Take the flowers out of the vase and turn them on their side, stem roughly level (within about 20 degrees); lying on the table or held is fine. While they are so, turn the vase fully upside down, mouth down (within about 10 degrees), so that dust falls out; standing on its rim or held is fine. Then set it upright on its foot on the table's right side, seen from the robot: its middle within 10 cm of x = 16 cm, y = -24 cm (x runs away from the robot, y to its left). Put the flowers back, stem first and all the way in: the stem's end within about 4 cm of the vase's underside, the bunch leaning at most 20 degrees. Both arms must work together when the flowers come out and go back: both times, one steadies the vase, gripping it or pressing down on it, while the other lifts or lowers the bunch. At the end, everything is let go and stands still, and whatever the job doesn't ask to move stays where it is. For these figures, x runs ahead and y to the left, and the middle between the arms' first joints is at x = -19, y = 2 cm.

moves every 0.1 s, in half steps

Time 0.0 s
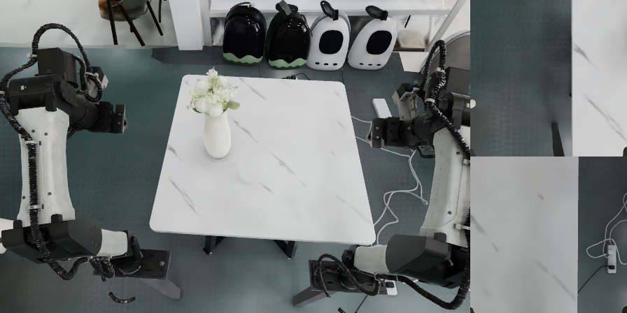C558 R600647357500589545600503495094 L423643367503588547600499495094

R487508508502496502500
R473514513505492506500
R453526526509486509500
R434528536518480514500
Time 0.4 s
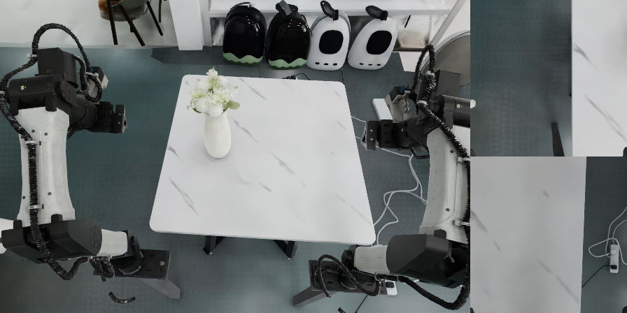C558 R598651358498590543600504498094 L423643367503588547600499495094

R426522541524478517500
R423514545528476519500
R421510551531476521500
R420510554531476523500
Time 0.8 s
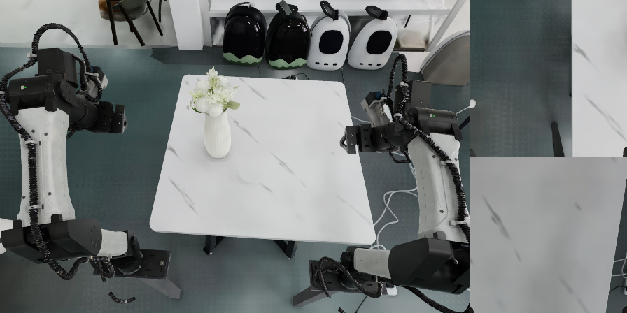C558 R586660364484587548599511513094 L423643367503588547600499495094

R418512556531474525500
R418508558533472526500
R424502553531474525500
R422500555533472524500
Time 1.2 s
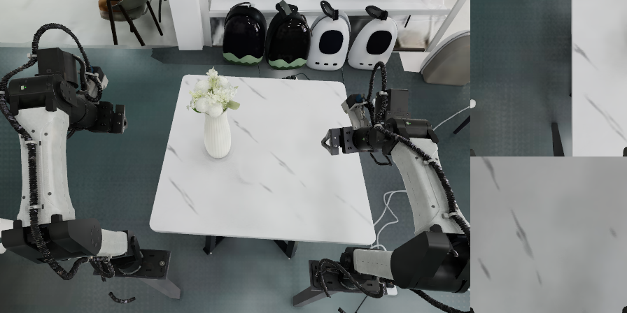C558 R577666369472581551595517524094 L423643367503588547600499495094

R418504558533470526500
R424506553529470525500
R424510555527468525500
R420510558529466527500
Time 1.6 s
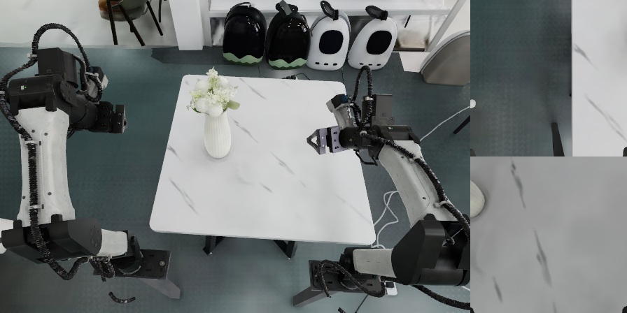C558 R568671376458572555590523538094 L423643367503588547600499495094

R429506548527468523500
R425506547529466525500
R421504551533462526500
R432500542529466523500
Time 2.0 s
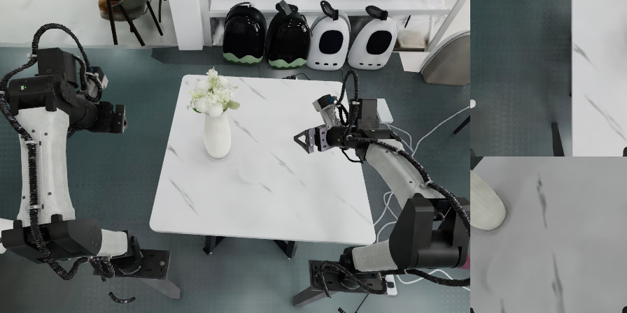C558 R557677384443562554580528553094 L423643367503588547600499495094

R428502540529462525500
R422498543533460526500
R433494532529466521500
R431500528529462523500
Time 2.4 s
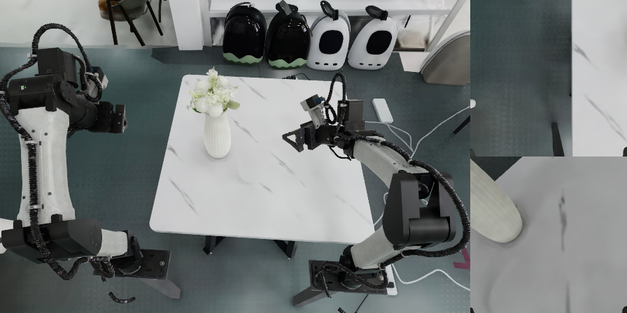C558 R549681389431552551570530564094 L423643367503588547600499495094

R427496531533460526500
R418502536536454530500
R413506532536450530500
R413492528540450532500
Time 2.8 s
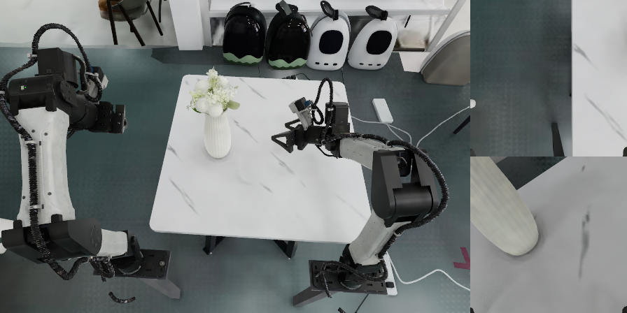C558 R540687394419540542556531577094 L423643367503588547600499495094

R415476530544448533500
R415464530548448535500
R416462524546448535500
R417466514542448533500
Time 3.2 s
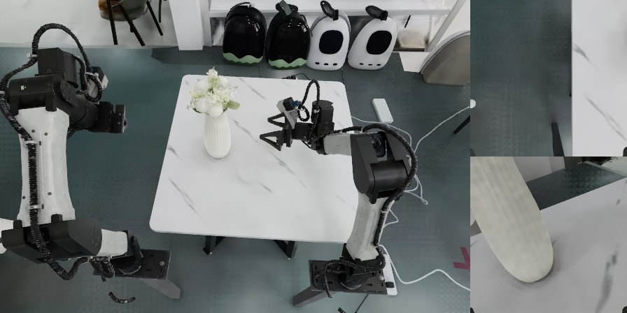C558 R527690401406520527531522592094 L423643367503588547600499495094

R424468505536452532500
R443468498529462525500
R453470491525466521500
R459472491522470518500
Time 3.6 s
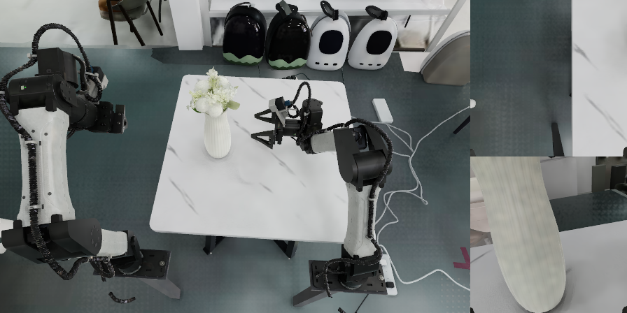C558 R518689402401507513514513598094 L423643367503588547600499495094

R459478493518472516500
R467488490514476513500
R471490489509478511500
R475490491509480509500
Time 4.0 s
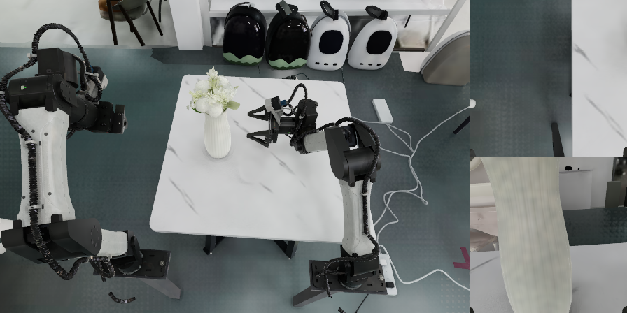C558 R514688402400501505505507600094 L423643367503588547600499495094

R475490493509482509500
R475494491507482507500
R477498491505484506500
R481498490505486506500
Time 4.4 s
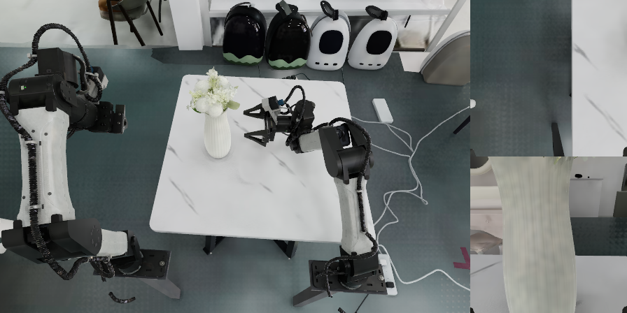C558 R511686402400497498498502600094 L423643367503588547600499495094

R485498492502490504500
R489500493500492502500
R491502495500494500500
R492504497
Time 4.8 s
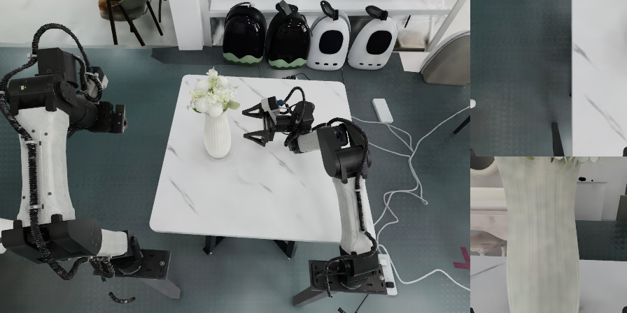C558 R510686402400495496496501600094 L423643367503588547600499495094

R492504497
R492504499
R494506499
R496506498
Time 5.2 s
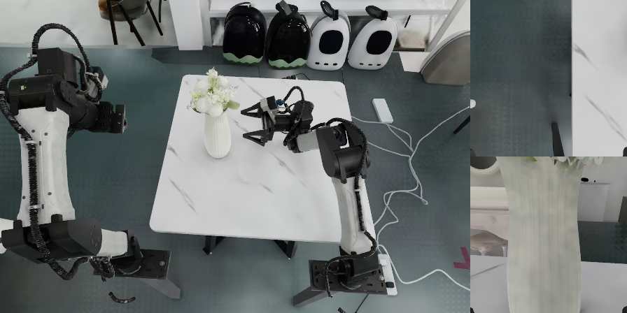C558 R509686401400495495495500600094 L423643367503588547600499495094

R498506498
hold
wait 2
R484504502498496500500
R468506504498494500500
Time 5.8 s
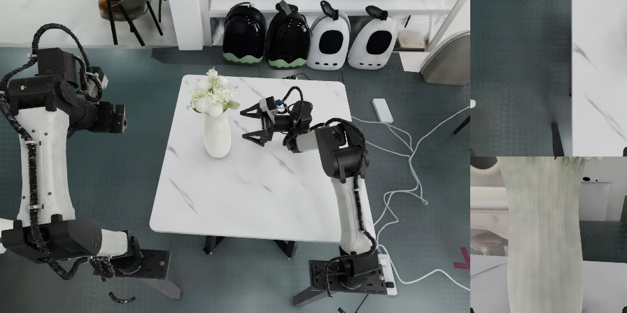C558 R508686401400495493493501600094 L423643367503588547600499495094

R442508503498488500500
R423508499498484500500
R442508501496486498500
R447508496492488497500
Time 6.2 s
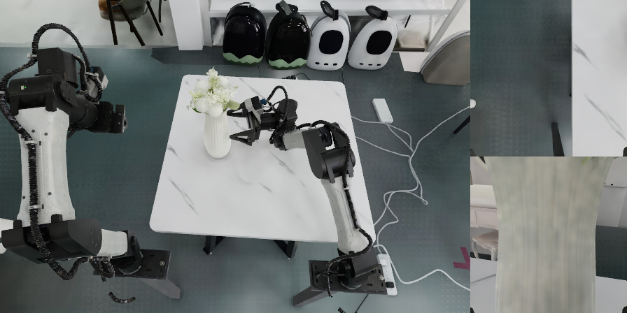C558 R496687400401495484484497599094 L423643367503588547600499495094

R451510498492488497500
R451508496492490497500
R455510491492490497500
R464510488490492497500 L500500500504500500500
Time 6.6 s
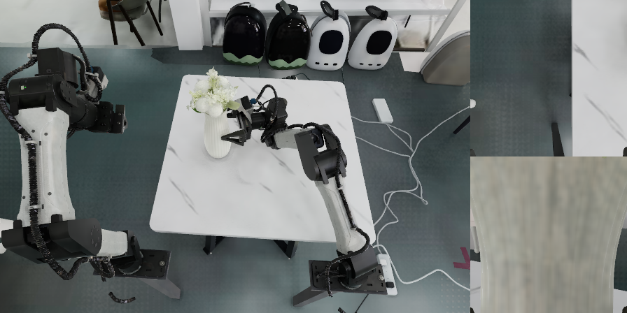C558 R489687399403495478478498597094 L423644367503589546600499495094

R477508495492494497500 L500500500510500499500
R492508501492498497500 L500498502516502498500
R500506504494500497500 L502488502524504499500
R503506506494502497500 L502476504532506498500
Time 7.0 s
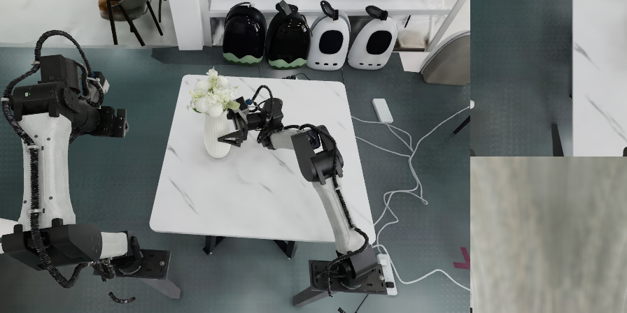C558 R487687398403495475475499597094 L423646366503587548600499495094

R503506506494502497500 L503474506534508498500
R503504506 L503476510536510498500
R503502506 L505476511538512498500
R502500504498502500460 L506476513540514497500
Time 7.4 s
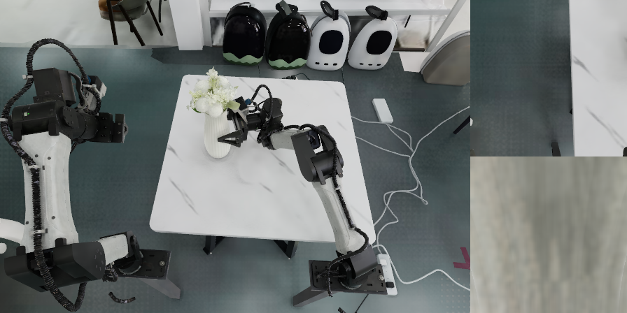C558 R487688398403495476475502597088 L422647365505581558600498493094

R502498504500502500460 L506472515542514497500
R502498504502502500460 L508468515544514497500
R502498504502502500460 L508466517546514497500
R500486502502502500460 L510466515548514496500
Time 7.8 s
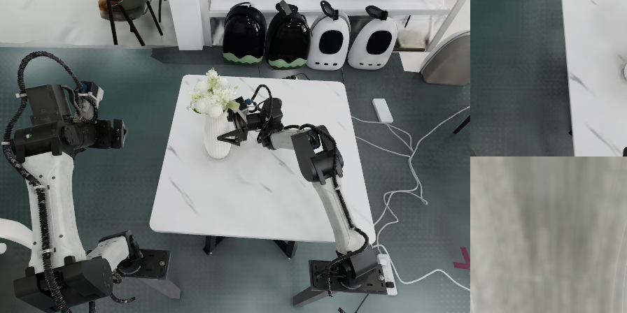C558 R487688398403495476475502597083 L422648366509571570599497490094

R500474502 L508464515548514496500
R500450500 L512462517550516496500
R500428502 L514458518550516496500
R506410499502504502490 L524458519550520496500
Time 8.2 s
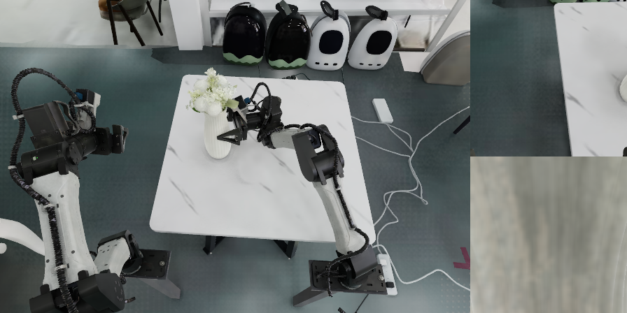C558 R486688399403497476476506597083 L422648366514558580599495486094

R512394497504508504490 L535456520550524496500
R531390490511522505490 L551454522550530494500
R547392489513534505490 L563454523550536494500
R564414493515546506490 L583454519547538491500
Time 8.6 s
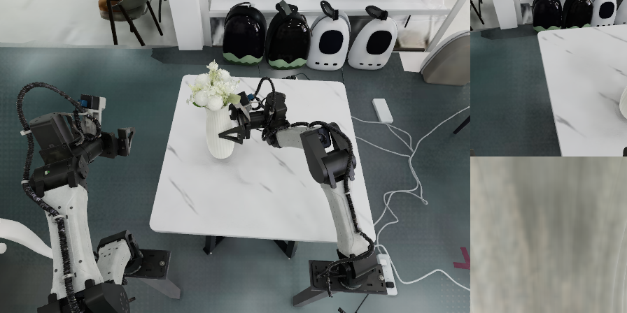C558 R490680395402498482482510598083 L428649369524544587597496475094

R571432504517552506490 L598454515547540489500
R558448511517544506490 L584452508539532491500
R552454512521540506490 L579450505535526490500
R551452506525540507490 L581452503533524490500
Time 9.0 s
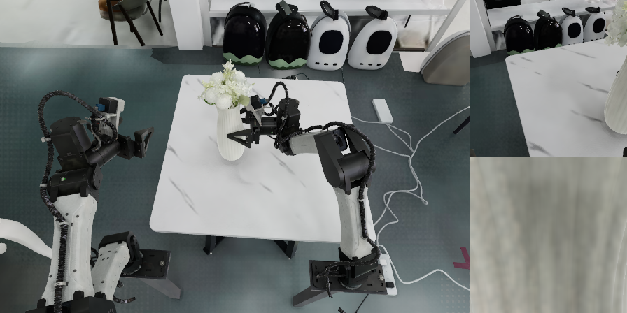C558 R498680394400500500500513599083 L440648370539532586592496460094

R556448500525540507490 L588462498531524488500
R561442501529540509490 L586466498529520489500
R563438505533540510490 L581466501529516489500
R565440503533540510490 L581464503529514487500
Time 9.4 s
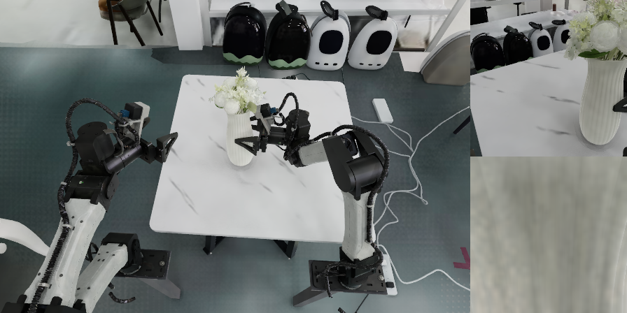C558 R507685392402504519519515597083 L458649369557523579582496442094

R549436504533530508490 L551462506525506489500
R549436504533528508490 L552462510525504487500
R553436502535528508490 L558464513525506487500
R562446495533532508490 L578474513522512485500
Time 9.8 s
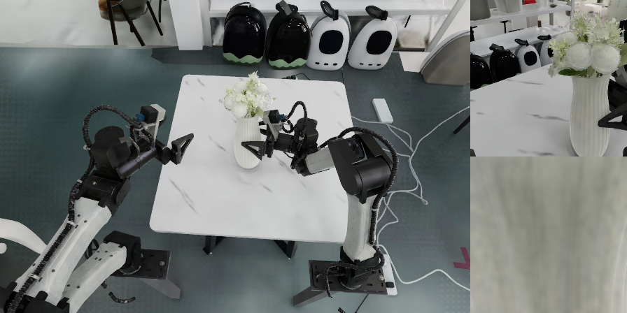C558 R513687391405505531531513594083 L470648368564515575576498435094

R550442500533526508490 L558476513517508488500
R545440503531522508490 L554470518518508486500
R545446503529520509490 L561466519520510486500
R550452498527520507490 L578464517522516483500
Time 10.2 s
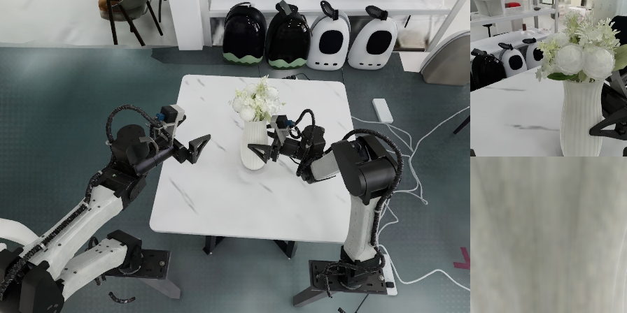C558 R519688390408503539539510592083 L481651371571513569570497429094

R542452499525516507490 L560466513518510484500
R534452502523512505490 L558464517517510486500
R527454503521510506490 L563458521517512486500
R526456501521508506490 L579462525515518488500
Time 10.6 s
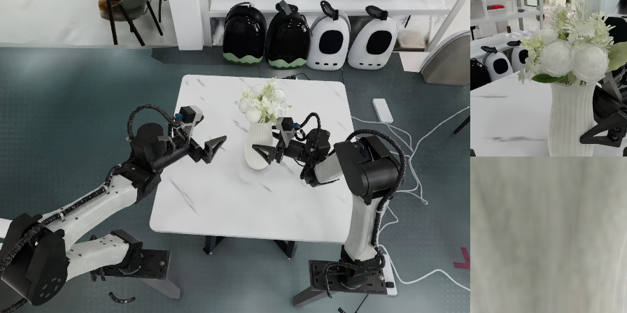C558 R522688390409502542542508590083 L491655373576512564564496424094

R522456499521508506490 L563450521515514486500
R518456500519508506490 L565432523518516484500
R516456500519506506490 L573430524518520484500
R514456500519506504490 L581438525516524484500
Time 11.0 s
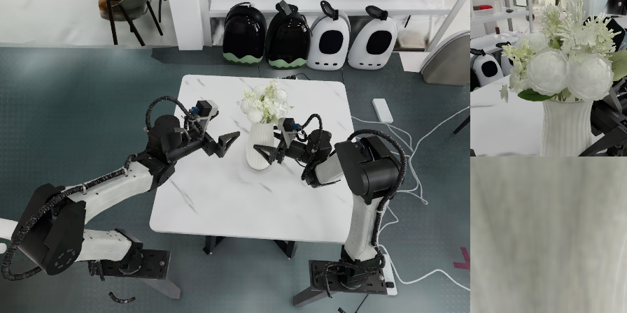C558 R523688390410502543543508590083 L501655378580511559559496420094

R514456500519506504490 L587450522515530486500
R512456501519506504490 L587450522513534486500
R510456501519504504490 L570446514513530486500
R506458503519504504490 L568446512513522486500
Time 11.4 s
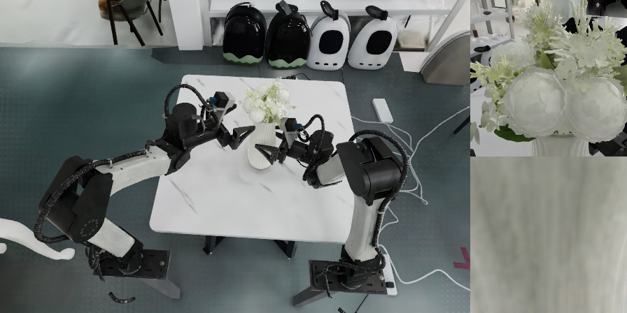C558 R525686390411500545545506589083 L512656384587510549550496413094

R502464502517502504490 L565452509513516488500
R500476500510500503490 L559454509511510489500
R500490500 L554460512509508491500
L544460515509504491500
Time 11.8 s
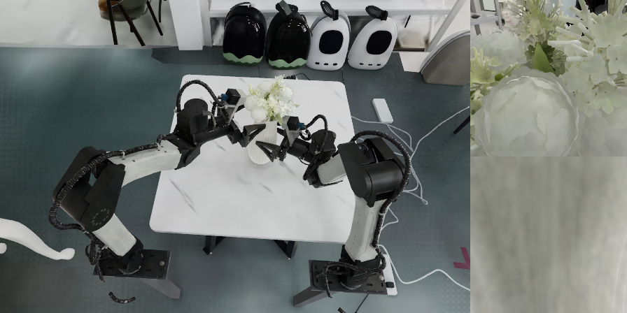C558 R525682390411496545545501589083 L520655385589509545545496411094

L542460517509502489500
L532464514509500491500
L528466513507500491500
L526462515509498491500
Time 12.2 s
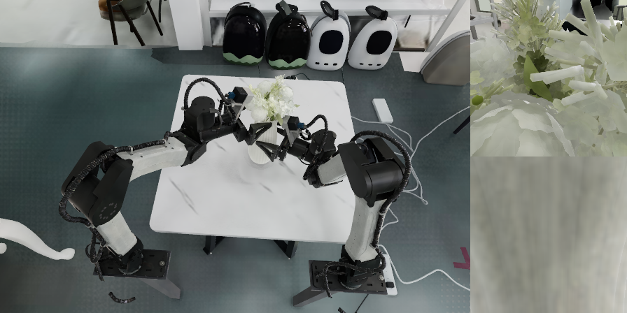C558 R525682390411496545545501589083 L524655386590508543543496410094

L526462517509498491500
L526466515507498491500
L521466512507498491500
L519466512507498491500
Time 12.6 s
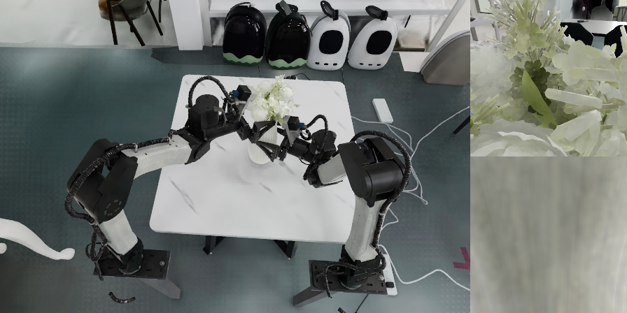C558 R525682390411496545545501589083 L526655387590508543543497410094

L521464512507498491500
L519466512507498491500
L515466510507498491500
L511468509507498491500
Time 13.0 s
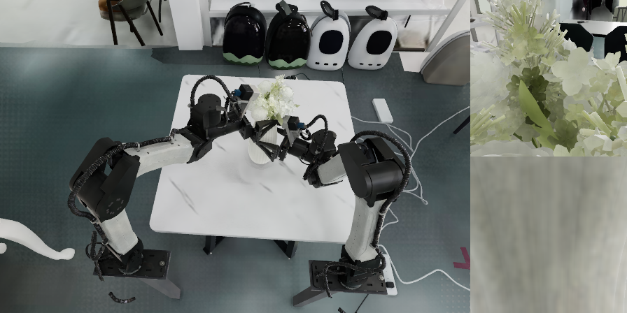C558 R525682390411496545545501589083 L528654388590508543543497410094

L509468509507498491500
L509468507507498491500
L511466507507498491460
L509468505505500493460
L505476506503500494460
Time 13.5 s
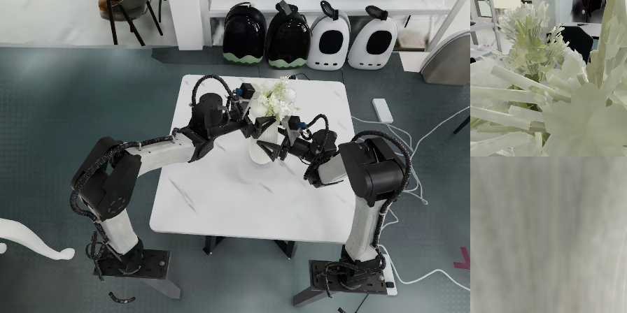C558 R526682391411496546546502589083 L529653388590506543543497410076

R496500496 L500478504504498496460
R494502497 L500480504504498496460
R496502496 L500480502504498496490
R498502498 L500480502
R498504498 L498482502
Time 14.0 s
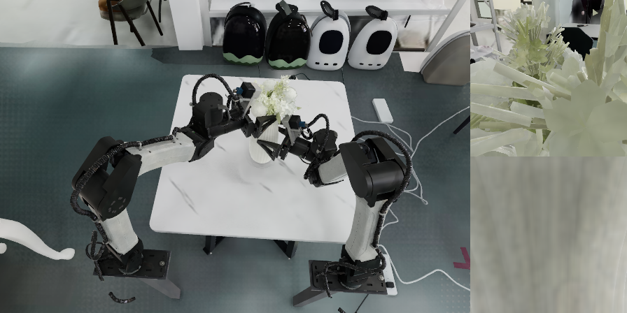C558 R526682391411496546546502589083 L529652389590505543543498410076

R498506498 L498484502
R498506498 L498486502
R498506498 L498486502
R498506498 L498486502
R498506498 L498486502
R498506498 L498486502
R498506498 L498486502
R498506498 L498488502502498496515
R498506498 L498488502502498498515
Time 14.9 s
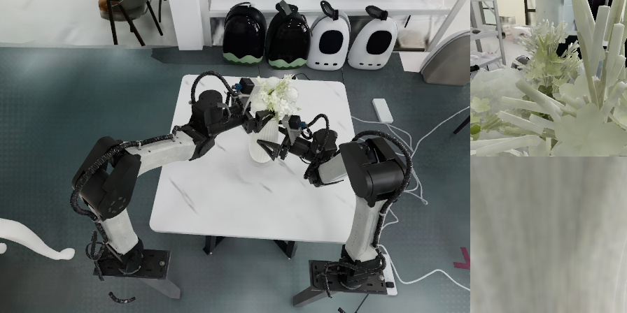C558 R526682391411496546546500589083 L529647390589500546546498411078

R500504498 L499514494500504504522
R502504500 L503542488493508511500
R502504500 L504542485493512513500
R502504500 L506540485493516513500
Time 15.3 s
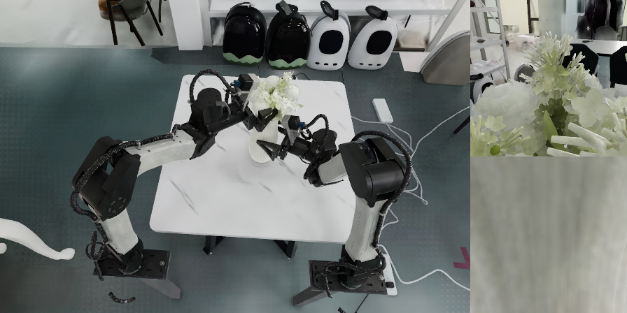C558 R526682391411496546546499589083 L529645391589497546546498411089

R502504500 L508536483493518513500
R502504500 L510534483493520513500
R502504500 L510534485493518513500
R502504500 L509536489493514513500
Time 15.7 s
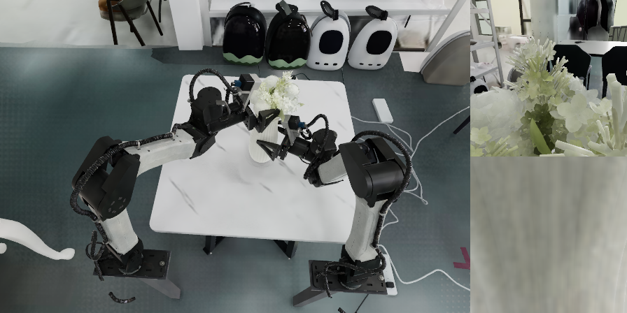C558 R526682391411496546546500589083 L530643389591496542542499409089

R502504500 L505542491491512513500
R502504500 L505544493491510513500
L503544494491510513500
L502542498491508513500
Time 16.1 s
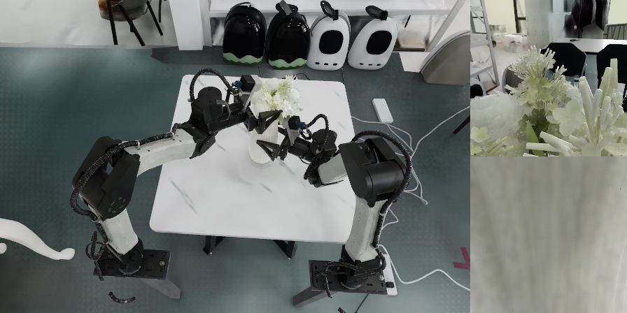C558 R526682391411496546546501589083 L531645388592498539539499408089

L500536500493504511500
L500530502495502509500
L500520504
L500516504
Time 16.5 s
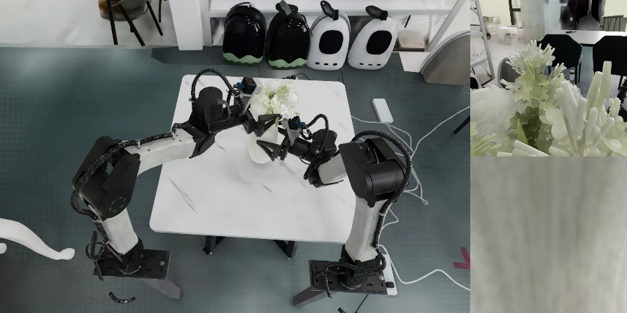C558 R526682391411496546546501589083 L531647387593502537537498407089

L498510504
L498502502
hold
hold
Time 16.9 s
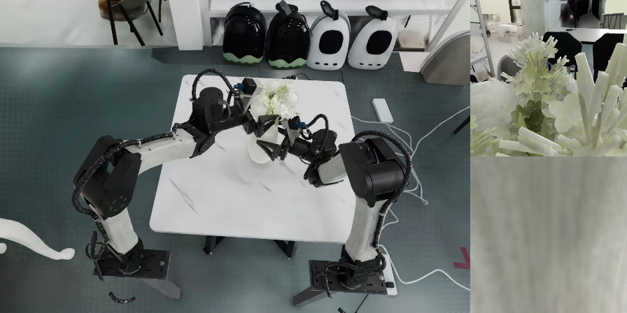C558 R526682391411496546546501589083 L531649388593503537537498407089

L498498502500498498460
L500498502500498498460
L498498502500498498460
L498498502500498498460
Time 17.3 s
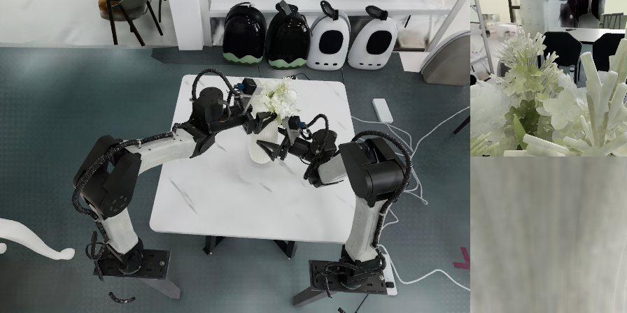C558 R526682391411496546546502589083 L531649388593503537537498407065

L500498502500498498460
L500498500500500498460
L500488500
L500480500
L498454500
L498428500
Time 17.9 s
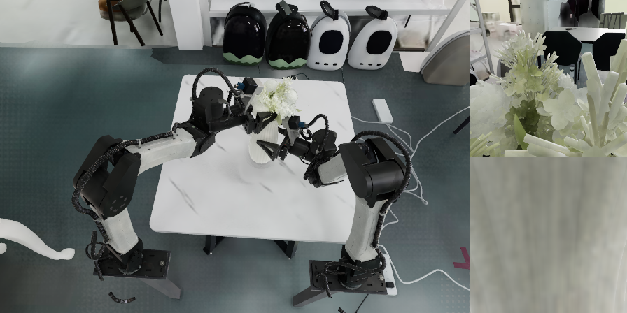C558 R526682391411496546546502589083 L531648388593504537537497407065

L496400500502500496490
L490382499503500494490
L485384494503500494490
L481380490501500494490
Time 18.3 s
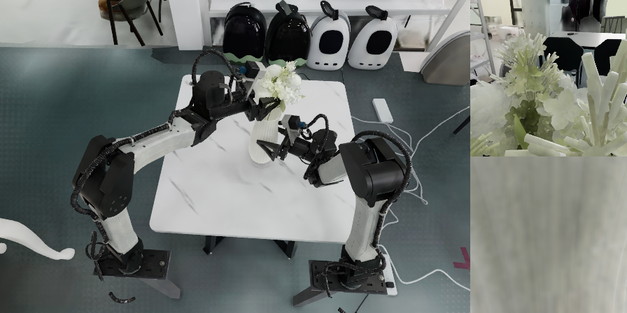C558 R526682391411496546546502589083 L532637391593503538538498407065

L478374484501500494490
L476370483501502494490
L472370481501502492490
L469372477501502492490
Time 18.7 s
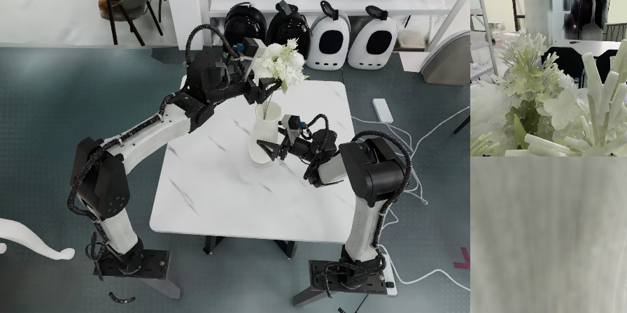C558 R526682391411496546546501589083 L531623392592500539539499408065

L469378475501504492490
L469378471501504492490
L466376470501506492490
L466382470501506494490
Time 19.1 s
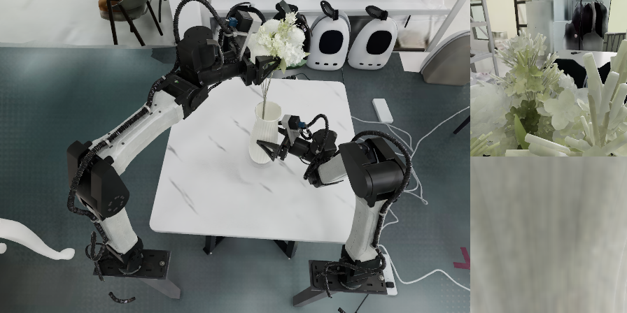C558 R526682391411496546546501589083 L528607393592496539539499408065

L466388468499506494490
L468400469497506494490
L473420475496506496490
L476432481496504498490
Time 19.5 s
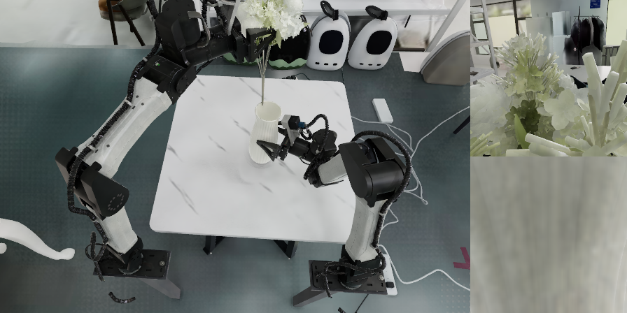C558 R526682391411496546546501589083 L522588390592488539539502408065

L478442486498504502490
R506494499 L485464490509502509490
R512488499500496498490 L489480491520500516490
R530482497495494494490 L495500493539496526490
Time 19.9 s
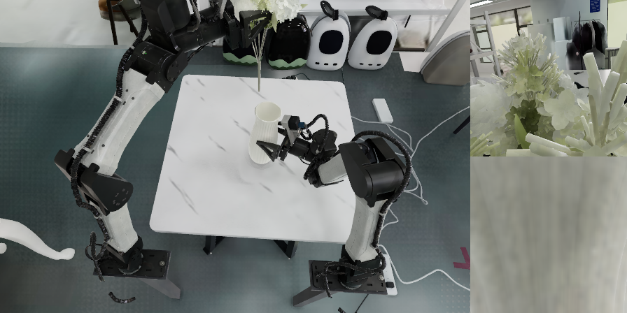C558 R526683390411497545545502590083 L519577389591486538540510409065

R548476496491492493490 L501508494558494532490
R574472496487494491490 L501512494575490538490
R583468490487494491490 L501508494585488541490
R565476486487494491490 L501508494573490536490
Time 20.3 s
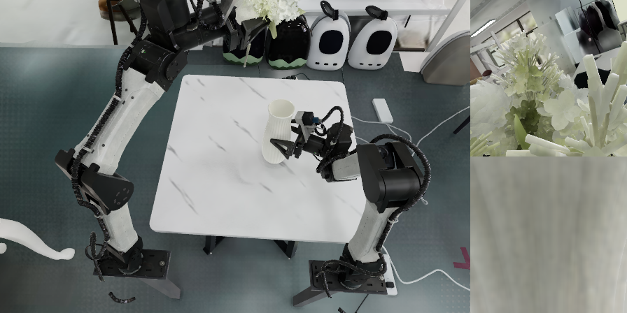C558 R536681391410502544544504590083 L519578389591487538540540418065

R562488483481492494490 L501508494579490537490
R566496480477490497490 L501508494585488541490
R561494485480492498490 L501506494577490535490
R567484486478490503490 L501506494585488541490
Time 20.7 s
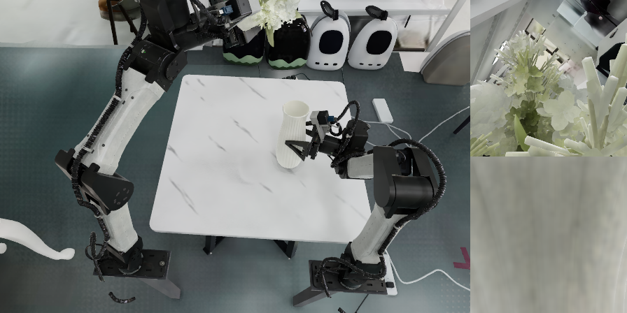C558 R549683390410509543544513589083 L519578389591487539534577446065

R565476485475486507490 L501506494591488542490
R549472484481486506490 L501506494572490534490
R546468483475484513490 L501506494568492532490
R535468476472482517490 L501506494562492531490
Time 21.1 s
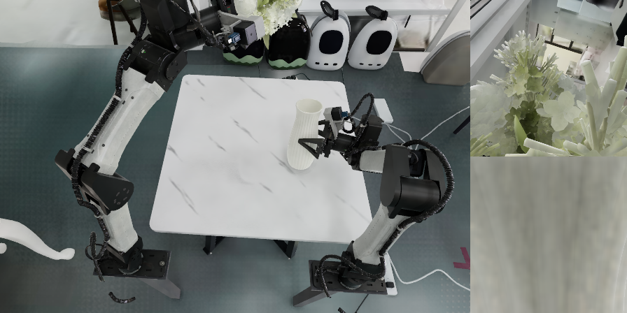C558 R558682390409510539540523589083 L518578389591487539522596481065

R528468477476482519490 L501506494551494526490
R528466479470486522490 L501506494543496523490
R520466478467486524490 L501506494536496518490
R516468480468486522490 L501504494528498515490
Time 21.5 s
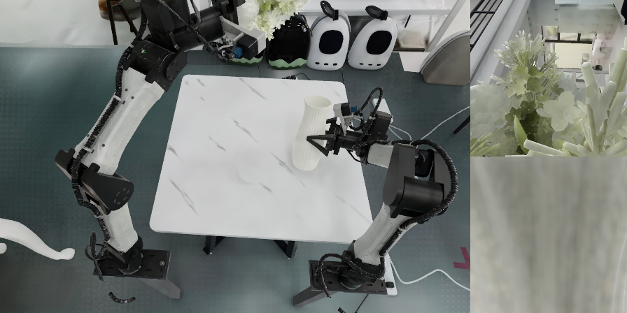C558 R562679389406507534535534587083 L518578389591488539512599502065

R512468483468490520490 L499504494517500510490
R508472483466492518490 L499504494509500507490
R506474483464494516490 L501504494505502506490
R504472485464496516490 L501504494
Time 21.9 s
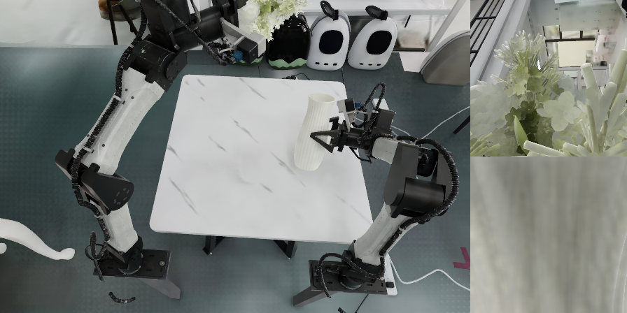C558 R564676389405507532531546583083 L518578389591488539510599509065

R504468485466496516490 L501504494
R504470483468496516490 L499504494
R502472484446498522490 L499502494
R502474486425500529490 L500500496
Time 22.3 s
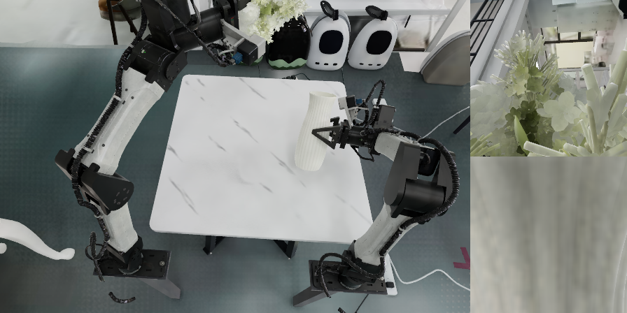C558 R564674388405507531530559575083 L519579389592489538508599508065

R502478484392504541490 L498498496
R502484486367506550490 L498496496
R502488486345508556490 L498494496
R503486488336510559490 L498494498
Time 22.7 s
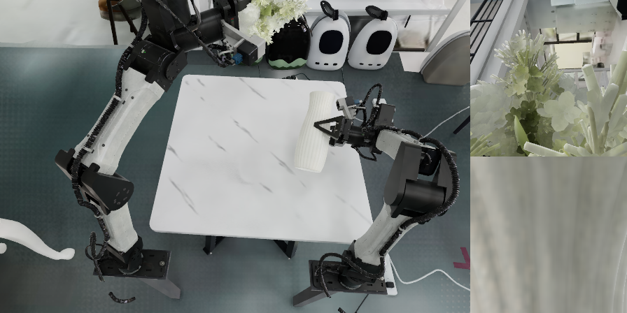C558 R564674387405508531518593532083 L519580389592490538508599508065

R503484492330510562490 L498494498
R503484492326510562490 L498494498
R503484492324510563490 L498494498
R503482492324512563490 L498496498
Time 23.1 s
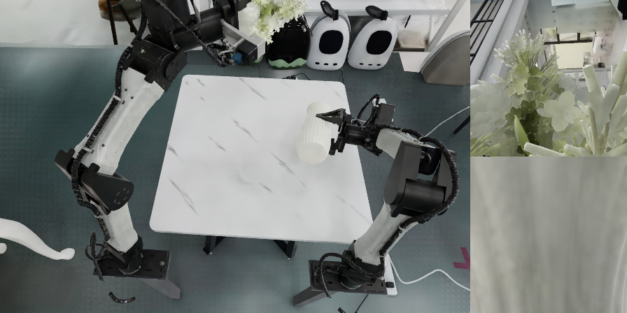C558 R563674387406509532494591458083 L519579389592489538508599508065

R503484492326512562490
R503484492328512562490
R503484492345510556490
R503484492363508552490
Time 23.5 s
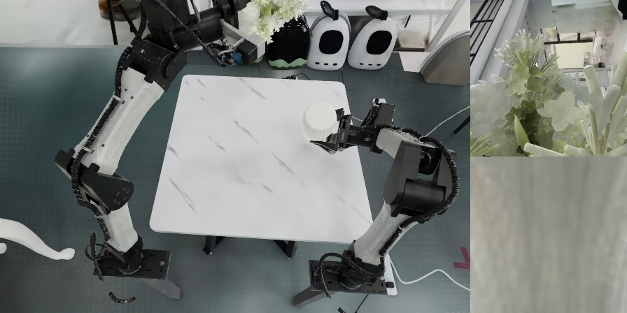C558 R563673387406509532473535410083 L519579389592489538508599508065

R503484490404506537490
R503484490437502527490
R503484492462500518490
R503484490476500515490
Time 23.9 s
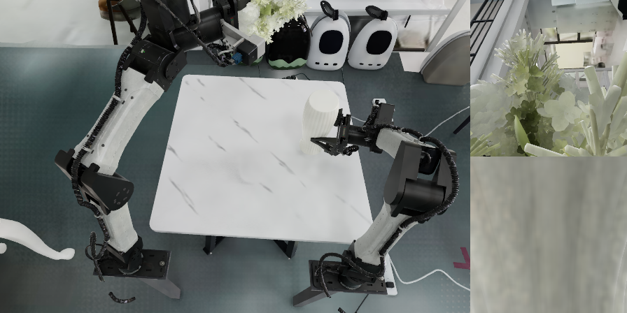C558 R563673387406510532469508405083 L519579389592489538508599508065

R503484492482500514490
R503484492483500512490
R501484492487498512490
R499486492491498509490
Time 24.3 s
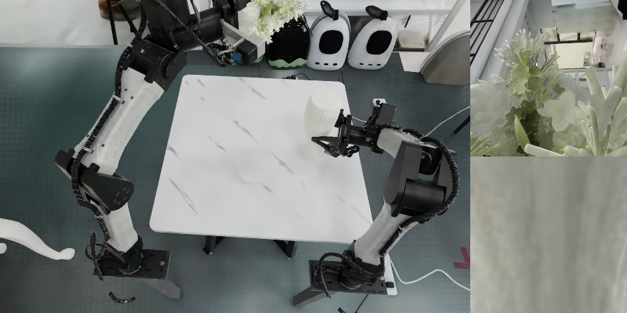C558 R564672387406509532468502405083 L519579389592489538508599508065

R499488494495498507490
R500492496
R500494498
R500496500
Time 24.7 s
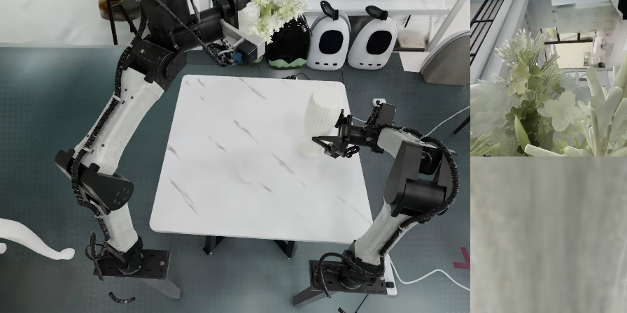C558 R564671386405507531469499405083 L519579389592489538508599508064

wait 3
R500500500504502498490 L502498500
R500500500509502495490 L504500500498500498490
R502506500523504487490 L508500499494502497490
R502512498534508480490 L512502497489502495490
R504518496543510475490 L520504496485504494490
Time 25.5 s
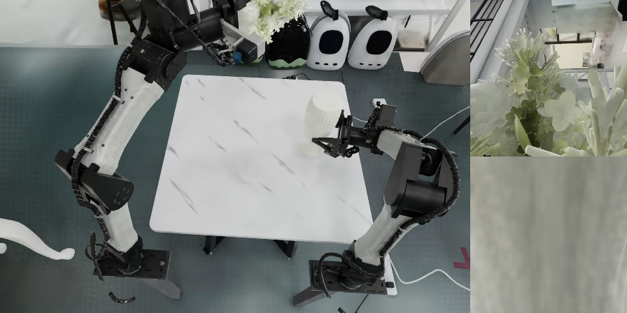C558 R564672385405507532469506405083 L519579389592489538509599506064

R506518501553514468490 L528506495481506492490
R509518509556516465490 L534506496477506491490
R512518515560518463490 L542508495473508489490
R512518517562520463490 L548510496468508488490
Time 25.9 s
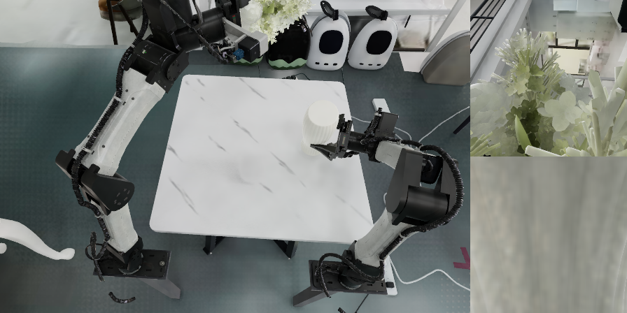C558 R564674383407509535468525409083 L520578387593488536513599499064

R512518517566522462490 L551520506464506488490
R512516517570524462490 L552526512460504488490
R514510520572524462490 L552526512460504488490
R515504522574526463490 L548522511460504486490
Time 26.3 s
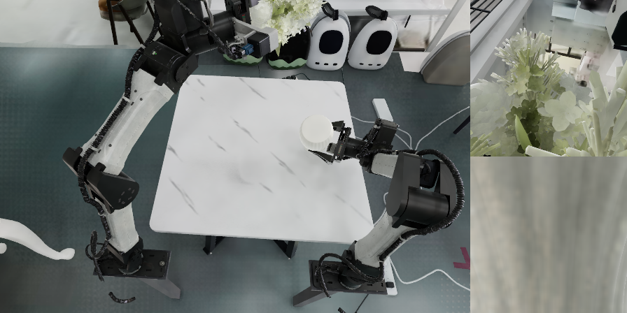C558 R564679383410510543467550420083 L526579385593489534518596481064

R517500524576526463490 L545520509460506486490
R517500522578528465490 L543518507460506486490
R517500522579528467490 L545516509460506484490
R517506524579530469490 L545516507460506484490
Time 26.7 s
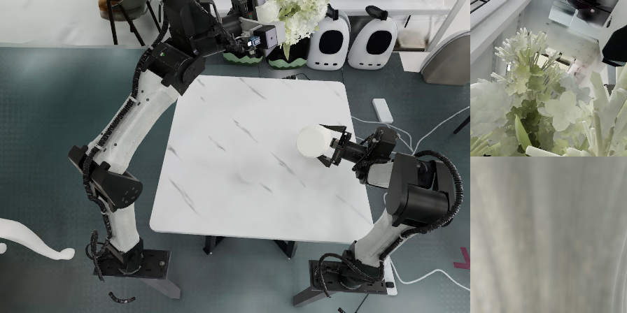C558 R565681382414506551469573439083 L530581384594489532523590463064

R517510524577532471490 L545516505462506484490
R515500522593526455490 L543514505464504484490
R512486519610522439490 L541510505464504484490
R510478519632518418490 L543512507464504484490
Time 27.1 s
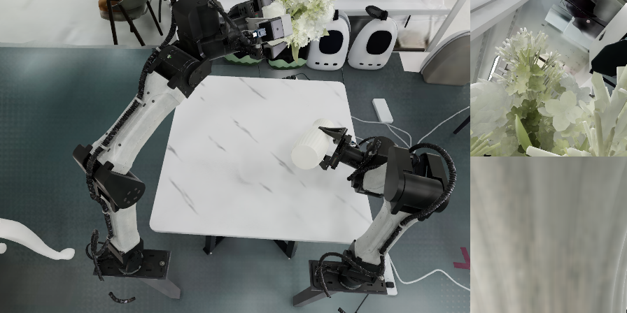C558 R565683383416502555476589461083 L533581383594490531526582449064

R510486517644518407490 L543514509464506484490
R510492515651518398490 L543514509464506484490
R510496515655518396490 L543510507466506482490
R510498515657518393490 L543508503466506482490
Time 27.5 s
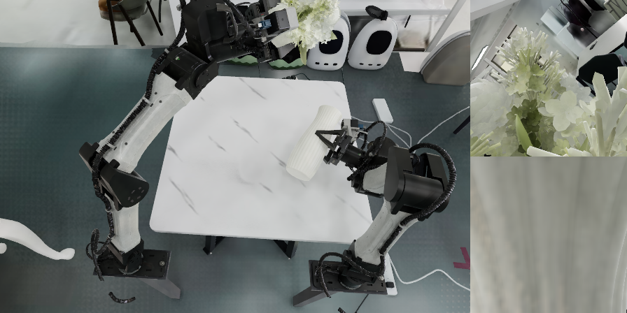C558 R566682384416499554517595527083 L537584383595490530528569433064

R510498515661518391490 L543506503468506482490
R510500515655518396490 L543510505466506482490
R508500515649518398490 L545514507466506482490
R508502515629520413490 L545516509466506482490
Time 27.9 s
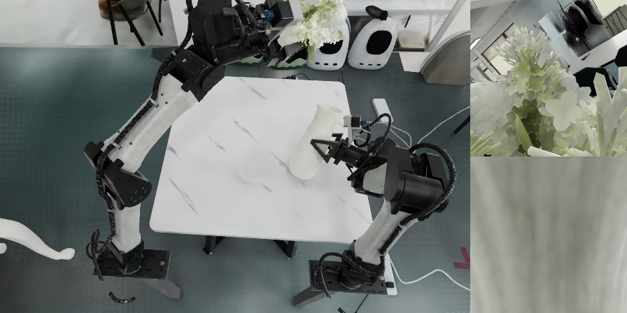C558 R566682384416499554544556570083 L540584382595489529530556423064

R508502515610520425490 L547518507466506482490
R510508515579520449490 L549524508464506484490
R510514515554520466490 L552530510464506484490
R510522515538518478490 L556536514462506484490
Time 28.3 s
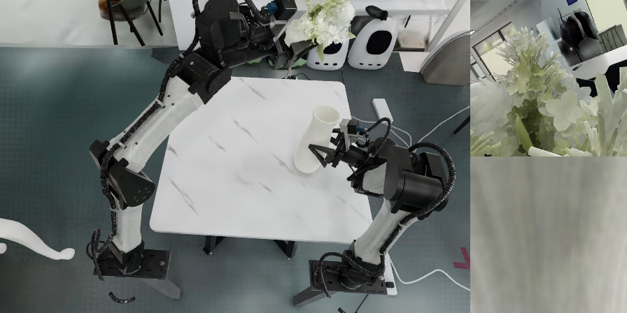C558 R566682384416499554553515584083 L543584380595486527531541414064

R510528513528518483490 L556538516462506486490
R510528513524518485490 L558542517462506486490
R507526511523518487490 L558542515462504486490
R507520511521518488490 L548534513473502489490
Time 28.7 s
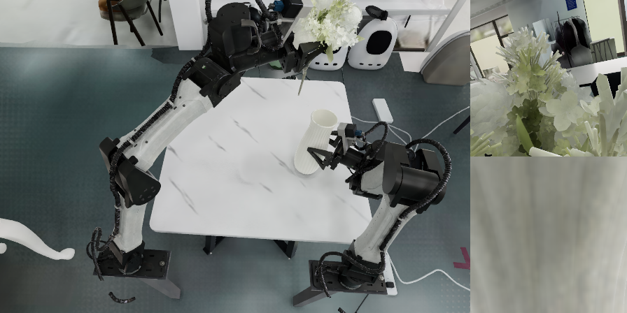C558 R566685385416500554553512584083 L548587381595485527530524408064

R507516511521518490490 L546528511477502489490
R507512511521518490490 L542526511481502490490
R508514513521518490490 L544530513481502490490
R507512511519518490490 L546532513483502492490
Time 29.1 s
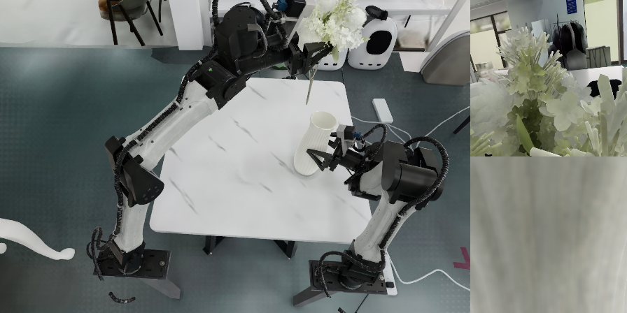C558 R566687385416499554553511584083 L551589382595484527529513405064

R507510511519518490490 L537526510487500493490
R507512511517518490490 L537522508489500493490
R507516511517518490490 L535518506489500491490
R507516511517518490490 L535518506491500491490
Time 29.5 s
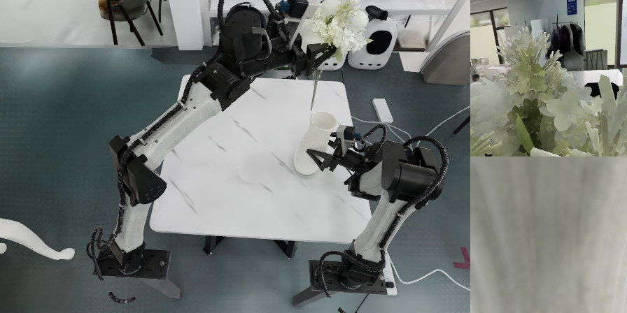C558 R566687385416499554553509584083 L553590382595484527528506404064

R507516511515518490490 L533518506493500493490
R508516513513518490490 L529516507495500494490
R507516511513518492490 L527516507
R509516511513518492490 L527516507
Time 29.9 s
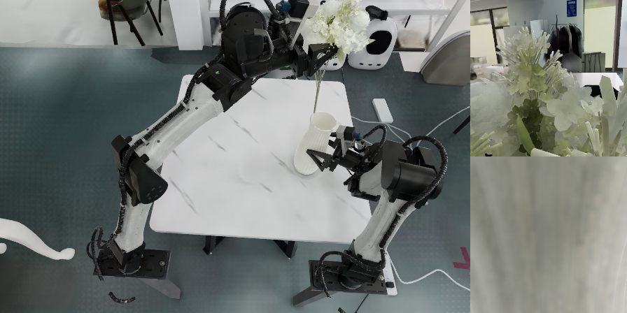C558 R566688385416498554553507584083 L554591382595483527528503404064

R510514513513518492490 L525514505
R510514513509518493490 L521512504
R512512515506518495490 L512502501
R512512515504518496490 L502492500
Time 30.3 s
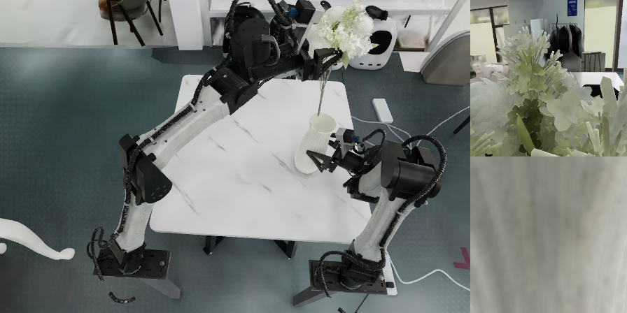C558 R566688384416498555555502584083 L558594383595484527528502404064

R512512515502514498490 L498488498
R510512515500514498490 L498492498
R510510515500512498490
R510510515500512498490
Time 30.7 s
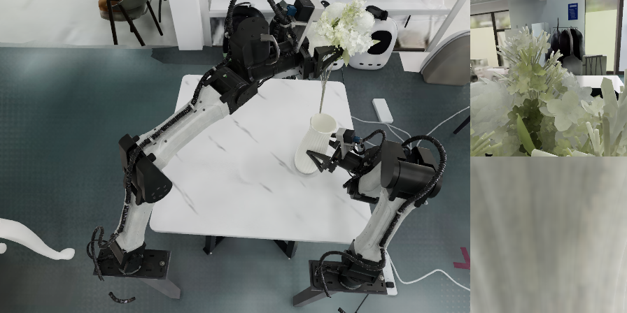C558 R567688385417498556556502583083 L557592383594482527528503404064

R510512513500512498490
R510512513500512498490
R507510511500510498490 L509512491
R507508511500510498490 L516522484
R507508509500510498490 L528550485498500504490
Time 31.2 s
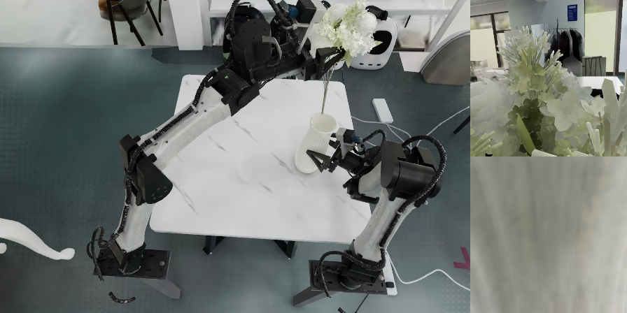C558 R567688385418498557557502582083 L559594382595481527528502404064

R505508507500510498490 L533578490497500508490
R505508507500510498490 L526574497499498506490
R505506507500510498490 L519568504501498506490
R505506507500510498490 L515560508503498506490
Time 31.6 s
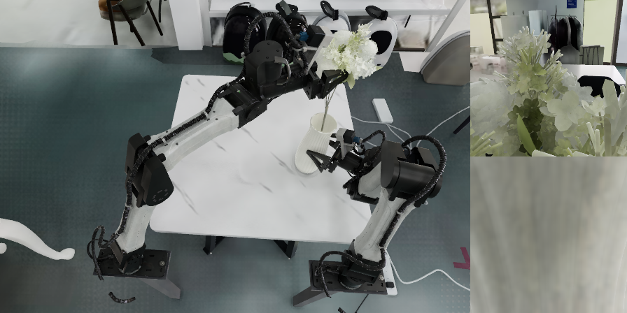C558 R567688385418497557557502582083 L565607381595488527527499404064

R505506506500508498490 L519568512501498508490
R505506506500508498490 L517558510501498508490
R505506507500508498490 L521578512499498512490
R503506508500508498490 L526598513498500516490
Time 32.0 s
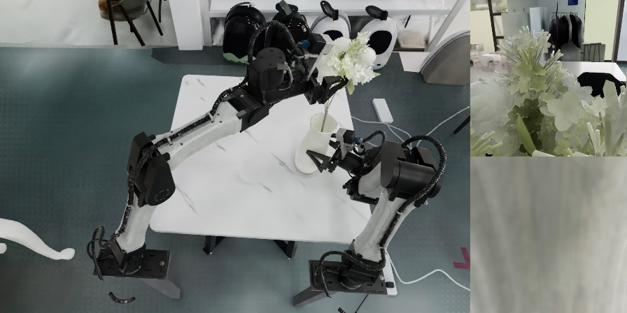C558 R567688385418497558557501582083 L566612382595489527528499404064

R503506508500508498490 L528614517496500519490
R505506507500508498490 L524594513498500516490
R505506507500508498490 L517598510498500514490
R503506508500508498490 L513596505497500512490
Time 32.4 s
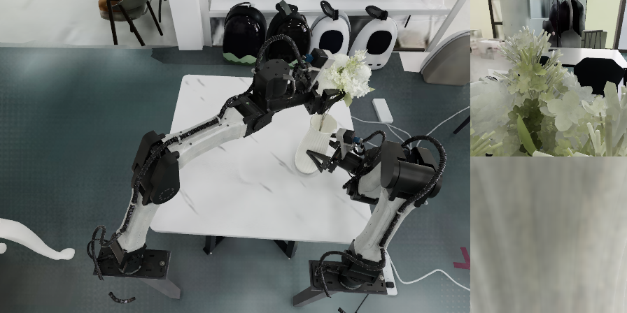C558 R567688385418497558558501582083 L569624384596496528528498404064

R503506506500508498490 L510594503499500512490
R505506507500508498490 L506600501501500510490
R505506507500508498490 L504602500503500508490
R505506507498508498490 L502582500503500506490
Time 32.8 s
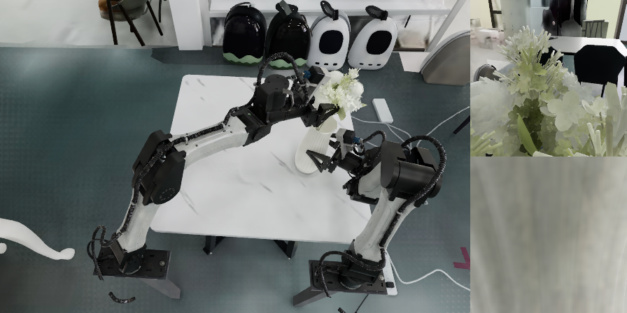C558 R567688385418497558558501582083 L570640384596502528528496404064

R505506507498508498490 L500574498
R503506508498508498490 L498568496506500501490
R503506508498508498490 L496570496506502501490
R505506507498508498490 L498574496
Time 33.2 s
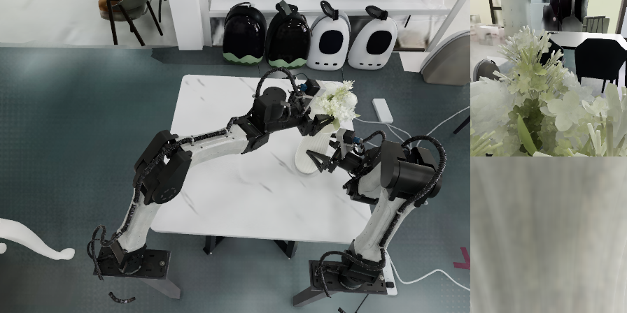C558 R567688385418497558558501582083 L570648384596502528528496404064

R505506507500508498490 L498558496506502501490
R503506506500508498490 L496554498
R503506506500506498490 L496544500
R503506506500506498490 L496538502
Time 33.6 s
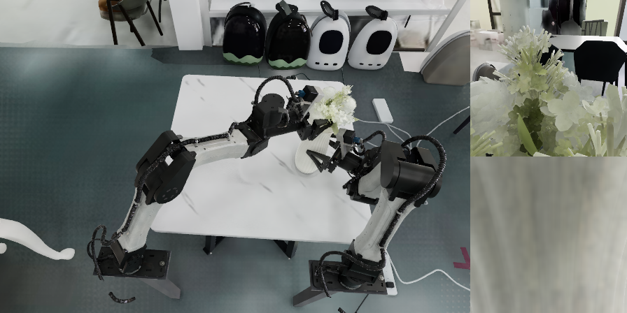C558 R567688385419497558558502581083 L570651383596499528527497404064

R503506506500506498490 L496538502501500506531
R503506506500506498490 L496538502501500508531
R503506506500506498490 L496538502501500508526
R503506506500506498490 L496540502501500508500
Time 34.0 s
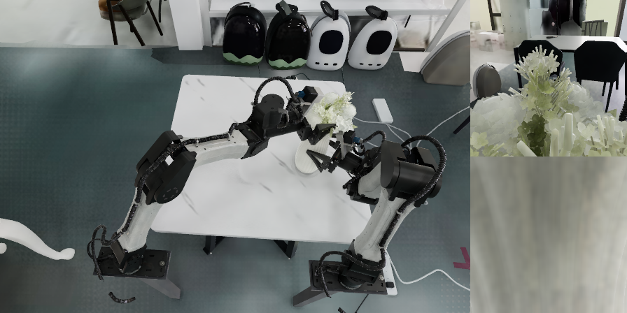C558 R567688385419497558558502581083 L570652383596499528527498404093

R503506506500506498490 L496536502501500506500
R503506506500506498490 L496526502
R503506506500506498490 L498512502
R503506506500506498490 L492498497
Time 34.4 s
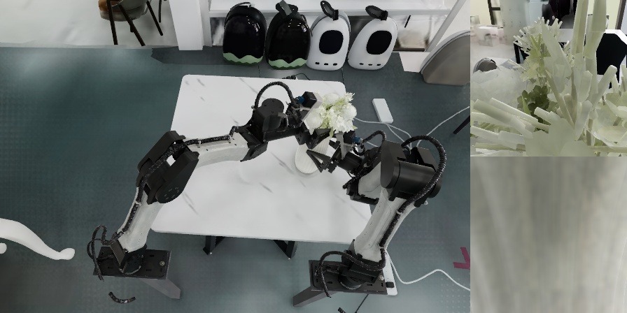C558 R567688385419497558558502581083 L569657383596502528528498404093

R503506506500506498490 L485494494
R503506506500506498514 L466492488
R503506506500506498512 L448480484
R503506506500506498511 L425456478
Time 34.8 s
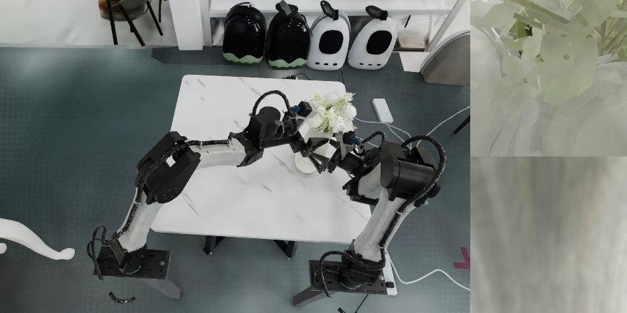C558 R567689385420498560560501580093 L566667381596509528528496404093

R500502504 L409416476507500489500
R504498498 L404388475512502483500
R507496493 L406384471512504483500
R522490481498498498500 L410396468510504485500
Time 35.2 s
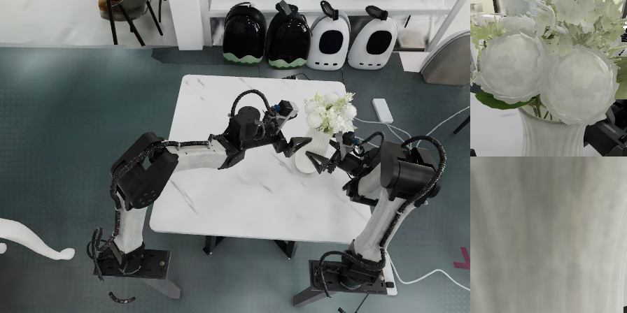C558 R568690385421499561561502579093 L552661378595507530530496405093

R535484470 L412412466509506489500
R550474458500496496500 L426422470507506491500
R551460452504494496500 L443428474507506491500
R533462458506490495500 L463440478505506491500
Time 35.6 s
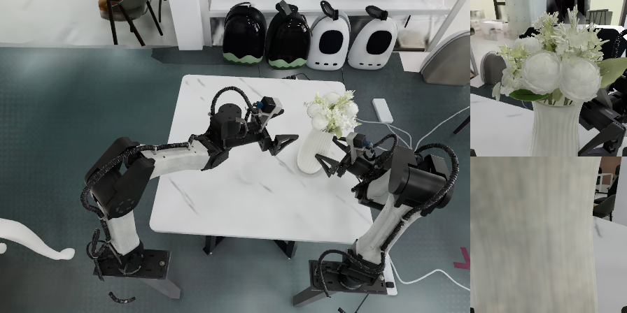C558 R576688381424501565565503576093 L542654376595505530530497405093

R523466459504488496500 L476454481503506494500
R516474462500486498500 L484462484504504496500
R518472462500488498500 L484460488504504496500
R514472464502488498500 L485458490503504494500
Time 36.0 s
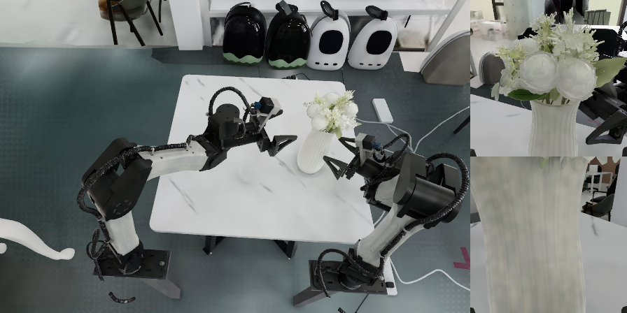C558 R581686378424503564564502576093 L541654375596504529529497404093

R510476467502488500500 L485458490503504494500
R507478469502488500500 L487464489504502496500
R507476473502488500500 L491478493
R507472473502490500500 L498498496
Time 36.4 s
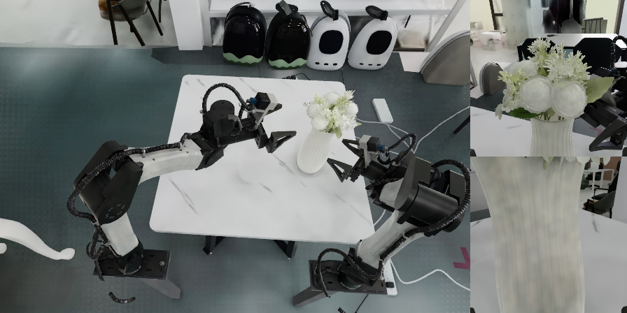C558 R582686376423504564564503577093 L539647374596500528528500404093

R509468475504490500500 L502512500
R508470479506490499500 L502516502494500503500
R502472484506488499500 L502514502
R499470488508488499500 L502512502
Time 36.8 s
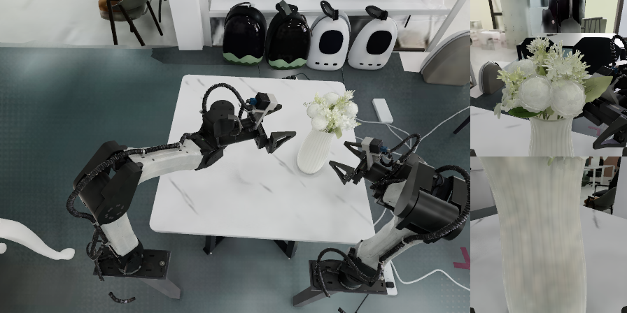C558 R584686374423505564564505577093 L539648374596500528528499404093

R499466490510490499500 L502510504
R499466492510490499500 L502508502
R501464492510490499500 L502508502
R501468492510492499500 L502506502
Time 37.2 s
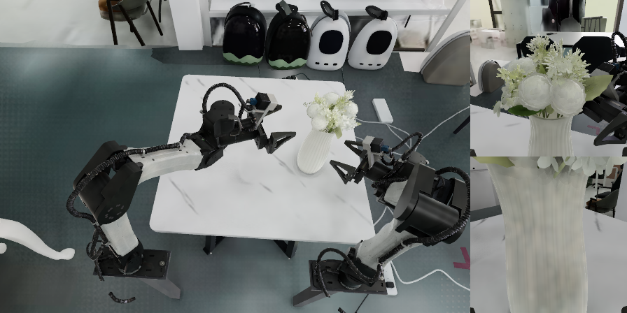C558 R584684373422505563563503578093 L539648374596501528528499404093

R499480494506494501500 L502506502
R497494494 L502506502
L500506502
L500506502
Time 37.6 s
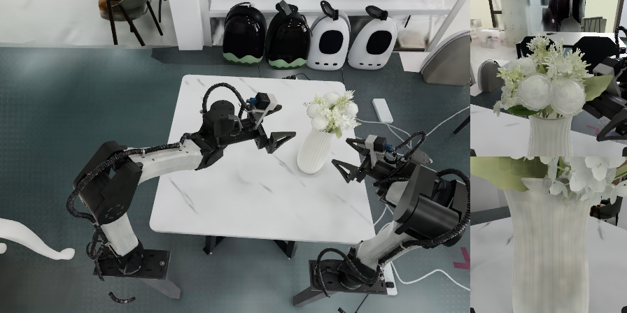C558 R583681373420503560560500580093 L539648374596501528528498404093

R500506500 L500506502
R500508500 L502506502
R500510500 L502504502
R500510500 L500504502
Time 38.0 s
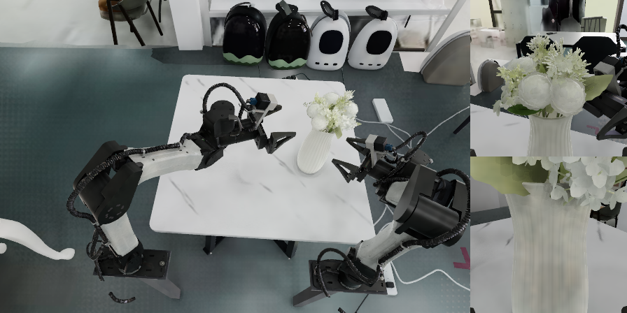C558 R583681373420502560560500580093 L539648374596501528528498404093

R500510500 L500504502
R500506500
hold
hold
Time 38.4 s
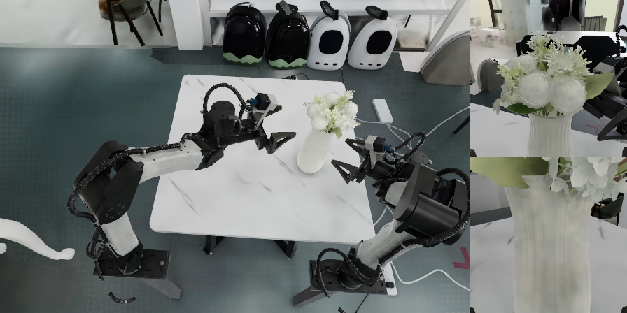C558 R583681372420503560560501580093 L539649374596501528528498404093

hold
hold
hold
hold
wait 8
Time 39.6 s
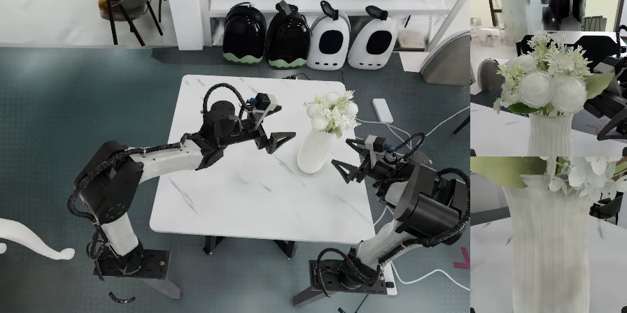C558 R583681373420503560561501580093 L539649374596501528528498404093

done
